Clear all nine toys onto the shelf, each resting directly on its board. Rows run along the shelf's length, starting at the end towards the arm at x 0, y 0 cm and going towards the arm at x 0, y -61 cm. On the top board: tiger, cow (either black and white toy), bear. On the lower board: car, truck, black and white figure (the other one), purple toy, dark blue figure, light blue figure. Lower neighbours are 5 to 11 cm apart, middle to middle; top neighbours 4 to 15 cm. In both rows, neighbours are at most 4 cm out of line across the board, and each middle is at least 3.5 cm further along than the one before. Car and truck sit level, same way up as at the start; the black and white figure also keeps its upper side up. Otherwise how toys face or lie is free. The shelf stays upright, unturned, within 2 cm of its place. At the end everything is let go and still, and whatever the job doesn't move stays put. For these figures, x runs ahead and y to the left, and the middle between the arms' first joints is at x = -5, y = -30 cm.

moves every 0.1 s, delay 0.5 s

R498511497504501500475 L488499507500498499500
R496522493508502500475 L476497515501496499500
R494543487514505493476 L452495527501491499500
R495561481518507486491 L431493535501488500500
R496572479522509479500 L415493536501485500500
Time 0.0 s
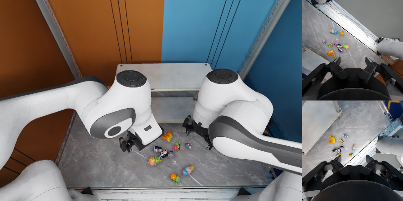C550 R545650322503600497574495432085e632563246 L489647317500600498420499440085e394564247

R495577481524511475500 L408494533501482500500
R494579485523512473500 L406496528502480500500
R492581488521512472500 L407497523501480501500
R489582491516512473500 L407499518501480501500
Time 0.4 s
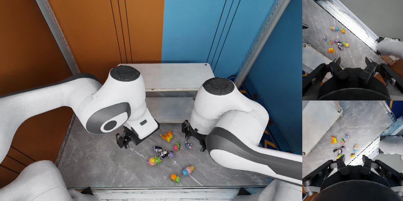C550 R543656320506600504572499430060e629563245 L483646322501600498424499435085e393565245

R485583492512512475500 L408500514501480501500
R484573494506511481500 L409501509500482501500
R485565496502510486500 L410502505500484501500
R489546499499508491500 L424502500500488501500
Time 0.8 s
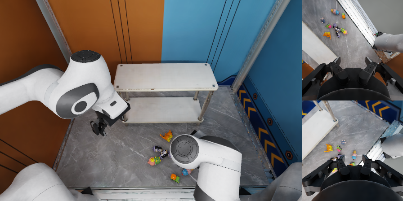C550 R543675313531590530564503423060e616560247 L457643335501600499439500421085e391570236

R493527502499505495500 L438500497500492501500
R496511505500503497500 L462499496500496502500
R498501507 L480499496
R499498507 L492499496
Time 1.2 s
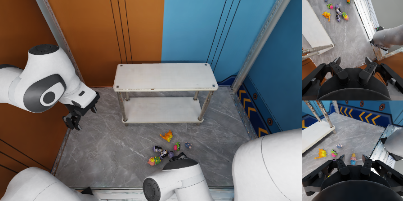C550 R542695310553574542558504419060e589558270 L430642341501600500458501409085e393574227

R501499506 L495500496499502502500
R501500504 L495500496499502502500
R501501503 L495500496499502502500
R501502501 L496499496
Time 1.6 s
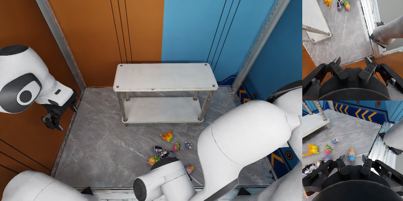C550 R540704308559572536554498416060e576564287 L412643342502600501469501405085e396576222

R500502500 L498499497
R500502500 L499499498
R500502500
R500502500
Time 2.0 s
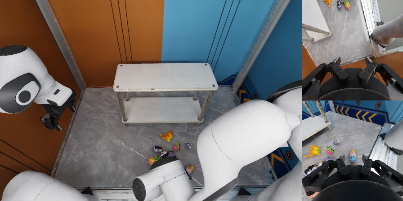C550 R540703310560571538554500416060e576564287 L412643342501600501469501405085e396576222

R500502499
R500502499
R499502499
hold
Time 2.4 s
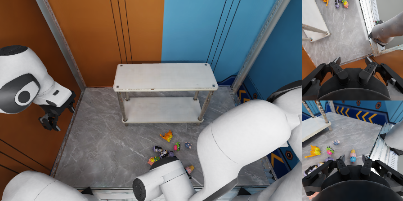C550 R540703310560571538554500416060e576564287 L411643341500600500468500405085e396577221

hold
hold
hold
hold
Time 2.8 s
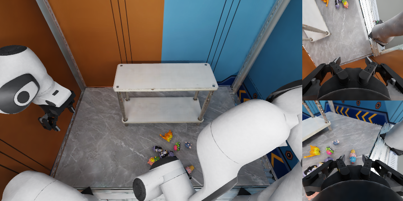C550 R540704310560571538554500416060e575564288 L411642341500600500467500406085e395577221

hold
R506511504
R511523508
R517535510
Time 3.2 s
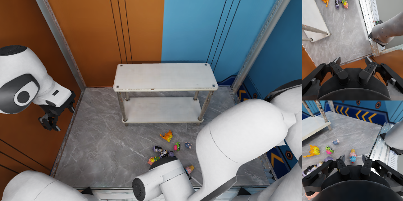C550 R540704310560571537553499415060e575564289 L411642341500600500467500406085e395577221

R521545509
R518540503
R515532500
R511524498
R505513498
R502506498
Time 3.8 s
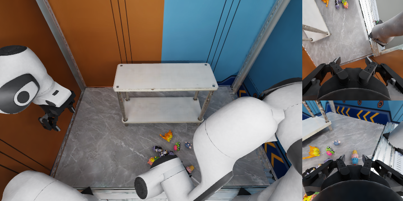C550 R542709314560570539554501416060e573566292 L411642341500600500467500406085e395577221

R500501497
R499500497500498503500
R500499498
R502498498
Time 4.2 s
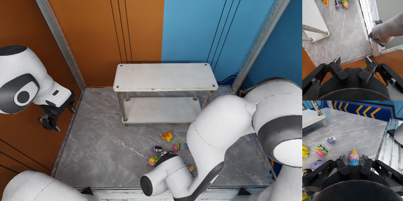C550 R547719316562569537553499415060e569571300 L411642341500600500467500406085e395577221

R503496500501499500460
R503495501501500500460
R502495502501500500460
R503496501500500500460e504496496
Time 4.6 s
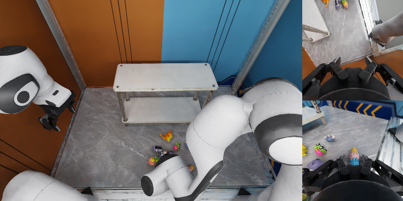C550 R546720315560571537553499415060e568572301 L411642341500600500467500406085e395577221

R500500500500500500469
R500500500500500500470
R500500499500500500471
R499500499500500500472
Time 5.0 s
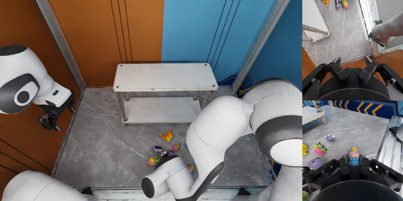C550 R546720315559571538554500416038e568572300 L411642341500600500467500406085e395577221

R499491499
R499481499
R500463499
R501447498
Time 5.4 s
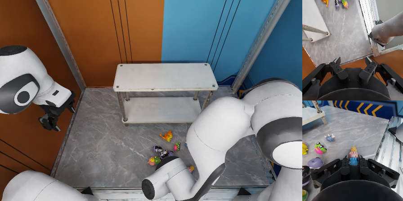C550 R546720314559571539555500416028e568571299 L411642341500600500467500406085e395577221

R503439498
R506437500
R508453500
R510471499498501498490
R510486496497502497490
R509494494496503497490
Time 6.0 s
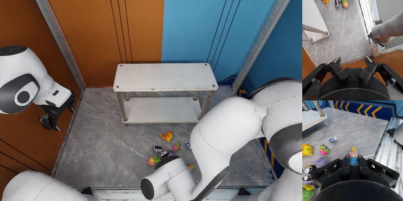C550 R544714314558571539555501416028e572568294 L411643341500600500467500406085e395577221

R507498493495503497490
R505497493495503497490
R504497495496502497490
R502497497497501498490
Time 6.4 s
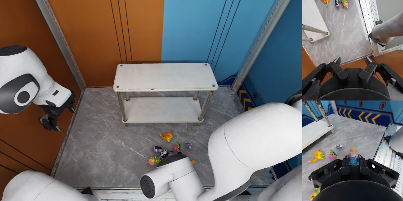C550 R544701315556571542556505417028e581561282 L411643341500600500467500406085e395577221

R499497499
R498497500
R497497501
R497497501
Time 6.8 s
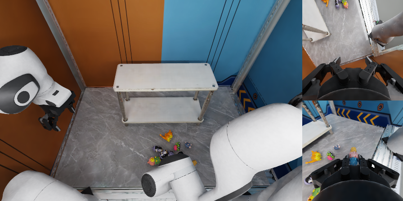C550 R546701314558571540555502416028e581560281 L411643341500600500467500406085e395577221

R498498501
R499499501
hold
hold
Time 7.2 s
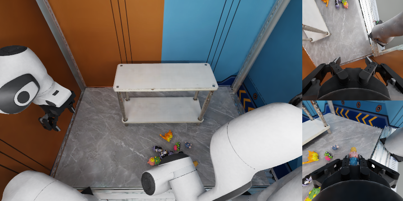C550 R547701314560571538554499416028e582560281 L411643341500600500467500406085e395577221

hold
R503496514500499500490
R505492528500497500490
R510486554501494500490
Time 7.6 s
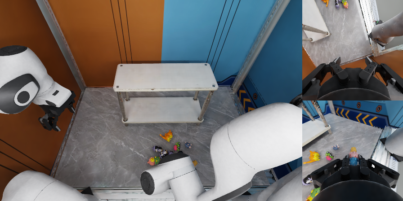C550 R546700314559571538554499416028e582560281 L411643341500600500467500406085e395577221

R513482576501491501490
R513485592502486502490
R513489598501484502490
R513497597501483502490
R511503594500482501490
R509510593500482501490
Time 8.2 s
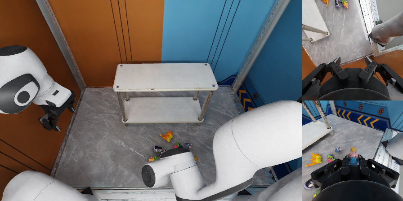C550 R548697321560571538556498417028e584559281 L411643341500600500467500406085e395577221

R507517592499483501490
R505528588498486501490
R504538586497489501490
R502544569497492501490
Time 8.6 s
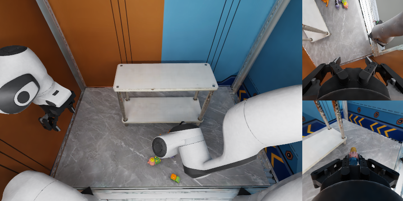C550 R552691351553570547567499425028e589559282 L411643341500600500467500406085e395577221

R501547555497495501490
R498544536497496501490
R496540524497496501490
R494531514498496502490
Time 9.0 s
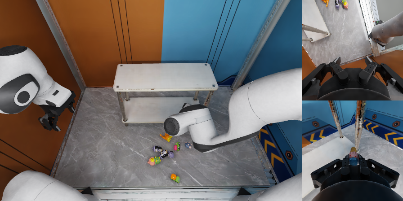C550 R557689378546569556577501436028e591560290 L411642341500600500467500406085e395577221

R494524509499496502490
R495520506499496502490
R495518504500496502490
R496518504500496502490
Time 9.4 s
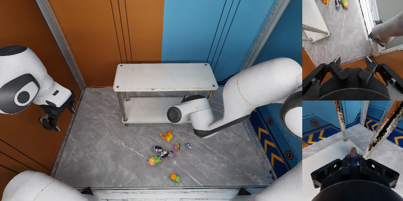C550 R560696393545570556578499438028e590565304 L411643341500600500467500406085e395577221

R496519504499497502490
R497518503499498502528
R497514502500499501528
R497508502501500501528
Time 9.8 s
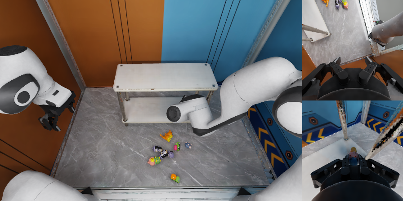C550 R560698395545570555578499438028e590567307 L411643341500600500467500406085e395577221

R498502502501500501521
R499498501501500500508
R499496500
R500496499
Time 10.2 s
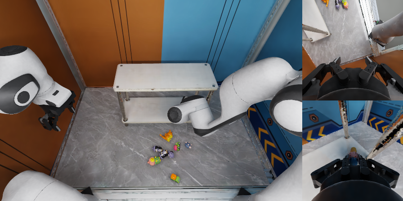C550 R560701396543571556580499440031e589568309 L411643341500600500467500406085e395577221

R501497499
R501497498
R501497498
R501497498
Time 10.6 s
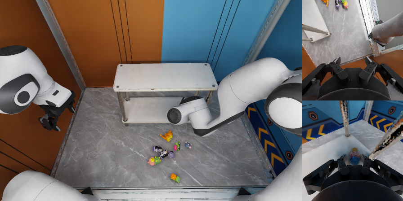C550 R559704396542571556580500440055e589569311 L411643341500600500467500406085e395577221

R501497498
R501497498
R501497498
R501497498
R501497498
R501497498
R501497498
R502497498
R502498498
R502499498
R501500498
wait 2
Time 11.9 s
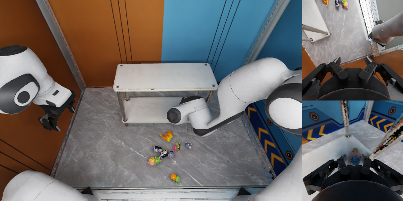C550 R559703397542571557580500440055e589569311 L411643341500600500467500406085e395577221

hold
hold
R499493495
R498485490
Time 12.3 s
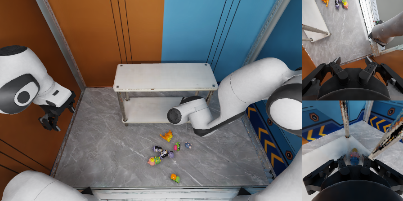C550 R559703396542571557580500441055e589568310 L411643341500600500467500406085e395577221

R495481480
R492479470
R491482452497494501500
R491486439494487502500
R494492428490475504500
R498494423488465505500
R503495425487457504500
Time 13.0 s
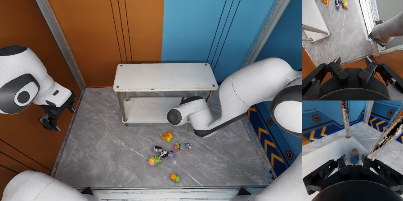C550 R558700394541570558581501441055e589567307 L411643341500600500467500406085e395577221

R508497427486454502500
R509502432486457500500
R506507437487460499500
R502512452490469499500
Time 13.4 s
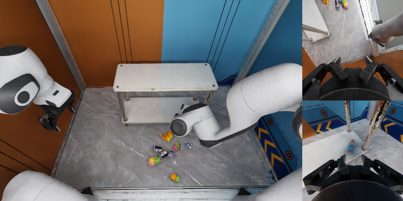C550 R553697377530574560589500455055e591561295 L411643341500600500467500406085e395577221

R498515465493478499500
R496511483496488500500
R494506493497494501500
R493504498497498501500
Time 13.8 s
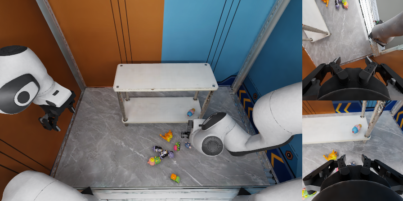C550 R553699354500583556600500500055e597557279 L411643341500600500467500406085e395577221

R494503501497499501500
R495503501497500501500
R495503502497500501500
R496503502497500501500
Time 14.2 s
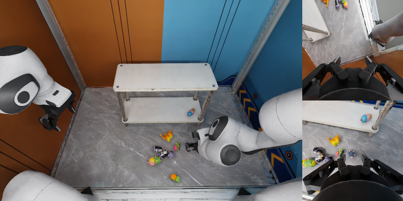C550 R555702343490586551597498523055e598556276 L411643341500600500467500406085e395577221

R496503503
R495503503
R496504503
R497503502
R499503501
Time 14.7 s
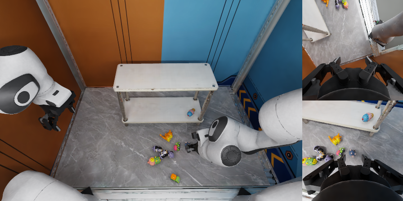C550 R555702342489586550597499524055e598556276 L411643341500600500467500406085e395577221

hold
hold
R501498500
R501498500
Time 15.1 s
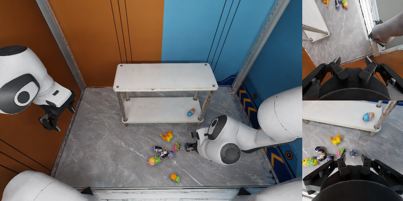C550 R554702343488587549597500524055e598556278 L411643341500600500467500406085e395577221

R501498500
R501498500
R501498500
R501498500
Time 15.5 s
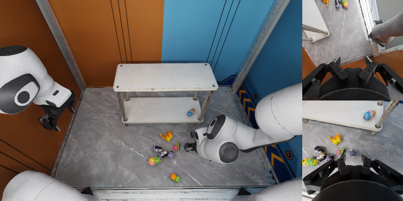C550 R553703343488587547597500524055e598557280 L411643341500600500467500406085e395577221

R501498500
R500509505501493500500
R500520509501486500500
R497534514500486501500
R491547517498489502500
R488544513497494501500
R487542509496497501500
R488536507497500502500
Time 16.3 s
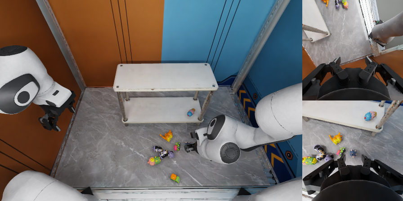C550 R554704343486587548596499529055e597557281 L411643341500600500467500406085e395577221

R490524506
R492515504499501502500
R493507503
R494504502
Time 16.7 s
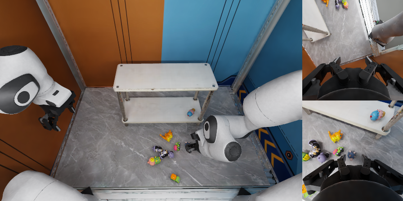C550 R554712347481586547591498541055e594560292 L411643341500600500467500406085e395577221

R495503502
R495503501
R495503501500502502460
R496503500500501502460
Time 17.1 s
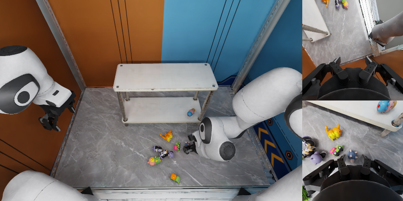C550 R553718348481587545591498542055e592563301 L411643341500600500467500406085e395577221

R497503500500501501460
R498502499500500501460
R499502499499500500467
R499502498499500500467
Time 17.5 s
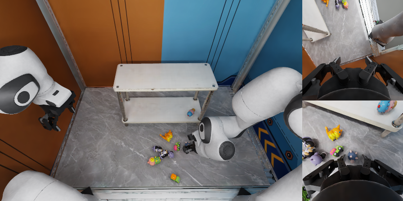C550 R553718349480587545591499542055e592563301 L411643341500600500467500406085e395577221

R500493498499500500467
R500484498
R500466498
R501449499
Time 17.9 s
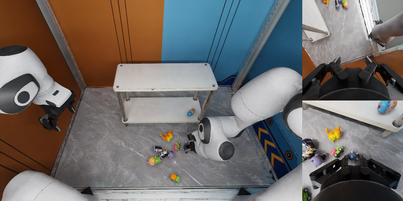C550 R552718349480587546591500541033e591564301 L411643341500600500467500406085e395577221

R502438501
R505432503503501500490
R507445502504501500490
R509461500504501500490
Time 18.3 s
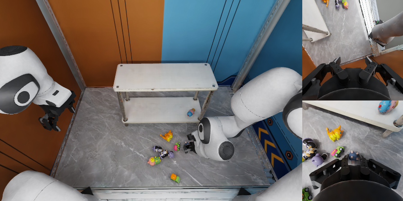C550 R551718349479587545591500542033e591563300 L411643341500600500467500406085e395577221

R511477496503502499490
R512487493
R512490493
R512489495
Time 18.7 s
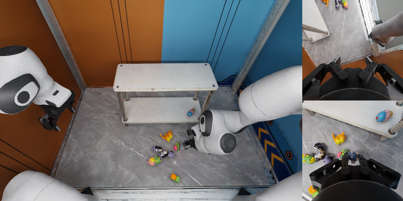C550 R549707349478588542591502542033e594560293 L411643341500600500467500406085e395577221

R510488497
R506486500
R502487502
R499490502
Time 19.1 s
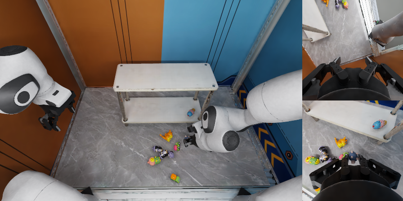C550 R549702350478587544591502542033e596558287 L411643341500600500467500406085e395577221

R498494502
R498499501
R498502500
R499504500
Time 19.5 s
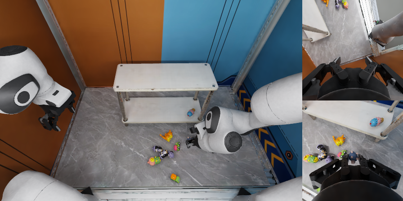C550 R552701348480588544591501540033e597558285 L411643341500600500467500406085e395577221

R499504500
R499504500
R499504500
R499504500
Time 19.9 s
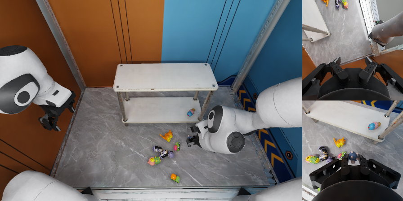C550 R552698349480586546591500541033e598557281 L411643341500600500467500406085e395577221

R499504500
R499504500
R499504500
R490498505500506500490
R482492510500513500490
R477488520502522500490
R479487527503530499490
R483490534504540498490
R485492538505547498490
R487496542505552498490
R483500544504552499490
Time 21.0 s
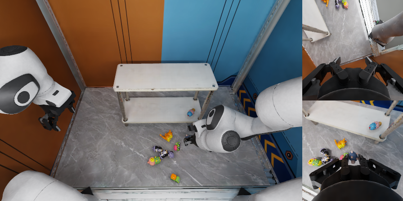C550 R548698350482587546594502534033e598557282 L411643341500600500467500406085e395577221

R480506549504549500490
R480513554503549501490
R483519555502540501490
R485523555501531502490
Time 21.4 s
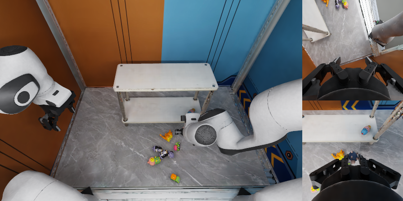C550 R544695360503585552600499495033e596557282 L411643341500600500467500406085e395577221

R490523549501519502490
R496520543502511502490
R499513532503506502490
R500506525504504501490
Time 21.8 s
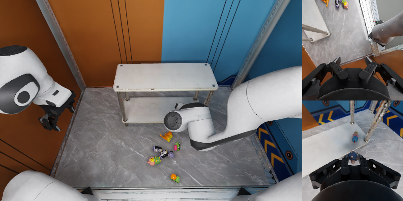C550 R543694373532582548585498447033e590561292 L411643341500600500467500406085e395577221

R497501517505502501490
R495501511504501501490
R494501509504500501490
R494501509504500501490
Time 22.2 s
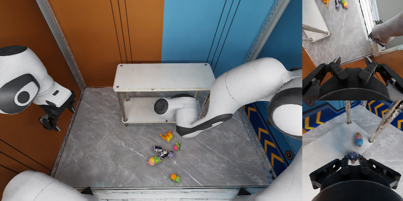C550 R543702386540583539573496432033e586568309 L411643341500600500467500406085e395577221

R494501509504500501490
R494501509504500501490
R494501508504501501525
R495500505502501501525
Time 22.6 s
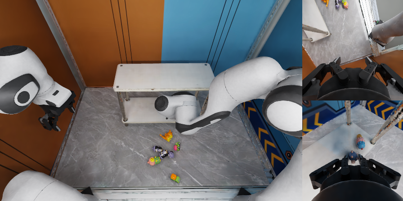C550 R544703389540583538572497431033e586570311 L411643341500600500467500406085e395577221

R496500503501500501525
R497500501501500500519
R498496501501500500506
R499494500
R500493500
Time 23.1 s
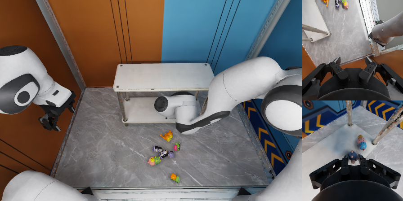C550 R543703391540582540572499430036e586571312 L411643341500600500467500406085e395577221

R501493499
R503494499
R503495498
R503495498
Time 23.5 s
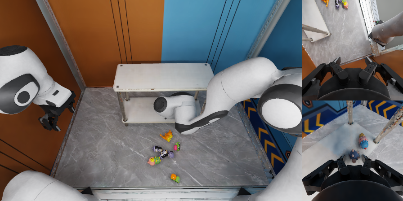C550 R542704391540583540572499430058e585572313 L411643341500600500467500406085e395577221

R503495498
R503496498
R503497498
R502498497
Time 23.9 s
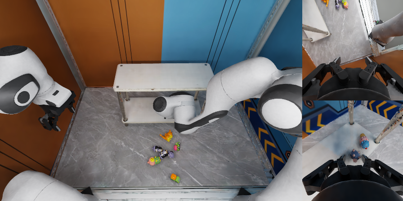C550 R541704392540582540572500430058e585572313 L411643341500600500467500406085e395577221

R502500496
R502501496
R502501496
R501501498
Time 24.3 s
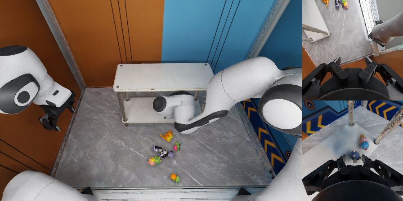C550 R541703392540582541572500430058e585572313 L411643341500600500467500406085e395577221

R501500499
hold
hold
hold
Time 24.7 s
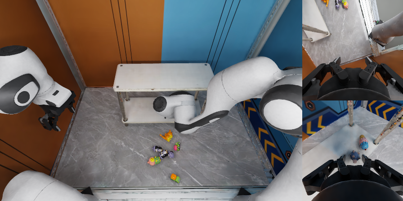C550 R542703392540582541572500430058e585571313 L411643341500600500467500406085e395577221

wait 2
R496495495499500501515
R494488490499500501515
R487486483499500501514
R482485478
R471487467499506499500
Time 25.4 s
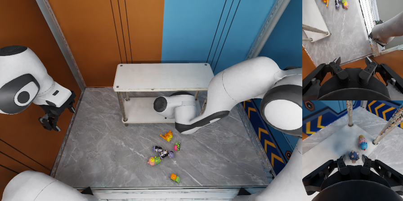C550 R542703391540582541572500430058e586571312 L411643341500600500467500406085e395577221

R463490458499513499500
R454493452499525500481
R447496452500536501481
R445500456499543502481
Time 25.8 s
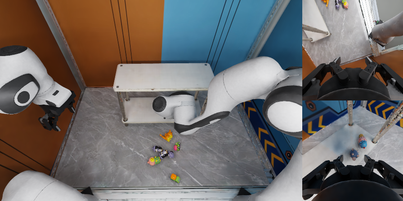C550 R540700389539583541572501430073e585570310 L411643341500600500467500406085e395577221

R443507460498547503500
R443518463497549503500
R443525465497550503500
R443529464497547502500
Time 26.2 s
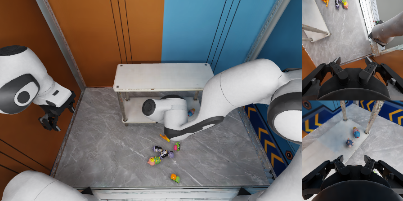C550 R531696375544583534561500420065e582569307 L411643341500600500467500406085e395577221

R444530463498543502500e461541523
R454528468498533500500e467534516
R465525474499525499500
R478519485499515498500
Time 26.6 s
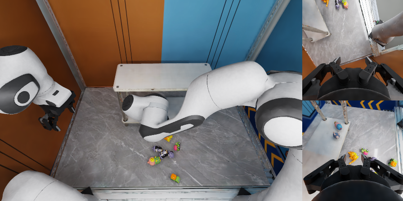C550 R517693360551585512519502402053e575573308 L411643341500600500467500406085e395577221

R487514494499509498500
R492510500499506498500
R493509502499505498500
R493509501499504498500
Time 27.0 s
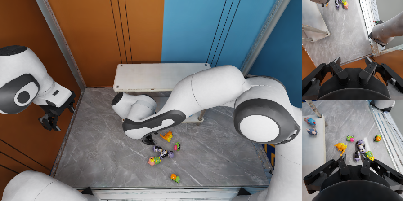C550 R503699348547588490480500402053e568580313 L411643341500600500467500406085e395577221

R493509500499504498500
R493509500499503498500
R493507500
R495504501
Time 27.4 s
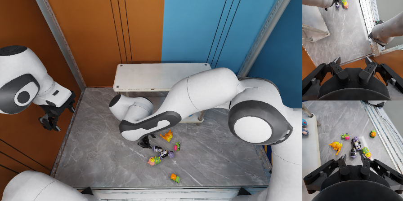C550 R501701345546588487473500404053e565582314 L411643341500600500467500406085e395577221

R497500501
R500497501
R501496501
R502497500
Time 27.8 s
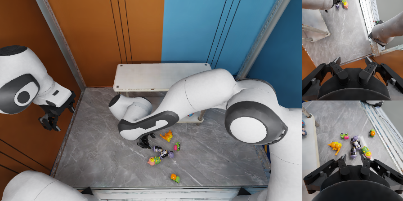C550 R500702345547587485470500405053e564584314 L411643341500600500467500406085e395577221

R503497499
R503498499
R503498499
R503498499
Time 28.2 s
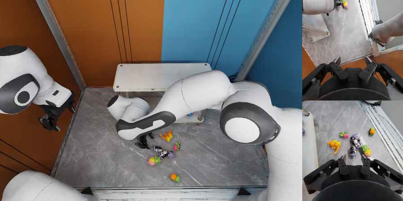C550 R498704346548586484469500405053e562586315 L411643341500600500467500406085e395577221

R503498499
R503498499
R507510498
R512522496
R516536495500501500500
R518546495
R513540497
R508535498
R504530500
R500522502
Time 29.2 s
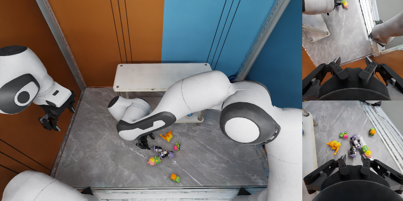C550 R500705345548586484469500405053e562586315 L411643341500600500467500406085e395577221

R499517504
R498513505502499502500
R497511506502499502500
R498510505
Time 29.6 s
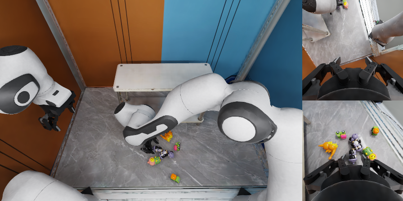C550 R505714343549586482468499405053e562587317 L411643341500600500467500406085e395577221

R499508504
R499505501501499500460
R498501500501499500460
R498498500501500500460
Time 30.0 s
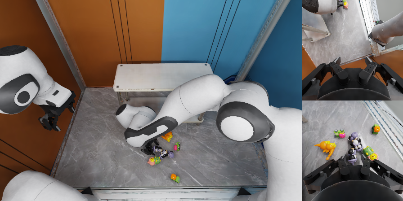C550 R505717343548586482467498405053e562588317 L411643341500600500467500406085e395577221

R498497500500500500463
R499497501500500500468
R500498502500500500468
R500489502500500500468
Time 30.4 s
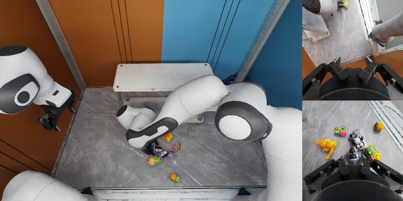C550 R506720344547587484468500405045e562589318 L411643341500600500467500406085e395577221

R500480501
R500462501
R502446500
R503439499
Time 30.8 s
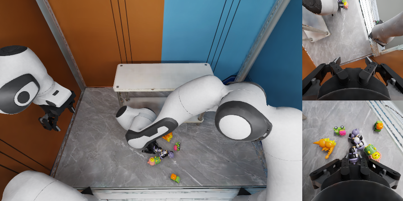C550 R505720343547587484468500405032e562589318 L411643341500600500467500406085e395577221

R504439497
R504456494
R504474491496500500490e504485484
R505488489495500500490e501491489
R506495488494500500490
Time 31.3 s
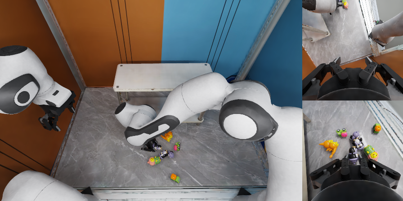C550 R504713345547587485468501405032e564586317 L411643341500600500467500406085e395577221

R506496488495500499490
R505495489495500499490
R504494491496500500490
R502494494
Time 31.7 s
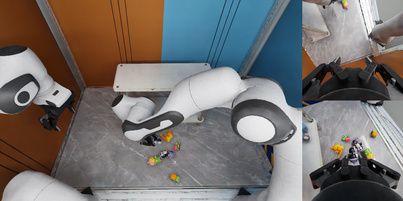C550 R504701346547588488468504405032e567581313 L411643341500600500467500406085e395577221

R502494497
R502495498
R502498499
hold
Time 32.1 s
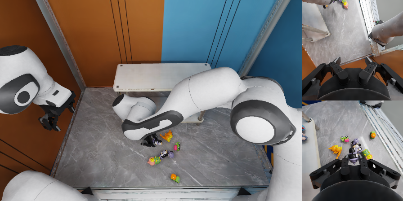C550 R504701345547587485468502405032e567581313 L411643341500600500467500406085e395577221

R500502500
R499503500
R499502501
R498502501
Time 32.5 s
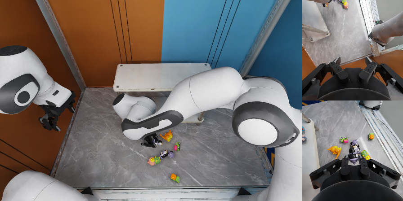C550 R505699344547587484468500405032e567579311 L411643341500600500467500406085e395577221

R498502501
R498502501
R498502501
R498502501
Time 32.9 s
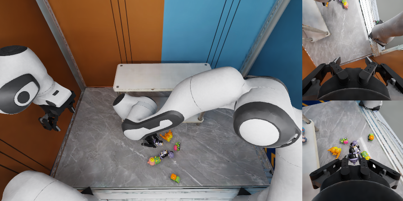C550 R505699343547587484468500405032e567579311 L411643341500600500467500406085e395577221

R500500508500493500490
R501498515500486500490
R503495526501473500490
R505492536503462500490
R504491539503455500490
R504489536504451500490
R506488532504449500490
R508488530504448500490
R510488529504448500490
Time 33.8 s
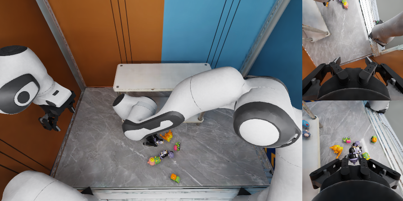C550 R506699347549587489483497401032e567579311 L411643341500600500467500406085e395577221

R511488529504448500490
R511489529503448500490
R511491528503448500490
R510493529503449500490
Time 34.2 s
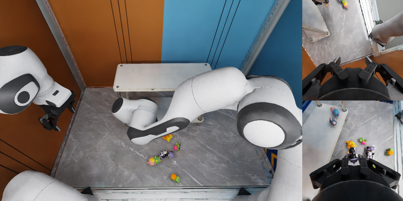C550 R506698357547587513531497405032e569577309 L411643341500600500467500406085e395577221

R509495529503449500490
R507498529503453500490
R506500530503456500490e515496502
R505504530503468499490e508502509
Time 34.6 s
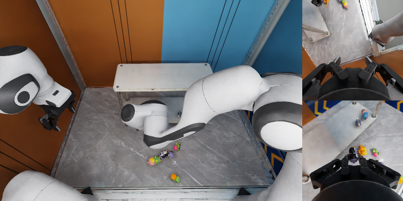C550 R507697366533588535575498433032e574572306 L411643341500600500467500406085e395577221

R503507530503478499490
R499510528503488499490
R494515527502492500490
R490518525501495500490
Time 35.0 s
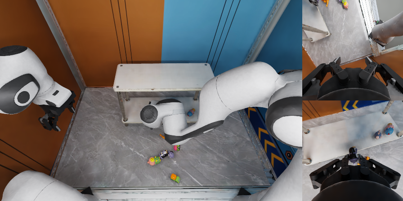C550 R508697376510588546597500478032e581568305 L411643341500600500467500406085e395577221

R488518525501496500490
R488515520501496501490
R489511516501496501490
R490508512501496501490
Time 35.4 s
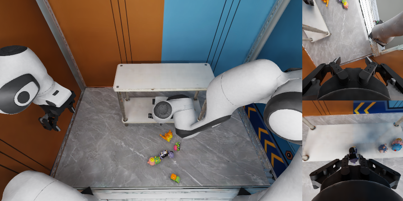C550 R512698384502587549600500497032e583569307 L411643341500600500467500406085e395577221

R491505510502496501490
R491504509502496501490
R492504509502497501490
R493504508501498501524
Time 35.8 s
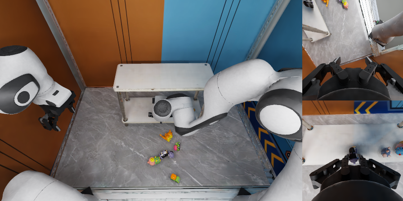C550 R511701388502588548600499498032e582571311 L411643341500600500467500406085e395577221

R495504505501499501524
R496503502500500501524
R497501500500501501517
R498499498
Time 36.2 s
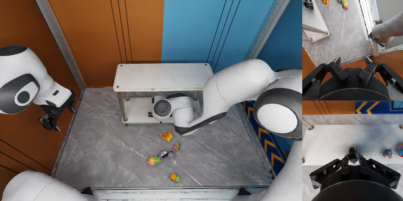C550 R511702389501587549600499500032e582572312 L411643341500600500467500406085e395577221

R499498498
R501498498
R502498499
R503498500
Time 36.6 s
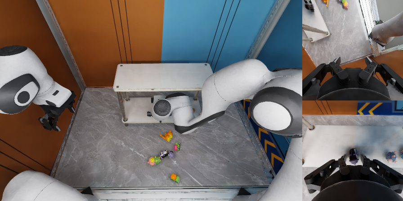C550 R509703391499587549600500502053e581574314 L411643341500600500467500406085e395577221

R503498500
R503498499
R502498499
R502498499
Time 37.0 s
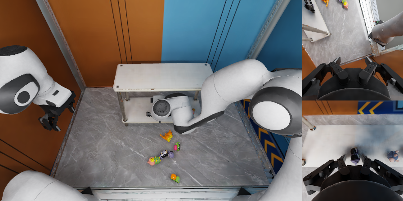C550 R508703391499587549600501502056e581574314 L411643341500600500467500406085e395577221

R502498499
R502498499
R502498499
R502498499
R505492494500500499515
R508486489500500499515
R507484479500500499515
R507484469
R505486455499506499500
R503488443497512500500
R501491435495525500500
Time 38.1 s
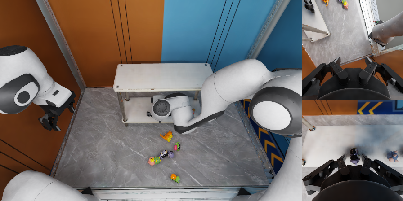C550 R508703391499587549600500501062e581573314 L411643341500600500467500406085e395577221

R499492430494534500500
R498493432493542501491
R496495435493545503491
R496498439492547504491
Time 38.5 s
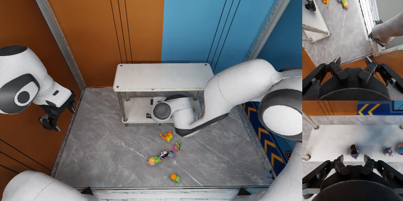C550 R508699384500587550600500500071e582570309 L411643341500600500467500406085e395577221

R495500444492548505500
R489505446493548506500
R484509445493549507500
R482513442493546507500
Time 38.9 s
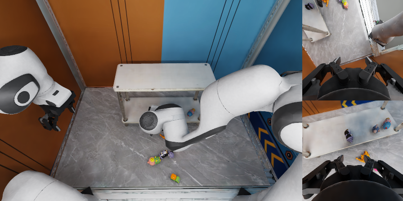C550 R508697364516589543594500467066e580567301 L411643341500600500467500406085e395577221

R481516440493543507500
R483518449494533506500
R486520457494525504500
R491517471494516503500
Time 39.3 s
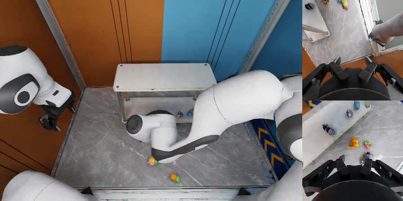C550 R507697347529592528567502426062e578566297 L411643341500600500467500406085e395577221

R494514481494510502500
R495511487494506501500
R495509490495504501500
R495509490495503501500
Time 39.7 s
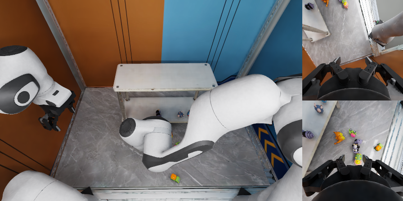C550 R504698332531594515533504406062e576566296 L411643341500600500467500406085e395577221

R494509490495503501500
R494508492495502501500
R494506495497501501500
R494503499e495502499
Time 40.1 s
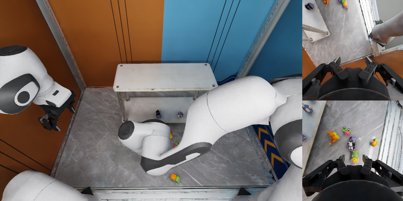C550 R504700329531594512525504403062e575567296 L411643341500600500467500406085e395577221

R494501502
R496499502
R498498502
R499499501
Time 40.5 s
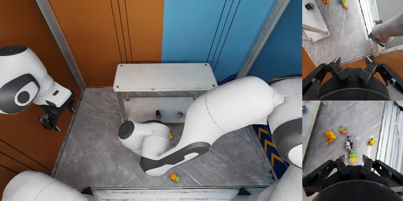C550 R504702326531595508522501402062e574567297 L411643341500600500467500406085e395577221

R501499501
hold
hold
hold
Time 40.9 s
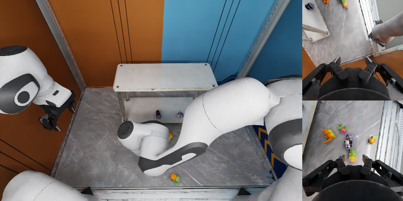C550 R502703326531595507521500402062e573568297 L411643341500600500467500406085e395577221

hold
R503512501
R506525502
R510540502
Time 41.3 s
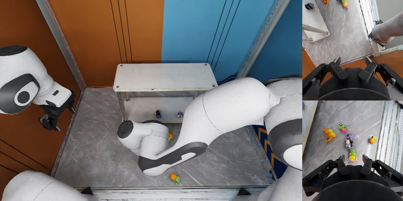C550 R502702326530595507522500402062e573568297 L411643341500600500467500406085e395577221

R513552503500499500500
R513548503
R511539503
R507523503504499499500
R503510503505499500500
R501502503505499500500
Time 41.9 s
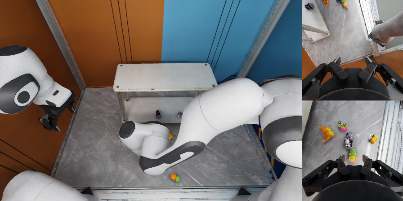C550 R503708326530595505522498402062e571570299 L411643341500600500467500406085e395577221

R500499504505500500500
R501498504505500500500
R501498504505500500500
R501498503505500500460
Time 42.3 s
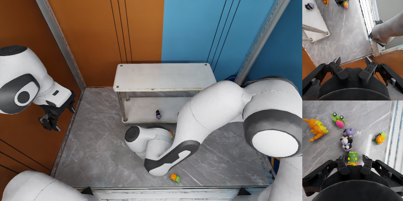C550 R506720326530595502523495403062e567574304 L411643341500600500467500406085e395577221

R501498502503500500460
R502498500502500500460
R502498500501500500460
R503499499500500500466
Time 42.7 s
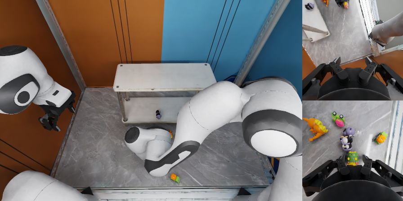C550 R506720327530595504523497403062e567575304 L411643341500600500467500406085e395577221

R503499499500500500467
R503486499500500500467
R503473499500500500467
R503448499
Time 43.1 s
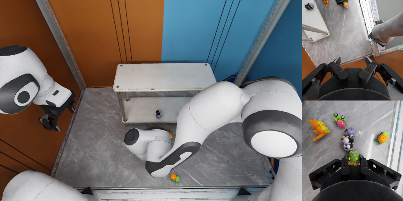C550 R505720328530595507523500403034e567575304 L411643341500600500467500406085e395577221

R505427498
R507420497
R508422496
R509446495497499499490
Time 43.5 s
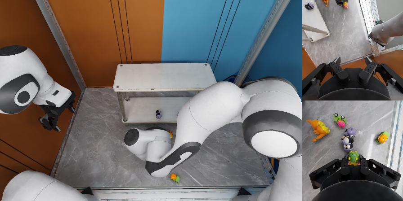C550 R505719328530595507523500403033e568574303 L411643341500600500467500406085e395577221

R509471493496499499490
R508491492494499499490
R507501491493500499490
R505502492493500499490
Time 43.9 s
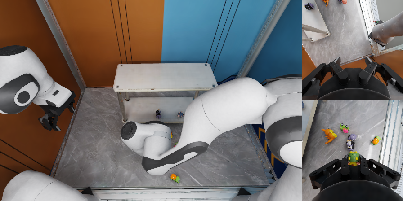C550 R504702329529595510522503403033e574568297 L411643341500600500467500406085e395577221

R503500493493500500490
R501499495495500500490
R500498497497500500490
R499498498
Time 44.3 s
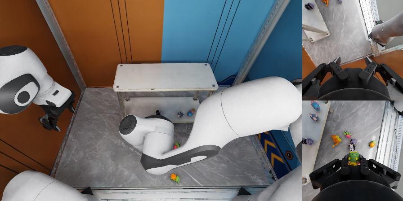C550 R505691329529595513523506403033e579563289 L411643341500600500467500406085e395577221

R499498498
R499498499
R499498501
R499498501
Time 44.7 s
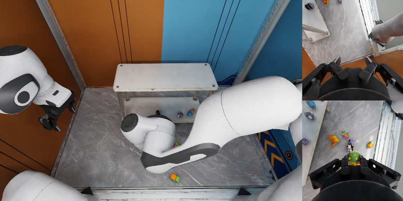C550 R506692328530595508523501403033e579563290 L411643341500600500467500406085e395577221

R499498502
R499498502
R499498501
hold
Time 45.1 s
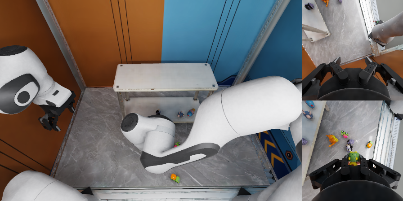C550 R506692327530595507523500403033e579563290 L411643341500600500467500406085e395577221

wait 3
R504488505
R508475509
R514453518
R520435525
R524423531
R526418534
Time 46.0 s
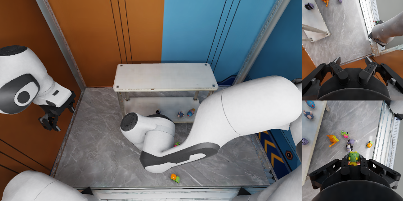C550 R506692327530595507523500403033e580563290 L411643341500600500467500406085e395577221

R527420537
R526424539
R525430544
R524435549
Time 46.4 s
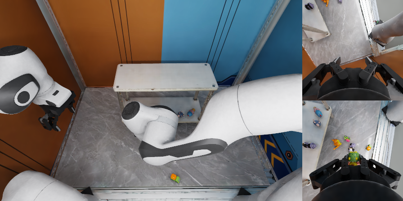C550 R510679332531595506523499403033e585560284 L411643341500600500467500406085e395577221

R522441557
R522446563
R522454572
R521461579
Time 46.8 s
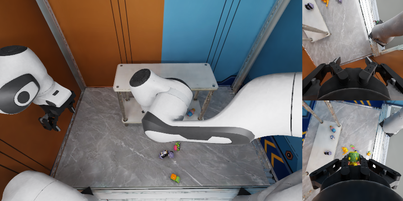C550 R518653343530595508523501403033e593557274 L411643341500600500467500406085e395577221

R518477583
R516491586500500496490
R512508580500500496490
R510518574500500496490
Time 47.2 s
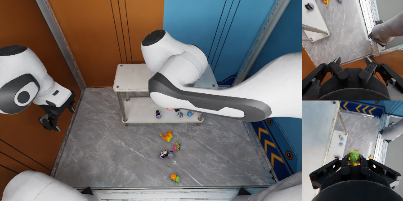C550 R526633358528596507523501403033e596556274 L411643341500600500467500406085e395577221

R508526561500500496490
R506528551501500496490
R504526539502500496490
R502523532503500497490
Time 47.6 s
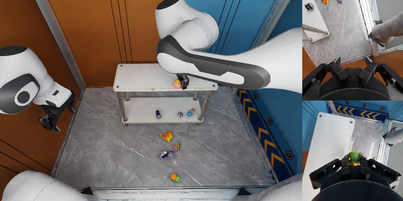C550 R533621377526596507523501403033e594557282 L411643341500600500467500406085e395577221

R501517525503499497490
R501511521504499497490
R501508520504499497490
R501507519504499497490
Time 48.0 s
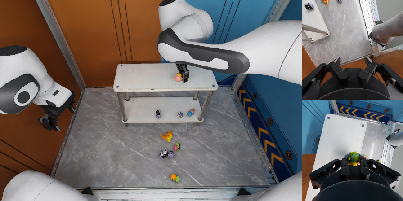C550 R536627391527596504523498403033e591560293 L411643341500600500467500406085e395577221

R501508519504499497490
R501508519504499497490
R500508516503500497524
R499507511501501498524
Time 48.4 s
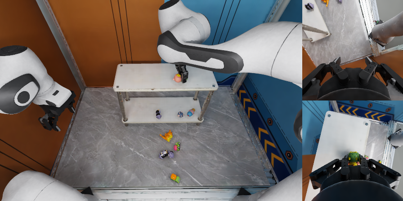C550 R536630393527596503522497403033e590561295 L411643341500600500467500406085e395577221

R498504506501501499524
R498501502501501500518
R499498499501501500505
R500497497
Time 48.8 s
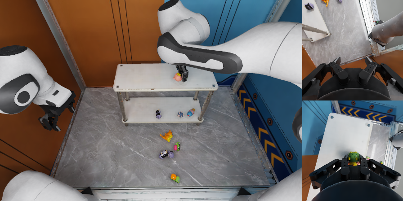C550 R537630396529596506524499403033e590562296 L411643341500600500467500406085e395577221

R500497497
R501498496
R501499496
R502499497
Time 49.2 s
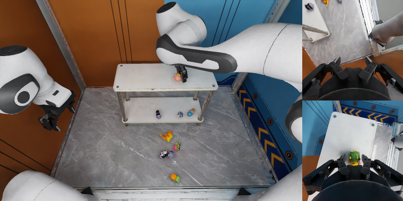C550 R536632399530595507524499403057e589563299 L411643341500600500467500406085e395577221

R503499497
R503499497
R503499497
R503499497
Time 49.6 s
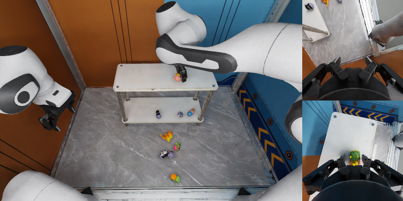C550 R536632399530595507523500403057e589563299 L411643341500600500467500406085e395577221

R503499497
R503499497
R503500497
R502501498
R502502498
R501502499
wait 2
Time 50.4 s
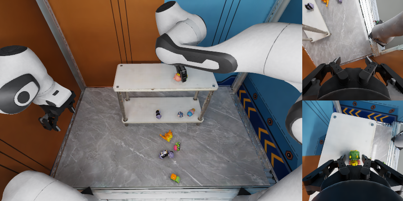C550 R536631398530595507523500403057e589563299 L411643341500600500467500406085e395577221

hold
hold
R498490500500500501510
R497480500500500501510
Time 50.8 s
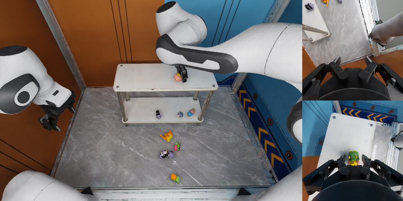C550 R536632398530595507523500403057e589563298 L411643341500600500467500406085e395577221

R495470497500500501510
R493463495
R488463489
R485466484499499500500
R482476475498499499500
R481484468
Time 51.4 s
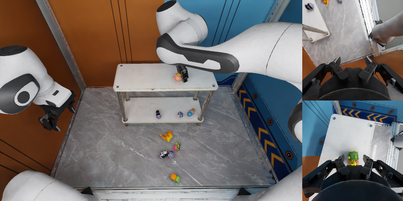C550 R537630398530595507523500403066e589562297 L411643341500600500467500406085e395577221

R479496457499499497500
R478506449499499497500
R478523437500499494495
R479535428501499493495
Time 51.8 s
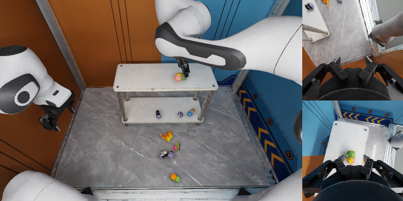C550 R535619394531595509523501403067e590561294 L411643341500600500467500406085e395577221

R480551425501499491495
R480562427502498490500
R480568435503497490500
R480570442504496489500
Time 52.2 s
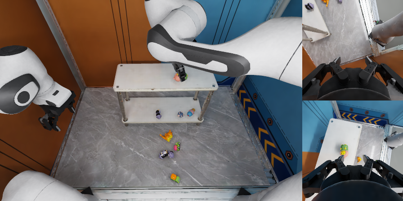C550 R529618382534594509524501403067e589560290 L411643341500600500467500406085e395577221

R479572450505496490500
R476574455504496490500
R472579463503497490500
R470585468502497490500
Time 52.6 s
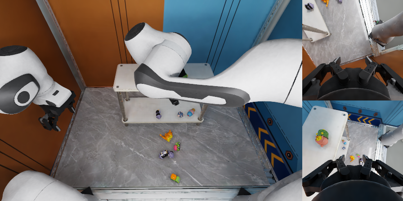C550 R522632359543590510525498403062e589558282 L411643341500600500467500406085e395577221

R467591476501498490500
R467595481501498491500
R467596489500499492500e436548548
R467595494500500493500
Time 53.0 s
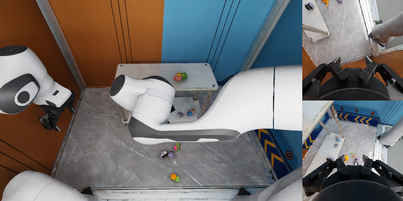C550 R519652341553583517529501404062e586559282 L411643341500600500467500406085e395577221

R470580501499500495500
R473567505499501497500
R477543507
R481524507
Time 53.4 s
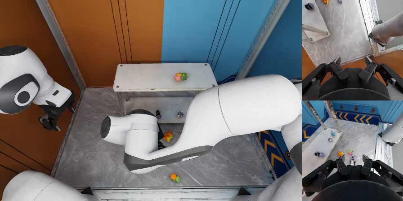C550 R514677332561576523533502406062e574566291 L411643341500600500467500406085e395577221

R483510506
R484504505
R485504504
R487505503
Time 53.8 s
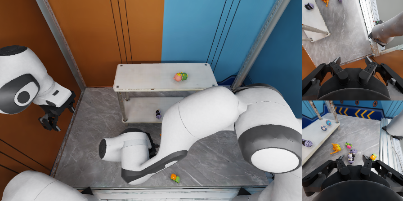C550 R511699330566572524535500406062e560577299 L411643341500600500467500406085e395577221

R489506502
R492507501
R495506500
R498504500
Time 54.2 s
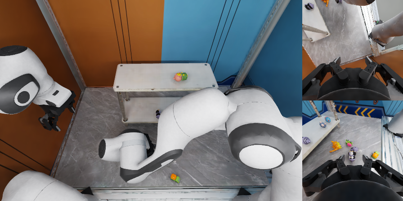C550 R509702331566572523534500406062e558580301 L411643341500600500467500406085e395577221

hold
R502497500
R502496499
R501496499
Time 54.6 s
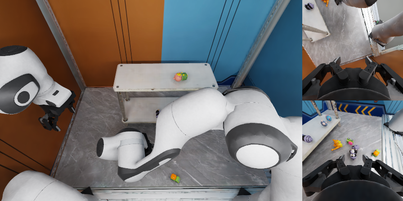C550 R506703332565573523534500406062e557581302 L411643341500600500467500406085e395577221

R501496499
R501497499
R501497500
R501497500
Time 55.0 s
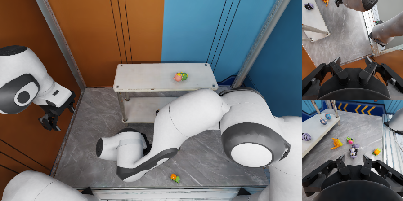C550 R506705332565572522533499406062e556583303 L411643341500600500467500406085e395577221

R502497500
R502497500
R508508502501497500500
R515520504501494500500
R523534505500493500500
R529546505499494501500
R527544505498496501500
R522539505
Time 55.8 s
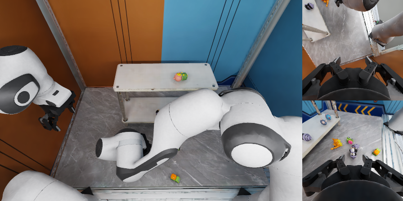C550 R506704332566572523533499406062e556583303 L411643341500600500467500406085e395577221

R513528503
R506519501
R502514500
R501512500
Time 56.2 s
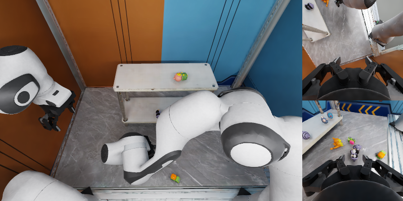C550 R510710333565571528540501408062e556583303 L411643341500600500467500406085e395577221

R501511500
R501511500
R502510500499501501460
R503508500499501501460
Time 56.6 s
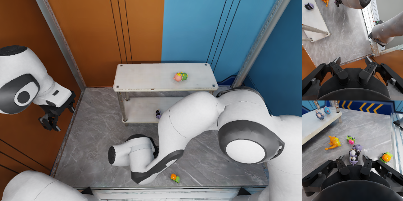C550 R515716335565571529541500409062e555584305 L411643341500600500467500406085e395577221

R502506500500501500460
R501502500500500500460
R499501499500500500465
R499501499500500500465
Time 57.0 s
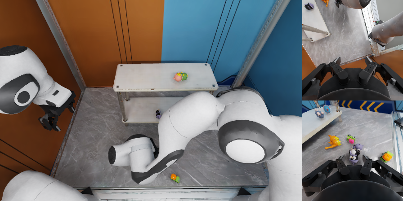C550 R514717335564572528541500409062e555584305 L411643341500600500467500406085e395577221

R499488499500500500465
R499475499
R500450499
R500425499
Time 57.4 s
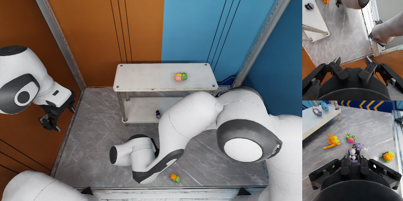C550 R515718335564572528540500408035e555585306 L411643341500600500467500406085e395577221

R502413498
R505411495
R508435491497500499490
R511459489496500499490
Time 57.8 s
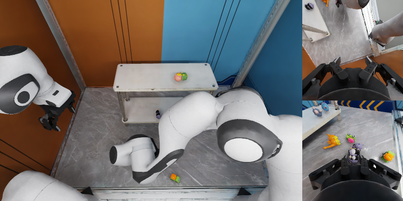C550 R515718335564572528540500408035e556584305 L411643341500600500467500406085e395577221

R512480487495501498490
R512490487495501498490
R510492488495502498490
R507491489495502498490
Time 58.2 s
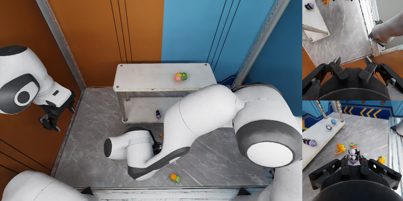C550 R512699337563572531541504409035e562576301 L411643341500600500467500406085e395577221

R505489491496501499490
R503489494
R502491497
R502495499
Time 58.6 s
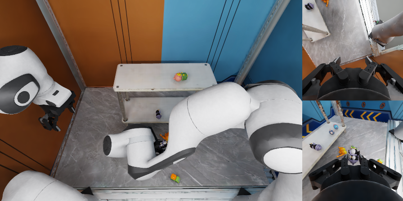C550 R513694337562572531541504409035e565573298 L411643341500600500467500406085e395577221

R502499500
R501502500
R500503500
R499503500
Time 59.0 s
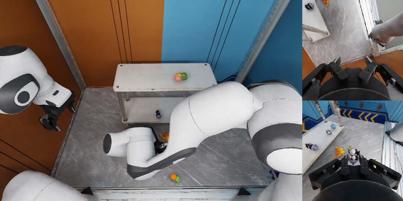C550 R514692335563572528540500408035e566572297 L411643341500600500467500406085e395577221

R498502501
R498502501
R498502501
R498502501
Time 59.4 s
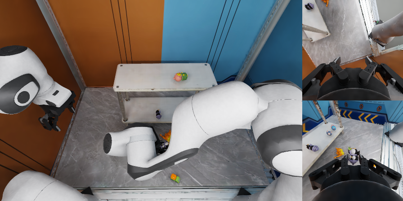C550 R515690334564572528540500409035e567571296 L411643341500600500467500406085e395577221

R498502501
R498502501
R497489504499501502490
R496477508498502503490
R493453515497504508490
R491431520496505511490
R491414525495507515490
R492406527495508517490
R494406530495509519490
R494411532495510520490
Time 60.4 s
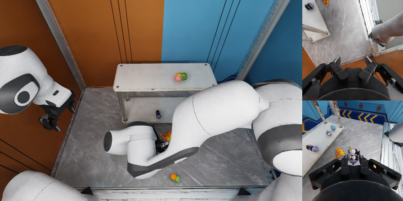C550 R515689335563573526539499408035e568570295 L411643341500600500467500406085e395577221

R494419538495511520490
R493425543495511521490
R492433550495510520490
R491439555495510519490
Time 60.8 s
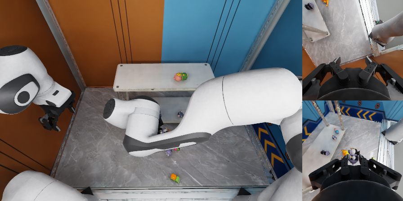C550 R511667343552584517531500405035e578564290 L411643341500600500467500406085e395577221

R491450557495508517490
R490460557496507515490
R488476557496506512490
R486489556495505509490
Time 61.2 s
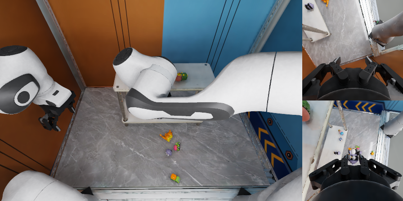C550 R509642355533594508520502402035e586560285 L411643341500600500467500406085e395577221

R486503554495503506490
R487512553495502505490
R488519544496501503490
R490522536497500502490
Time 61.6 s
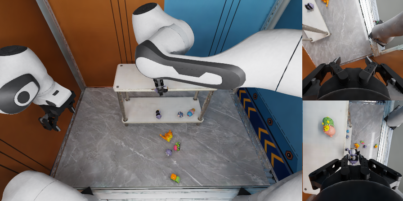C550 R509625372515599505511503401035e588560289 L411643341500600500467500406085e395577221

R491520525
R492517518
R494510512
R495504508
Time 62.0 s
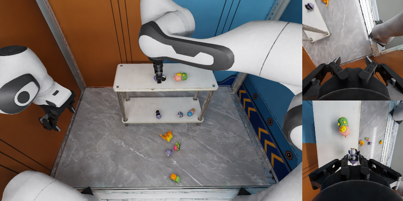C550 R507624388508600503506502400035e585564299 L411643341500600500467500406085e395577221

R496500507
R496499506
R496500506
R497501505
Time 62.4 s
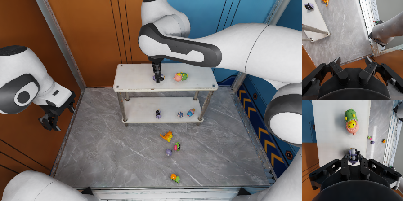C550 R506631395507600500505500400035e582568305 L411643341500600500467500406085e395577221

R497502504500499499524
R498502503500499499524
R499501502500500499524
R500500500500500499518
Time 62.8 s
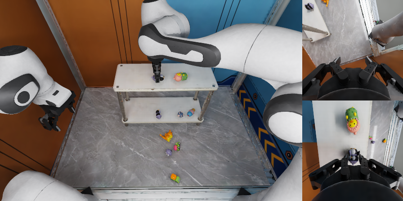C550 R506631395506600500506500400035e582568306 L411643341500600500467500406085e395577221

R501499499500500499506
R502498498
R503499498
R503499499
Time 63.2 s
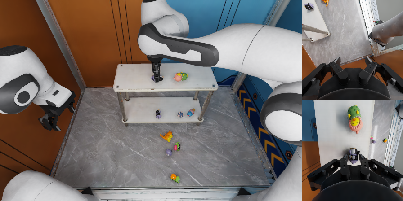C550 R505632397506600500506500400047e581569307 L411643341500600500467500406085e395577221

R503500499
R502499499
R502499499
hold
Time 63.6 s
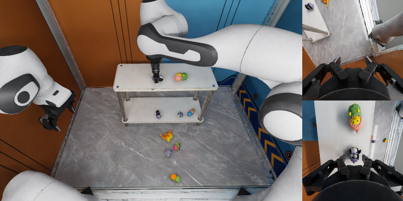C550 R504632397506600500507500400059e581570308 L411643341500600500467500406085e395577221

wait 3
R501490497500500499506
R501481495500500499506
R500472490501500500506
R498467487
R499465477501500500500
R500464468500501499500
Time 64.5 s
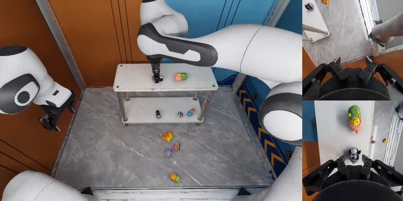C550 R505631397506600500507500400059e581570307 L411643341500600500467500406085e395577221

R501474459500502497500
R501484453500503496500
R503505445500503494500
R507523439501504492500
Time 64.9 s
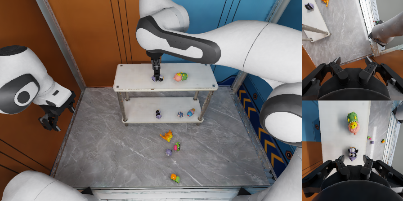C550 R505624395507600500507500400065e581569306 L411643341500600500467500406085e395577221

R513546435501504489494
R516560433502505487494
R518575438503505485494
R518583442503505485500
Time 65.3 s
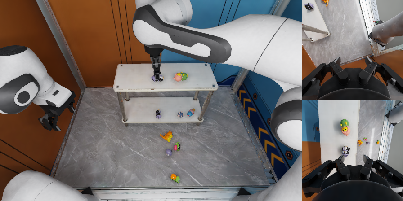C550 R504615384510600500508500400065e582566301 L411643341500600500467500406085e395577221

R518587449503504484500
R518586454503504484500
R516586461503504485500
R511587466502505485500
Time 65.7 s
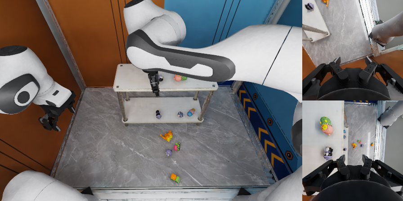C550 R506626366522598498505497400060e584562293 L411643341500600500467500406085e395577221

R508591472502505486500
R505594477501505487500
R503595483500504489500
R502595486500504490500
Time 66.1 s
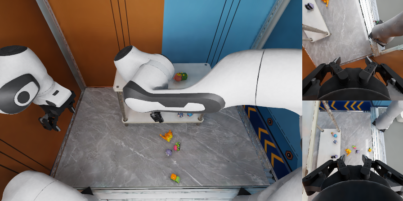C550 R511650351539592499501498400059e583562290 L411643341500600500467500406085e395577221

R501580492500504493500
R500567496500503495500e469530522
R497541499500503498500e479520512
R494521502
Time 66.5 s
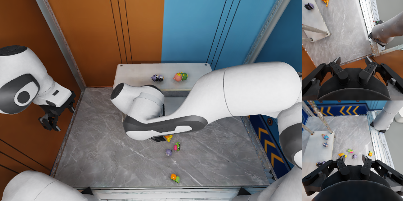C550 R515674342554584499498500400059e576566295 L411642341500600500467500406085e395577221

R492507502502502501500
R491502501502502502500
R493503500502502502500
R496504499
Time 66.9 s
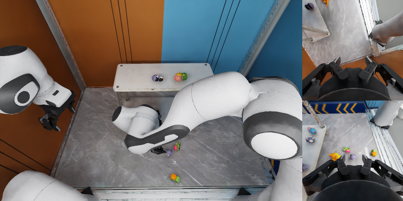C550 R517697339562578496496498400059e567575304 L411642341500600500467500406085e395577221

R497505499
R498505499
R499504499
R500504499
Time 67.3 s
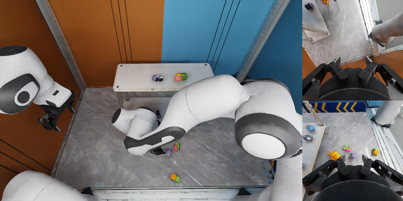C550 R516700339562578497496499400059e564577304 L411642341500600500467500406085e395577221

R500503498
R501503498
R501501499
R501500499
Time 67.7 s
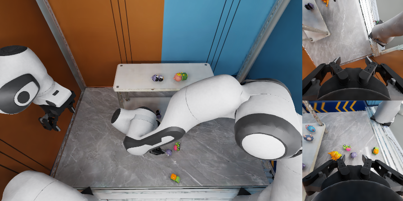C550 R515700339562579497495500400059e564577304 L411643341500600500467500406085e395577221

hold
hold
R506511498500498500500
R512523496500496500500
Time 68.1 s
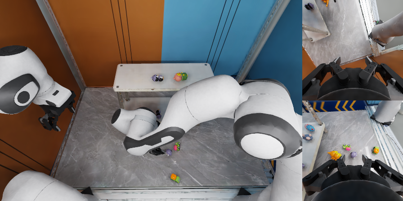C550 R515701339561579497495500400059e564577305 L411643341500600500467500406085e395577221

R518535496500495500500
R523543497500494499500
R520534499500496499500
R516526500
R511519502
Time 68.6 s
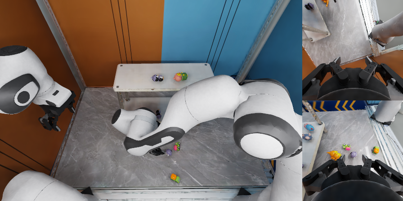C550 R516702339561579497495500400059e564577305 L411642341500600500467500406085e395577221

R507510503
R504505503
R503501503
R502500504
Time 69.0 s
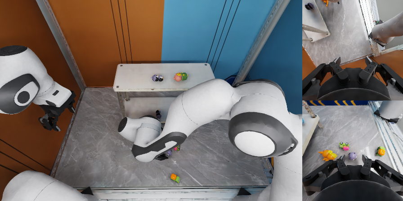C550 R521713337561579498498499400059e562579307 L411642341500600500467500406085e395577221

R502500504
R502500504
R502500502501499500460
R502499501501499500460
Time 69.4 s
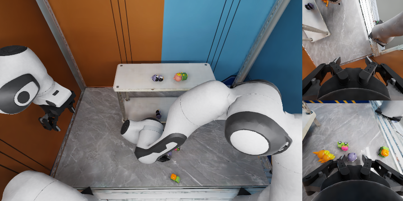C550 R523717337562579498499498400059e562581308 L411642341500600500467500406085e395577221

R502499500500500500460
R501499500500500500460
R501499500500500500468
R500499500500500500468
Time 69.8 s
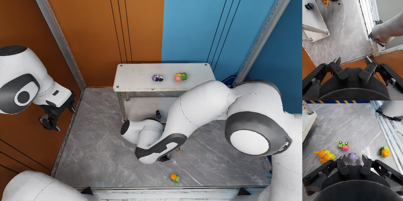C550 R523717338562579499500499400059e562581308 L411642341500600500467500406085e395577221

R500490499500500500468
R500480499
R500463499
R501446499
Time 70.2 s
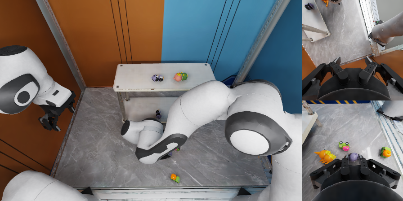C550 R523717338562579500500500400032e562581308 L411642341500600500467500406085e395577221

R502438498
R503438496
R504455492496500500490
R504472489495500500490
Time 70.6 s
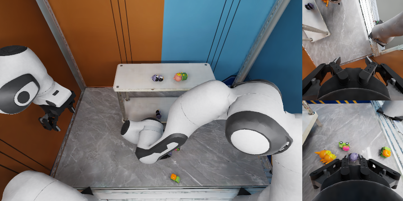C550 R523716338561579500500500400032e563580307 L411642341500600500467500406085e395577221

R505487488494501500490
R504494487494501500490
R503495488494501500490
R502494489494501500490
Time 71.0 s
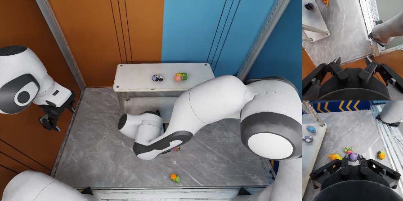C550 R522702341562579504501504400032e567574303 L411642341500600500467500406085e395577221

R501493491495501500490
R501493495497501500490
R500494498
R500496500
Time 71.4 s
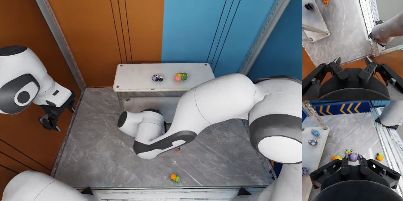C550 R523698340562579504501505400032e569572301 L411642341500600500467500406085e395577221

hold
hold
R500502500
R500502500
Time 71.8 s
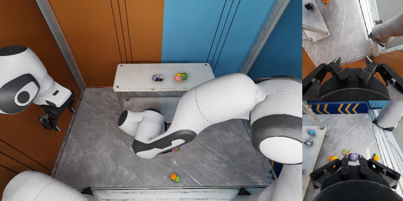C550 R523697338562579500500500400032e569571301 L411642341500600500467500406085e395577221

R500502500
R500502500
R500502500
R500502500
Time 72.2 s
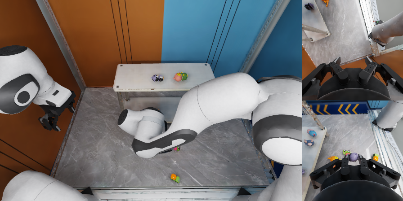C550 R523696338562579500500500400032e570571300 L411642341500600500467500406085e395577221

R500502500
hold
R501499511500493500490
R502497522500485501490
R504494537500470501490
R504490550502458502490
R506488552502450503490
R507486549502447503490
R508485546502445503490
R509485543502444503490
R508487542502444502490
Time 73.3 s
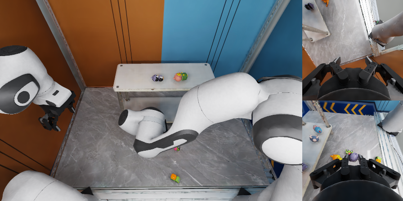C550 R523696343561579507516497401032e571570300 L411642341500600500467500406085e395577221

R508489541501444502490
R507494541500445501490
R505498542500447500490
R503503541500458500490
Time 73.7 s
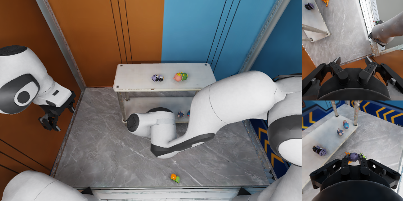C550 R524695359546581535563498422032e576566297 L411642341500600500467500406085e395577221

R501508540500468500490
R496514537500480499490
R490521536500488499490
R485523532500492500490
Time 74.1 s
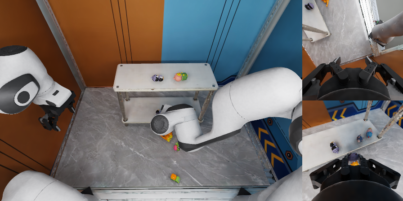C550 R525694373518582554595500468032e585562294 L411642341500600500467500406085e395577221

R483523528500494500490
R485518520500495501490
R487512515500495501490
R489507511501495501490
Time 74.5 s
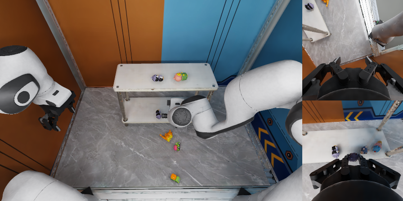C550 R530694383503582557600500495032e588563298 L411642341500600500467500406085e395577221

R490504509501495501490
R491504508501495501490
R491504507501496501490
R493504506501497501514
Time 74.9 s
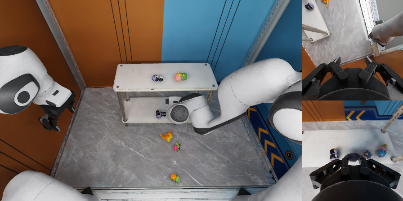C550 R528699389502583556600499497032e586566304 L411642341500600500467500406085e395577221

R495505505500499501511
R496504502500500501511
R498502501500500501507
hold
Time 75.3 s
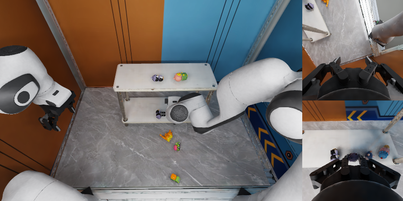C550 R527699390501582557600499500032e586567306 L411642341500600500467500406085e395577221

R500498499
R501498499
R501498499
R501498499
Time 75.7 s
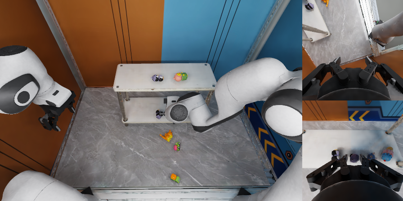C550 R526700392499582557600499502043e585568307 L411642341500600500467500406085e395577221

R501498499
R501498499
R501498499
R501498499
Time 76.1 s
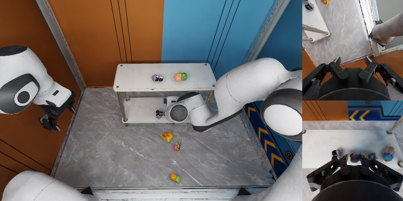C550 R526701392499582557600500502043e585568308 L411642341500600500467500406085e395577221

R501498499
R501498499
R501498499
R501498499
R506491495500500500506
R511483491500500500506
R512479483500500500506
R513476474
R511477463498503499500
R508478455496506498500
R504483451492512498500
R502488451490516497500
R500499452487522498500
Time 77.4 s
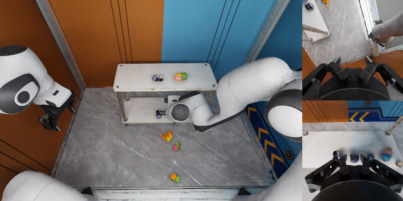C550 R526697391498582557600501502049e586567305 L411642341500600500467500406085e395577221

R499509453484525499500
R497521456483526500527
R495529459483525501527
R496534468485520501526
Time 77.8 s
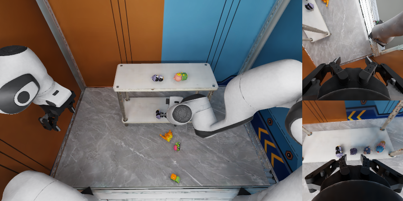C550 R526692381500584554600504494049e589562297 L411642341500600500467500406085e395577221

R495539475487517502514
R496533483490512501500
R496525488492508500500
R494517492494504500500
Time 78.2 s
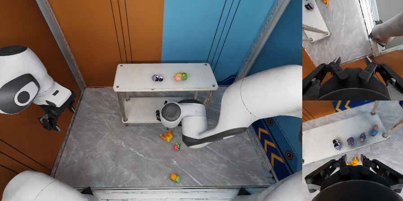C550 R524693369510590541595504469056e588561292 L411642341500600500467500406085e395577221

R493511495495503500500
R494509495495502500500
R494509495495502500500
R495509495496501499500
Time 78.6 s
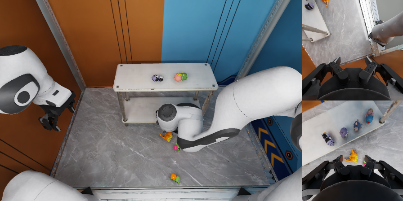C550 R525699364513594532589503455076e586562294 L411642341500600500467500406085e395577221

R496507496497500499500
R498504498498499498500
hold
R501498500
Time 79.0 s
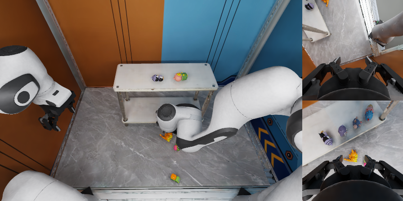C550 R524701363513594530588502453076e585563296 L411642341500600500467500406085e395577221

R502497500
R502498500
R502498499
R502498499
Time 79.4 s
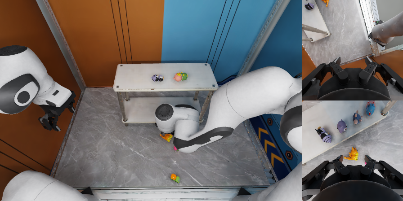C550 R523703362514595527588501452076e584564298 L411642341500600500467500406085e395577221

R501498499
R501498499
R501498499
R502498500
R503511502
R504523504
R506539507
R506553511
R502552511
R498546511
R494532510
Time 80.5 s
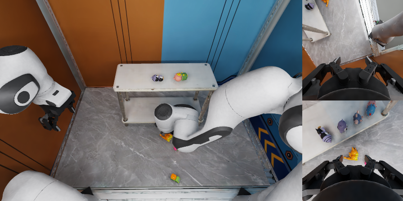C550 R523704362515595527588499453076e583565299 L411642341500600500467500406085e395577221

R492519509501500503500
R492510507502500503500
R494507506502500503500
R495507505502500502500
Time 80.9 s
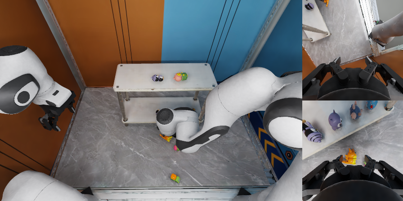C550 R527714363517595526588497453076e581568304 L411642341500600500467500406085e395577221

R496507505502500502500
R496507504502500502460
R497506503501500502460
R498504502500500501460
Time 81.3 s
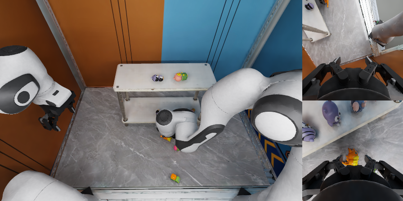C550 R526718364517595525588497453076e578571308 L411642341500600500467500406085e395577221

R502504500500500499460
R500500500500500500460
R500500500500500500463
R499497502501500500476
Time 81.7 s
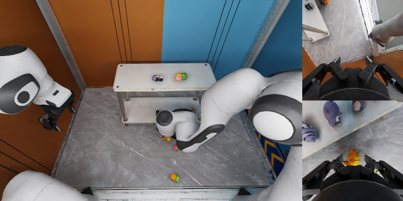C550 R525719365515595527588500453068e578572309 L411642341500600500467500406085e395577221

R498495502501500501491
R500496501
R501497500
R501497500
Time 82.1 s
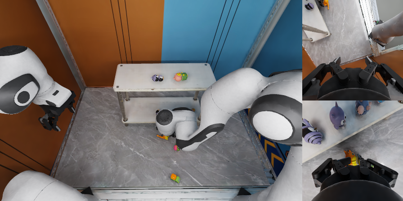C550 R524718367513595528588502453016e578572309 L411642341500600500467500406085e395577221

R501497500
R502490499500500499514
R503484498499501497512
R501474497499499497512
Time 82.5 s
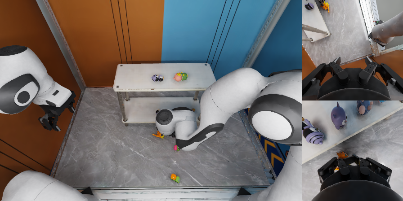C550 R523718367513595528588502453000e578572309 L411642341500600500467500406085e395577221

R500464496499497497500
R498459495499491498540
R497458495498487498540
R496464493498484498540
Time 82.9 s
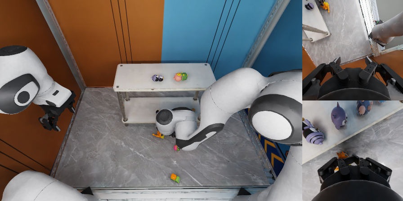C550 R523718367513595528588503453006e578572309 L411642341500600500467500406085e395577221

R495471491497483497540
R497480489497486497538
R499487488497490497525
R500491489497493498512
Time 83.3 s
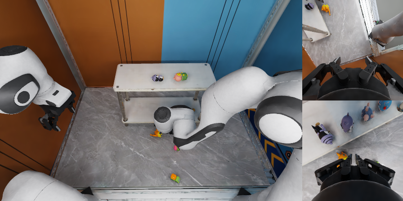C550 R519711368511595530590503457019e579570306 L411642341500600500467500406085e395577221

R500492491497494498500
R499492492497495499500
R500492494497496499500
R502492495497497499500
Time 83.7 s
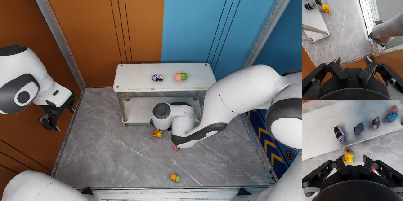C550 R515704369507594532596502472069e581567303 L411642341500600500467500406085e395577221

R503492496497498499500
R503493496
R504493496
R504493496
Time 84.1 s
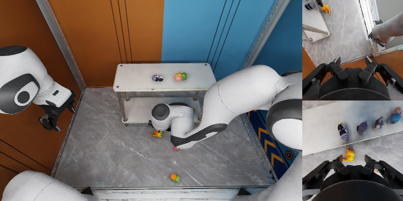C550 R513704367506594532597501477076e581567303 L411642341500600500467500406085e395577221

R504493496
R505494497
R505496496
R505499496
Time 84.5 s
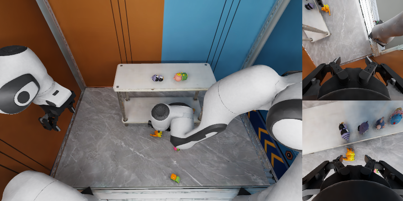C550 R513704367506595532598501479076e581567303 L411642341500600500467500406085e395577221

R504501495
R503501496
R502501498
hold
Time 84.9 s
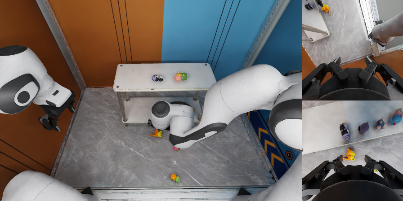C550 R512702367505595530598501480076e582567302 L411642341500600500467500406085e395577221

hold
hold
hold
R493511505501498500500
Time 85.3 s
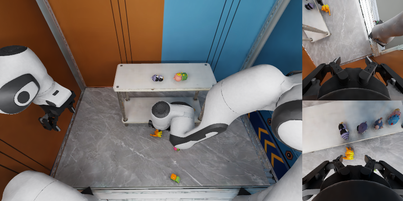C550 R513702366506595530598500480076e582566301 L411642341500600500467500406085e395577221

R487523509500495500500
R484539513501493500500
R481555518501491501500
R481557519500494501500
R483554518500497502500
R484540515
R484526513
R485516510502499502500
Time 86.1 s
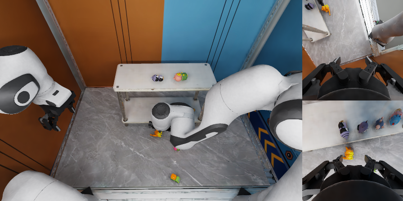C550 R513704366506595531599499483076e581567303 L411642341500600500467500406085e395577221

R486511509503499502500
R488510508503499502500
R489511508503500502500
R491511507502500501460
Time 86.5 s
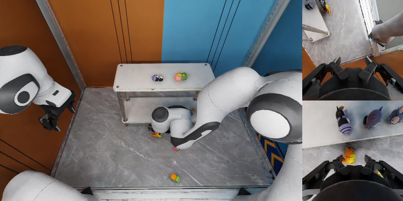C550 R513716369506596529599498487076e577573311 L411642341500600500467500406085e395577221

R493510505501500501460
R495507503500500501460
R500505502500500500460
R500500500500500500460
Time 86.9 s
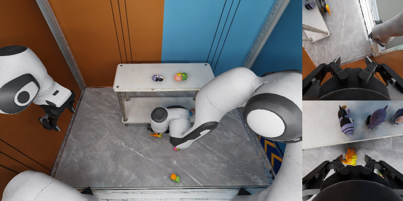C550 R511717370505595530599499487076e576575312 L411642341500600500467500406085e395577221

R500500500500500500465
R498496501501500501475
R499494502501500500491
R501495500
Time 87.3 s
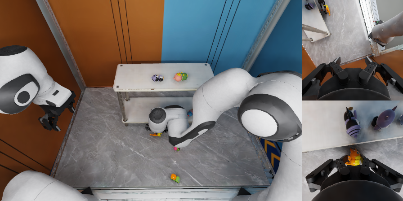C550 R508717372503595532599502487041e574576313 L411642341500600500467500406085e395577221

R501496499
R502496499
R502496499
R506489497500500499514
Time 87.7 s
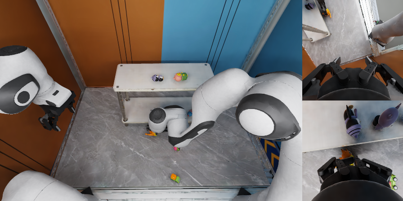C550 R507718372503595532599502487001e574577314 L411642341500600500467500406085e395577221

R510482495500501498508
R511469491503504497507
R512458487506507497500
R507455483509511496500
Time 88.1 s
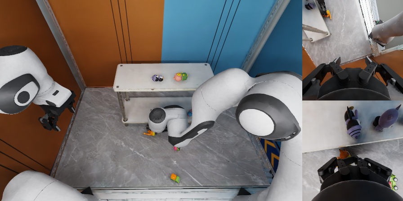C550 R507718373502595532599502487000e574577314 L411642341500600500467500406085e395577221

R503456479512514495500
R496464478514516495540
R492473481514515495540
R492480486513513495540
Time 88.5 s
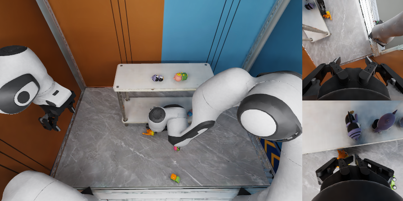C550 R507716373503594533599501486008e574576312 L411642341500600500467500406085e395577221

R492487493510510495540
R493491499507507496540
R494495501505505497530
R494500502504505497517
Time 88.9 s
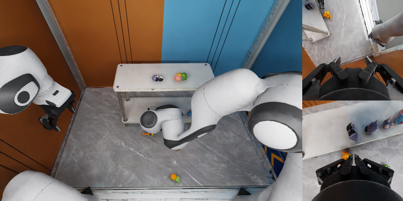C550 R505706370512590543596501473015e573572305 L411642341500600500467500406085e395577221

R494502501504505497505
R493503500504505497500
R492503499503504497500
R495502499502503498500
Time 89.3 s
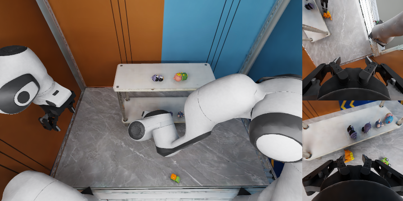C550 R501702366519584550593501464066e570571301 L411642341500600500467500406085e395577221

R498501500
hold
R503499500
R503499500
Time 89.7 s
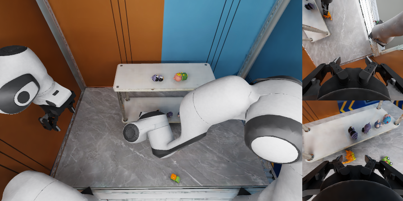C550 R499702366522582552592501460077e568573301 L411642341500600500467500406085e395577221

R502499499
hold
hold
hold
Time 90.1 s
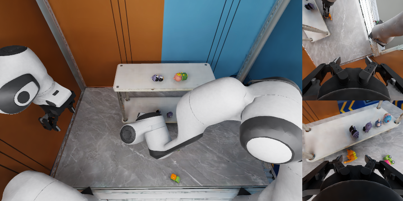C550 R497703366523581553591501458077e566574302 L411642341500600500467500406085e395577221

hold
hold
hold
hold
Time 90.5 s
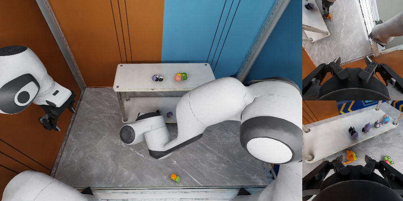C550 R498702366525581553591500458077e566574302 L411642341500600500467500406085e395577221

R500504504498499501500
R498507507497497501500
R497512510494495503500
R495517512491492504500
R496521513489490504500
R497523512489489504500
R497524510491492503500
R497523507494494502500
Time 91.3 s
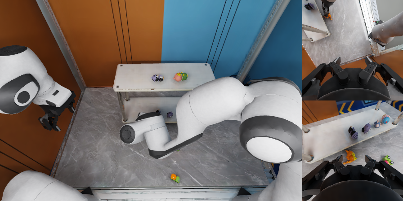C550 R498703367525581553591500458077e566574302 L411642341500600500467500406085e395577221

R496520505496495501500
R494514503498495501500
R495511505499495501500
R496509506500496501500
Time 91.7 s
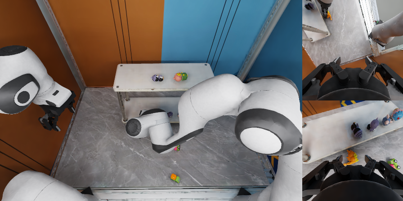C550 R498708371518586547593500463077e567576307 L411642341500600500467500406085e395577221

R497509507500496501500
R498508506500497501500
R498509506500497501500
R497509506500497501500
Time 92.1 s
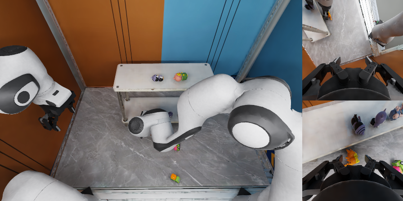C550 R498714372517588544594499465077e566579310 L411642341500600500467500406085e395577221

R497507505500497502500
R497505505500497502500
R497503504500498502500
R497501504
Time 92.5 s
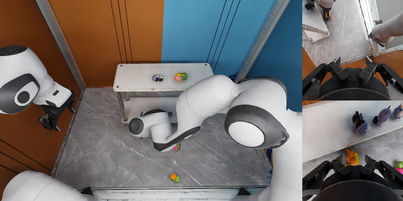C550 R498717373518588544594499465077e565581311 L411642341500600500467500406085e395577221

R497500503
R497500503
R498501502
hold
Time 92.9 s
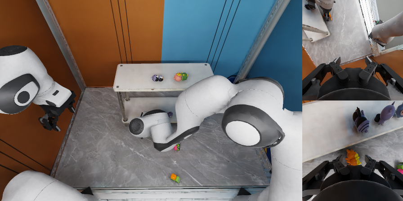C550 R498718373517588544594498466077e564582312 L411642341500600500467500406085e395577221

hold
hold
hold
hold
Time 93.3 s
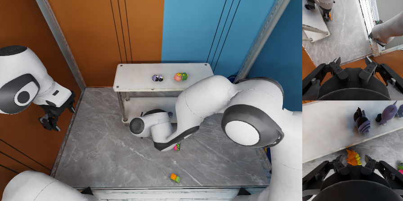C550 R498718374516588544594500466077e564582313 L411642341500600500467500406085e395577221

hold
hold
hold
hold
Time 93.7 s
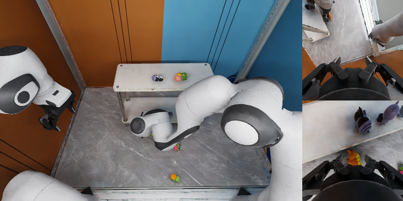C550 R497719374515588544594500467077e564582313 L411642341500600500467500406085e395577221

R500500499
R500502497
R499502497500500500460
R500501497500500500460
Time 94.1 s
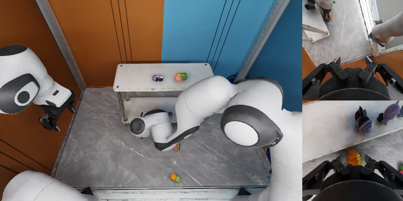C550 R497719374515588544595500468077e564582312 L411642341500600500467500406085e395577221

R500501498500500500460
R501501499500500500460
R502502499500500500460
R502502499500500500460
R502496488500500500460
R502489478
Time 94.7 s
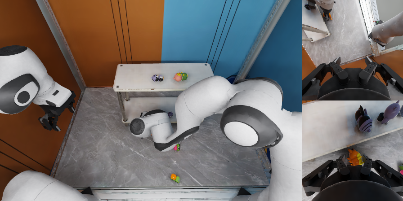C550 R497719374515588545595500468057e564582312 L411642341500600500467500406085e395577221

R502477469
R504465462
R507446464
R511431469500503499490
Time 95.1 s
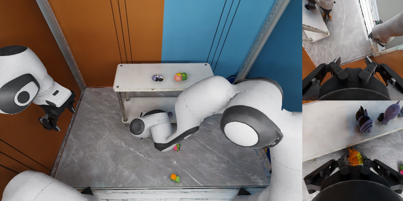C550 R497719374515588545595500468052e564582312 L411642341500600500467500406085e395577221

R514424477500503498490
R515424483499502498490
R517445487499501497490
R518467489498501497490
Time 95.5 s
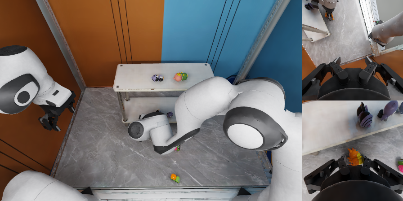C550 R494716368513588545595501470052e565580309 L411642341500600500467500406085e395577221

R517486490497501497490
R516496489496501497490
R513497490496501498490
R511496491496501498490
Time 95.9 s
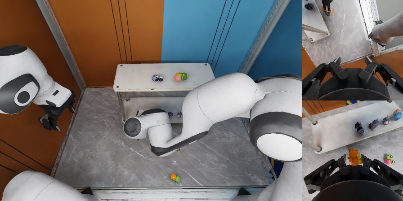C550 R493698364513588547595503469052e570571301 L411642341500600500467500406085e395577221

R509494493497501499490
R507492495
R505493497
R503495498
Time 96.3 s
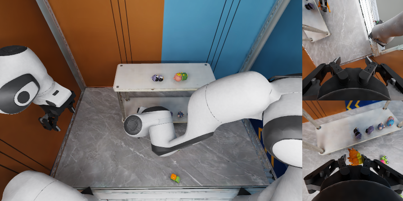C550 R495693363514587547595502469052e574568298 L411642341500600500467500406085e395577221

R501499499
hold
R499502501
R498502501
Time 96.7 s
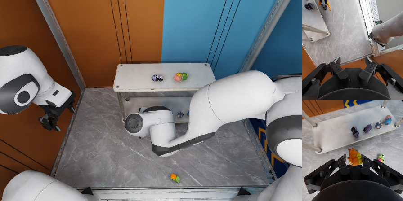C550 R497693361515588544595500468052e575567297 L411642341500600500467500406085e395577221

R498502501
R498502501
R498502501
R498502501
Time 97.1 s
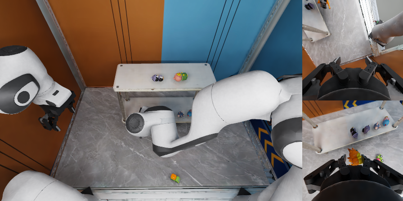C550 R498691361515588545595500468052e576566296 L411642341500600500467500406085e395577221

R498502501
R498502501
R497489500
R497476499500498500490
R494451496500496500490
R493428494501494500490
R493410493502491500490
R493402493503490500490
R493401496503489499490
R493405500503489499490
R490414507502489499490
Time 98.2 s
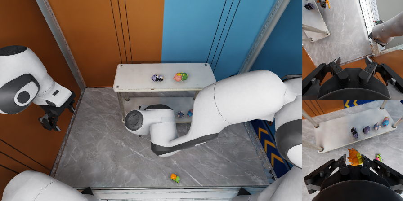C550 R496687360514589543595500470052e578565293 L411642341500600500467500406085e395577221

R488422514501489499490
R486432523501490499490
R484440531500491500490
R483452541500493500490
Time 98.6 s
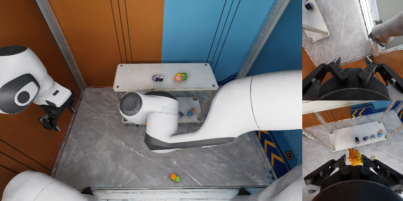C550 R493659358509589545598500480052e586559282 L411642341500600500467500406085e395577221

R482462549499493500490
R480479556499494499490
R478493561498495499490
R478508563498496499490
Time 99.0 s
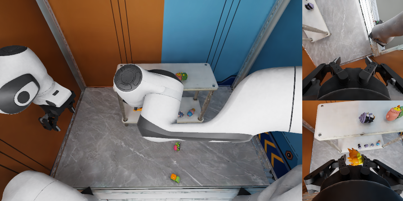C550 R489635361504588547600500491052e591557277 L411642341500600500467500406085e395577221

R479516564499497499490
R482520555
R484519547
R487515535
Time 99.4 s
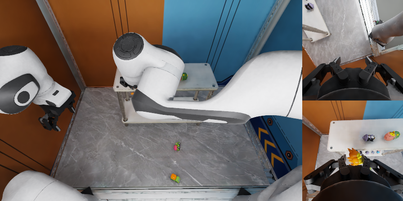C550 R486622373500588548600501499052e589558281 L411642341500600500467500406085e395577221

R489510527503499500490
R492503520504499500490
R494498516505499499490
R495497514505499499490
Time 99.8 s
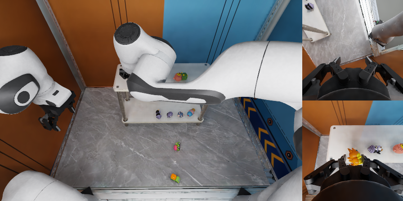C550 R483627388499589545600500501052e582562292 L411642341500600500467500406085e395577221

R496497513505499499490
R496497513505499499490
R496497513505499499490
R495498511504499499524
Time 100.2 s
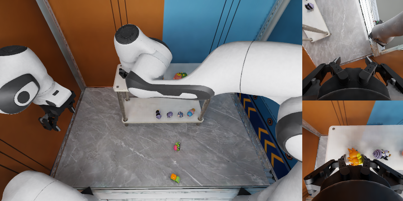C550 R481632393499590543600501501052e580565297 L411642341500600500467500406085e395577221

R496500507502500500524
R497500504501500500524
R498500501501501500518
R499500499500501500506
R500500498
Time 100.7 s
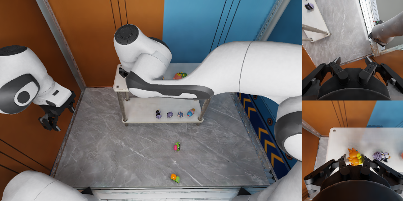C550 R481631395499589546600500502052e579565297 L411642341500600500467500406085e395577221

R500500497
R501500498
R501500498
R502500498
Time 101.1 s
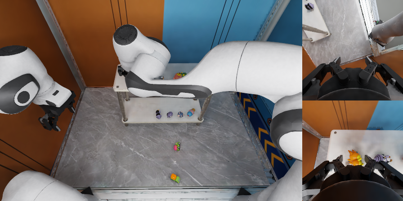C550 R480631397499588547600500503076e578566299 L411642341500600500467500406085e395577221

R502500499
R502500499
R502500499
R501500498
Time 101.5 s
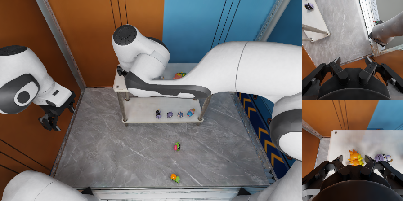C550 R480631397499588547600500503076e578566299 L411642341500600500467500406085e395577221

R501500498
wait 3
R501490497500500500506
R502480495500500500506
R505474487500500500506
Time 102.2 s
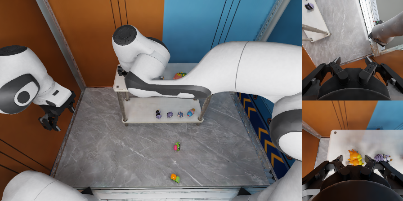C550 R480631397499588547600500502076e578566298 L411642341500600500467500406085e395577221

R508471478
R515477463500502501500
R522485451500505501500
R532501437501513501500
R542515428502520500500
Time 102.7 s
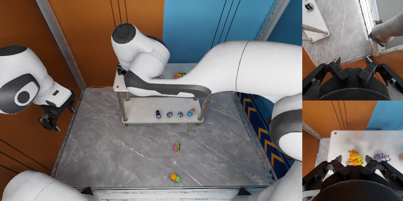C550 R480629397500588547600499501082e578566298 L411642341500600500467500406085e395577221

R549530425503528499492
R554539428505533498492
R555552439508537496492
R554562448509538495500
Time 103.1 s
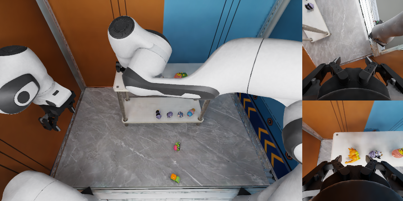C550 R481621390501587549600500497082e581563293 L411642341500600500467500406085e395577221

R551567458509540494500
R548568466508541494500
R543568474507541494500
R537571480506541493500
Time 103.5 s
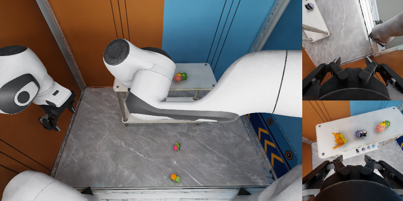C550 R492629369516587547594500467074e586559283 L411642341500600500467500406085e395577221

R533575485504541493500
R530579486503542493500
R528583488500542494500
R526583491499542494500
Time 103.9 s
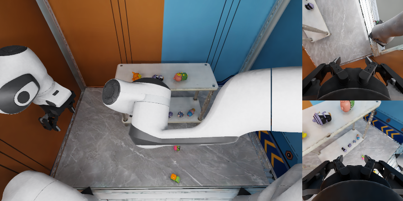C550 R507647354541582540571499429074e585559282 L411642341500600500467500406085e395577221

R524583495497539495500
R522583499497537495500
R517571500497529497500
R512560501497522499500
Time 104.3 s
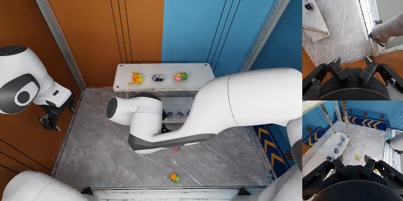C550 R519668350561576525535502406074e577564291 L411642341500600500467500406085e395577221

R503538500497514501500
R497520498497508503500e494510508
R493507496498505504500e497503501
R492502496498503504500
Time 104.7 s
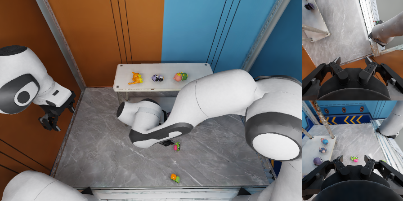C550 R528692349571571500498503400074e568574303 L411642341500600500467500406085e395577221

R493502495498502504500
R495502494498502503500
R498502496498502503500
R500501498
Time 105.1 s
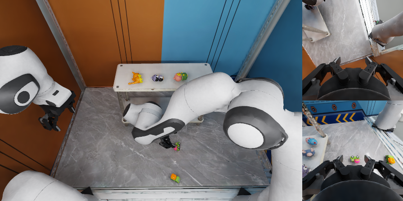C550 R532704350572568490484502401074e564581311 L411642341500600500467500406085e395577221

hold
hold
hold
R501499499
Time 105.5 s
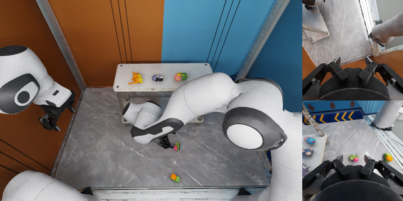C550 R530704350571570488482501402074e563581311 L411642341500600500467500406085e395577221

R502499499
R502499499
R502499499
R502499499
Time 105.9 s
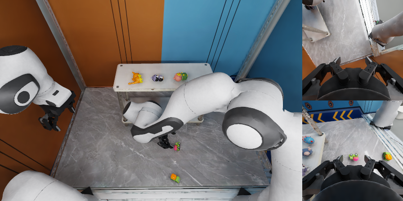C550 R530705349570570487481500402074e563581311 L411642341500600500467500406085e395577221

R502499499
R502500499
hold
hold
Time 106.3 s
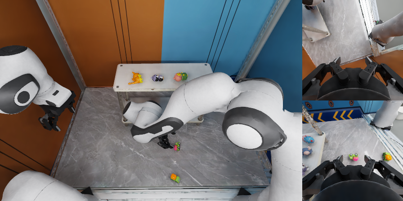C550 R530704349570570487482500402074e563581311 L411642341500600500467500406085e395577221

hold
hold
hold
R507511499
R513522498500499500500
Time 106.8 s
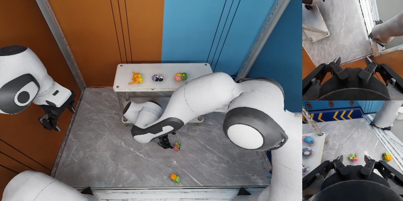C550 R530704349570571487482500402074e564581310 L411642341500600500467500406085e395577221

R521533496
R525540496
R520534498
R515529501501498498500
R510525504502498498500
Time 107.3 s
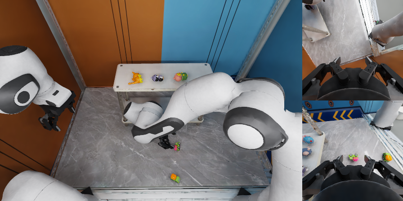C550 R531705349569571487482500402074e564581310 L411642341500600500467500406085e395577221

R505519507503497498500
R503514508503497497500
R501511509503497497500
R500510509503498497500
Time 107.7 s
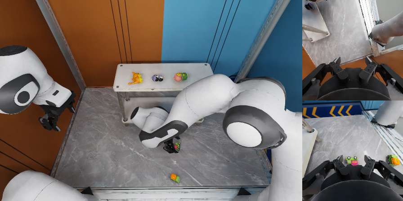C550 R538714346568572485481497402074e564581311 L411642341500600500467500406085e395577221

R499510509503498497500
R499510509503498497500
R498509508503498498460
R496507506502499498460
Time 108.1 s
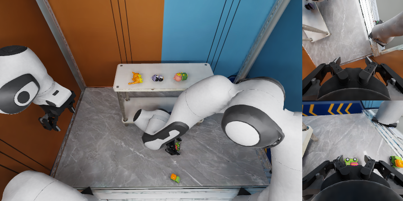C550 R540717345568572484481496402074e564582312 L411642341500600500467500406085e395577221

R495504505501500499460
R495501503501500500460
R497498502500500500460
R500498500500500500460
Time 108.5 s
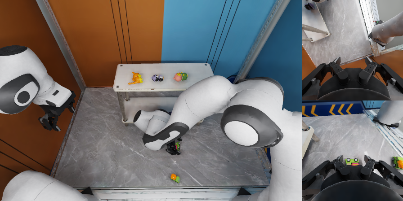C550 R541718346569571486483498402074e564582313 L411642341500600500467500406085e395577221

R501489499500500499460
R502480499
R502463499
R502447499
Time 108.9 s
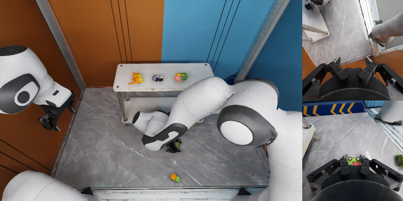C550 R539720348570571488483500401043e563584314 L411642341500600500467500406085e395577221

R503439498
R504437496
R505453494
R506470491497500502490
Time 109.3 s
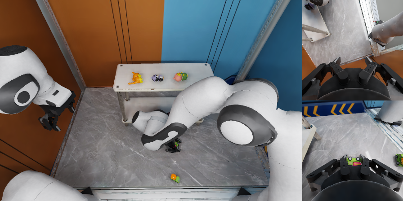C550 R539718348570570488483500401043e563584314 L411642341500600500467500406085e395577221

R507485488496500502490
R509493486495501502490
R509494485495501502490
R508494486495501502490
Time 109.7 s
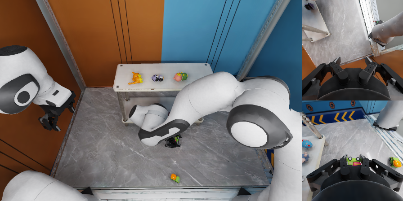C550 R538705350571569490483504401043e566579310 L411642341500600500467500406085e395577221

R506493488496500502490
R504492492498500502490
R502493495
R501496498
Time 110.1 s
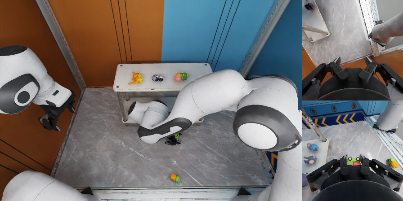C550 R538701351571570491484504401043e568577308 L411642341500600500467500406085e395577221

hold
R499504501
R498505502
R498504502
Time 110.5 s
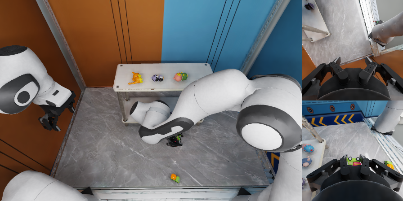C550 R539700348571570488483500401043e569575307 L411642341500600500467500406085e395577221

R498503501
R498503501
R497503501
R497503501
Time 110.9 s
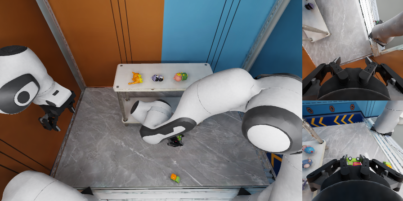C550 R540699347570570488483500401043e570574306 L411642341500600500467500406085e395577221

R498503501
R489502507499494499490
R479500514499487499490
R466498524500474498490
R457496534502463497490
R453495538503455497490
R451496537503451497490
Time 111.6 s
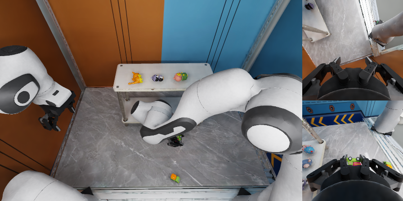C550 R540699347570571488484500401043e570574306 L411642341500600500467500406085e395577221

R454495536503449497490
R458494534503449497490
R462494532504448497490
R465493529504448497490
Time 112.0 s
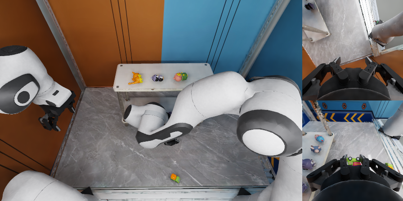C550 R532699352571571505508498400043e566575305 L411643341500600500467500406085e395577221

R468490527504448497490
R469485525504448498490
R469482525504448499490
R470481526504448499490
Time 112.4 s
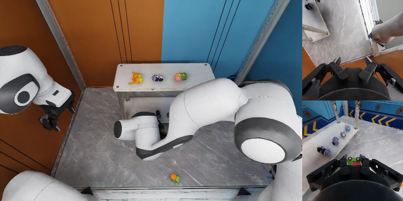C550 R516699362560569540557499418043e563576302 L411643341500600500467500406085e395577221

R470482526504448499490
R468484526504449499490
R465487528504451500490
R461490530504453500490
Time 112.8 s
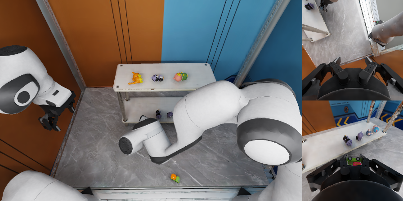C550 R503701370531568567591500458043e564575302 L411643341500600500467500406085e395577221

R457494533504464501490
R453502536503474502490
R454512534502485502490
R457519530501491502490
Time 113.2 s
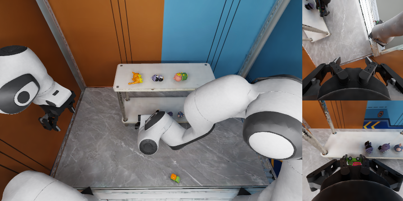C550 R492699378491566575599500511043e569573303 L411643341500600500467500406085e395577221

R467521525501495502490
R474517520501496502490
R481509515502496502490
R486501510502496502490
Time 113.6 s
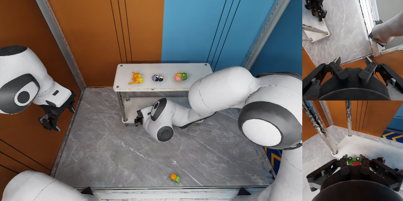C550 R483696386466564569589499546043e571576309 L411643341500600500467500406085e395577221

R489498506502496501490e496506503
R491498505501497501490e496505502
R492498505501497501490
R492498505501497501490
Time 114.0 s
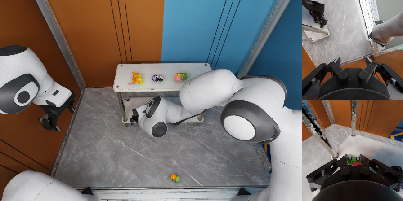C550 R476703391463564567588500548043e566583315 L411643341500600500467500406085e395577221

R493498505502498502518
R495498504501499502518
R497499502500500502518
R498499501500501501513
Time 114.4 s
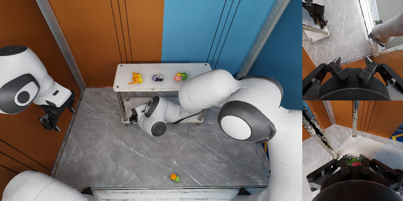C550 R475703392462564567587499549043e565585316 L411643341500600500467500406085e395577221

hold
hold
hold
hold
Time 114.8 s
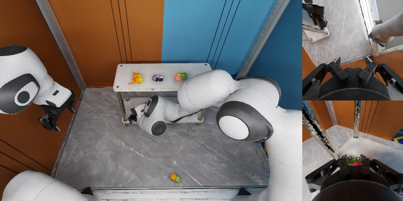C550 R473703393460563567586499552054e565585317 L411643341500600500467500406085e395577221

hold
hold
hold
hold
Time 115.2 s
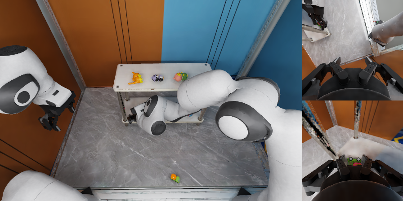C550 R473703394460563567586500551060e564586317 L411643341500600500467500406085e395577221

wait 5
R506492497500500500506
R511485495500500500506
R516479487500500500506
R522473478
R530468464499507499500
R536465453498513499500
R541467443497526498500
R545469437497535496500
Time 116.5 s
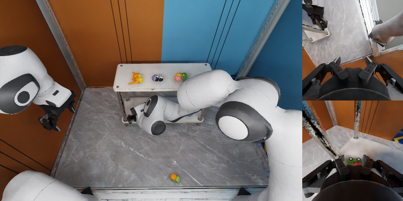C550 R473702394460563567586500551066e565585316 L411643341500600500467500406085e395577221

R547476435496542495488
R547482436495544495488
R544488440494545496488
R541493446493545497500
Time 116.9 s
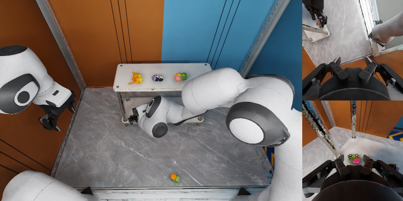C550 R477697387465565568590503543066e568578310 L411643341500600500467500406085e395577221

R536500451493546500500
R531504455493548502500
R525506458494549504500
R520509459494549505500
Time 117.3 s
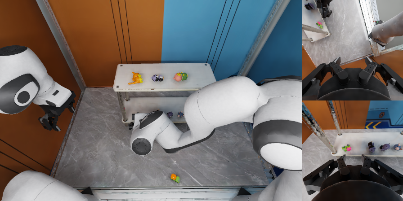C550 R488691369500569573600503498055e569570297 L411643341500600500467500406085e395577221

R517512459495550505500
R517514458495550505500
R517514457496550506500
R518513456496550506500
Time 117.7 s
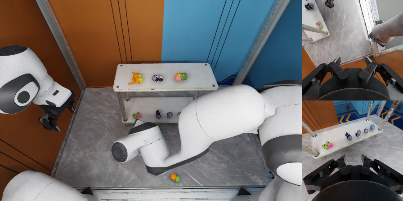C550 R500691352534574559586500450054e568569292 L411643341500600500467500406085e395577221

R521512455497550507500
R523511454498550507500
R528512451499548507500
R533513447501546507500
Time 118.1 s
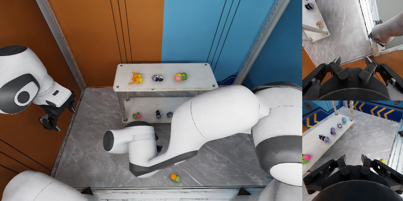C550 R507693339554579531549501413054e566570292 L411643341500600500467500406085e395577221

R533511453502537506500
R533509460503528506500
R524502474503517505500
R516498485502509504500
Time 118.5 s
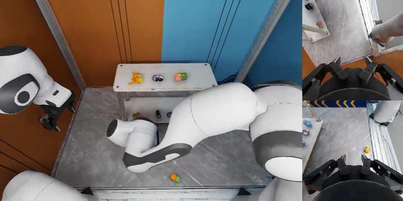C550 R512697325556583499498500400054e566571294 L411643341500600500467500406085e395577221

R509495493501504503500
R505494496501503503500
R503496497500502503500
R504496497500502503500
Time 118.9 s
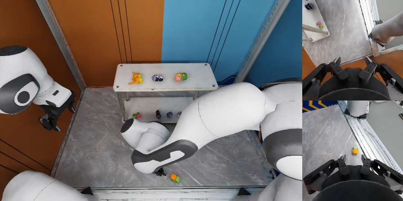C550 R519703312549584479461500408054e570568293 L411643341500600500467500406085e395577221

R504496498
R504496498
R502497498
hold
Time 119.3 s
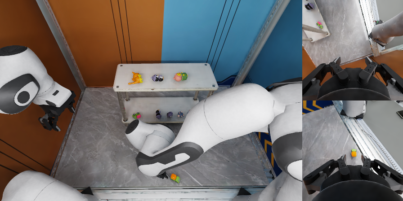C550 R522703310548585478457501410054e573566291 L411643341500600500467500406085e395577221

hold
R499502500
R499502501
R499502501
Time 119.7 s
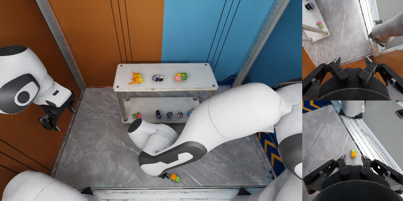C550 R523702309546586478455500411054e574565290 L411643341500600500467500406085e395577221

R499502501
R499502501
R499502501
R499502501
R499502501
R503514499
R507527497
R512540494
R516548493
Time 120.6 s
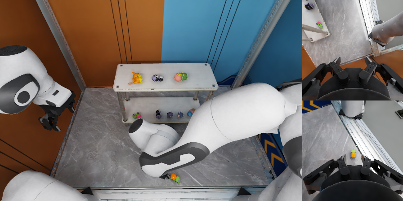C550 R523701309545586478456500410054e575564290 L411643341500600500467500406085e395577221

R514540495500501499500
R511532498
R508524501
R505515503503499498500
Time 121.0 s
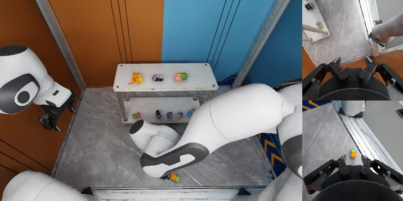C550 R523704308544587478456500410054e574565290 L411643341500600500467500406085e395577221

R503509504503499498500
R502505505503499498500
R502504505504499498500
R502504505504499498500
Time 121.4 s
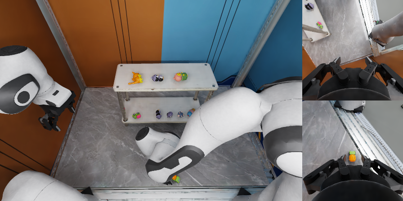C550 R527716305543586475454497411054e571568294 L411643341500600500467500406085e395577221

R502504505504499498500
R501503505503499498460
R501503503502499499460
R500502502501499499460
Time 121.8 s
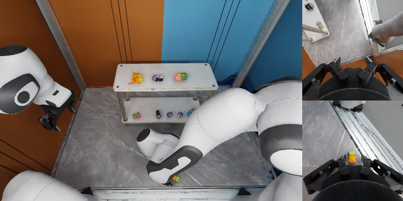C550 R528718305543586474454497411054e570569295 L411643341500600500467500406085e395577221

R499501501501500500461
R499501500500500500474
R499501500500500500474
R499491500500500500474
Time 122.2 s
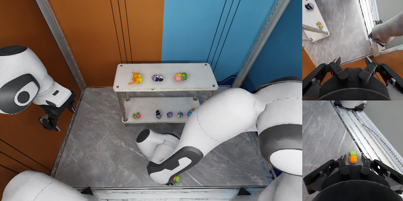C550 R528718306545586476455499411046e569569296 L411643341500600500467500406085e395577221

R499482500
R499465500
R499447500
R500437499
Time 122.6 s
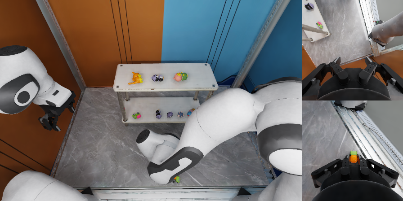C550 R528718306545586477455500411026e570569295 L411643341500600500467500406085e395577221

R500433497
R501448494
R502465492497501502490
R504479490496501502490
R505488489495501501490
R506490488494501501490
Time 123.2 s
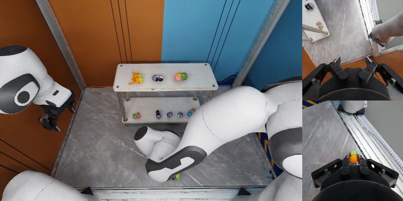C550 R528710308546586479456502410026e573566292 L411643341500600500467500406085e395577221

R506490488494501501490
R505490490495501501490
R504491494
R503493497
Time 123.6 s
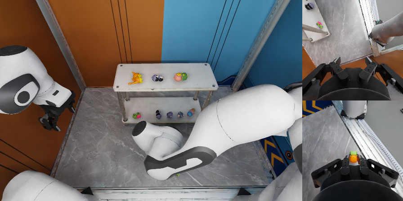C550 R527701309546587482456505410026e578563287 L411643341500600500467500406085e395577221

R502495499
R501498499
hold
R499502500
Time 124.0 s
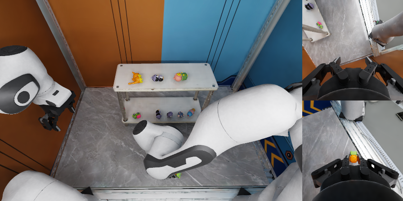C550 R528700307546586478455501411026e578563287 L411643341500600500467500406085e395577221

R499502500
R498502500
R498502500
R498502501
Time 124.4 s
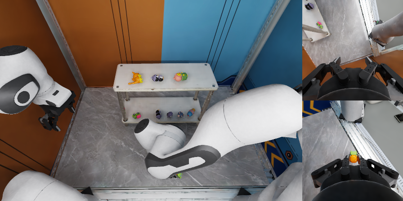C550 R528698306545586477455500411026e580562286 L411643341500600500467500406085e395577221

R498502501
R498502501
R498502501
R493501512500495500490
R488500524500489500490
R480499544500477499490
R474498561501467497490
R471499569501460496490
R468501571501456495490
R469503569501453495490
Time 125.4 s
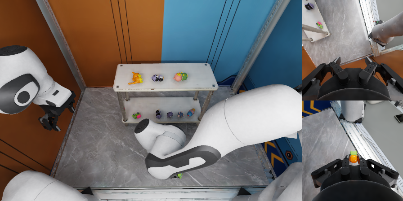C550 R528698306545587478457499410026e580562286 L411643341500600500467500406085e395577221

R470503567502451494490
R471502564503450495490
R470500562503450496490
R468500561503450497490
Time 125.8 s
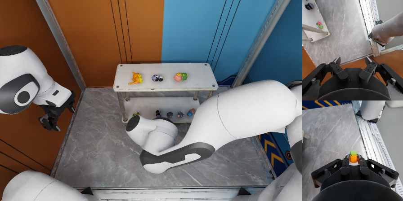C550 R522696321549587493487499401026e577564289 L411643341500600500467500406085e395577221

R468500562504450498490
R468500565504450498490
R469502566504450499490
R470504568503452499490
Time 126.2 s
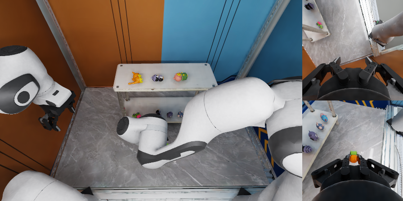C550 R515696339549585518536499407026e572567294 L411643341500600500467500406085e395577221

R471507569503453499490
R473511568503461499490
R473515567503470499490
R475518557502481499490e482526530
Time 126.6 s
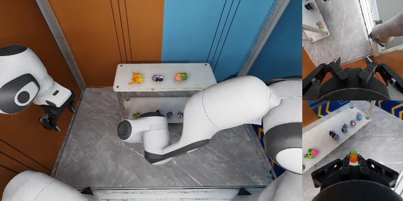C550 R506694356535584542577500437026e572568296 L411643341500600500467500406085e395577221

R476521547502488499490e479528527
R479521534503493500490
R481519524503495500490
R483513515503495500490
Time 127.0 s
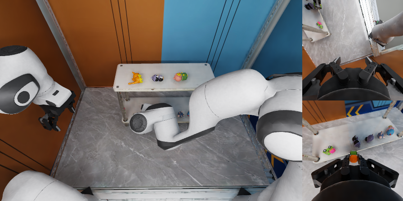C550 R500695375514583554597500475026e573570301 L411643341500600500467500406085e395577221

R485507511503495500490
R487503509504495500490
R489501508504496500490
R489501507504496500490
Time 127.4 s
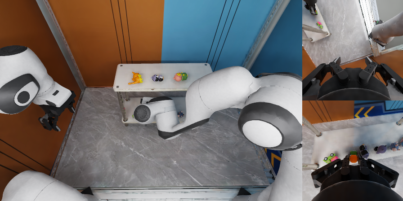C550 R497700388509583554599499484026e571575308 L411643341500600500467500406085e395577221

R490501507503496500490
R491502506503497501514
R493502504502499501511
R496502502501500501511
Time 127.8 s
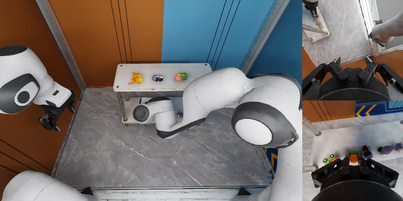C550 R496702389509584554599499485026e569577310 L411643341500600500467500406085e395577221

R498501501500501501506
hold
hold
R502499499
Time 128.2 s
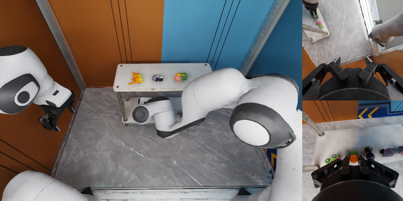C550 R494702390507582557599499489029e568578310 L411643341500600500467500406085e395577221

R502499499
R502499499
R502499499
R502499499
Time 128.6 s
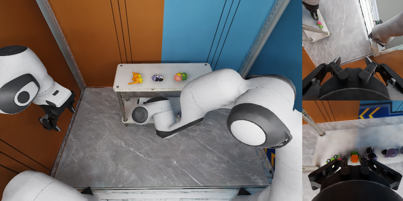C550 R493702391507582557599500489037e567579311 L411643341500600500467500406085e395577221

R502499499
R502499499
R502499499
R502499499
R502499499
R502499499
R501499498
R501499498
R501499498
R503490494500500500506
R505482490500500500506
R505475479500500499506
R505470470
R505467450
R505466433
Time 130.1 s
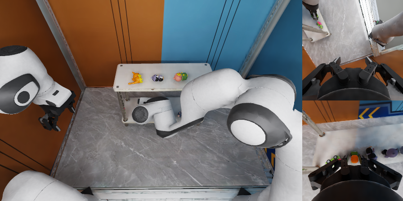C550 R493702391507582557599500488037e567578311 L411643341500600500467500406085e395577221

R505473421499502498540
R504481415500503498540
R505489428500503498540
R506494444500503498528
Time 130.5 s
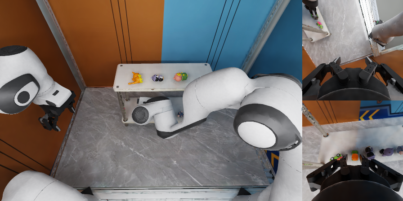C550 R492697387505582558599501490043e569575307 L411643341500600500467500406085e395577221

R508496468499503498516
R508497486499504498500
R508497496499504498500
R507497498499504498500
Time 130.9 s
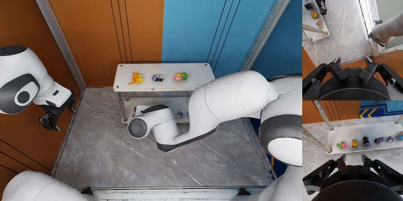C550 R490690367504582558600502491063e573568298 L411643341500600500467500406085e395577221

R506497498499503498500
R506497498499503499500
R504496498
R503496498
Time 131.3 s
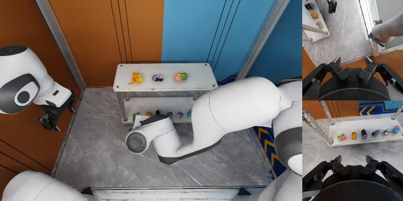C550 R490690356504582558600501491085e575566292 L411643341500600500467500406085e395577221

R502497498
R501498497
R500500498
hold
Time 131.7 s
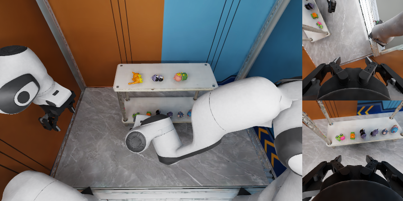C550 R491690356506582557599501489085e575566292 L411643341500600500467500406085e395577221

hold
hold
hold
hold
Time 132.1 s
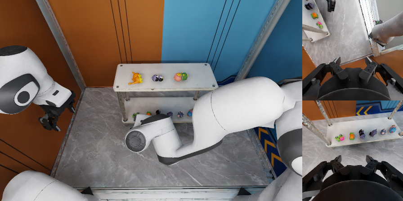C550 R492689356506582557599501488085e575565292 L411643341500600500467500406085e395577221

hold
hold
hold
hold
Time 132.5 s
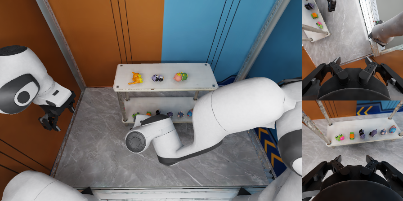C550 R492689355506582557599500489085e575565291 L411643341500600500467500406085e395577221

hold
hold
hold
hold
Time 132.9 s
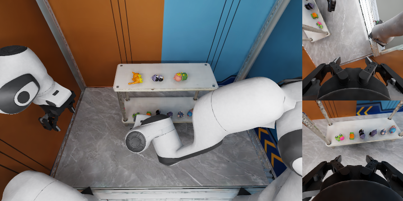C550 R492689356507582557599500488085e575565291 L411643341500600500467500406085e395577221

hold
hold
hold
hold
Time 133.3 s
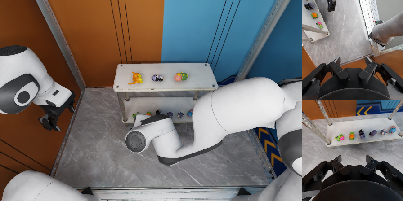C550 R492689356507582557599500488085e575565291 L411643341500600500467500406085e395577221

done
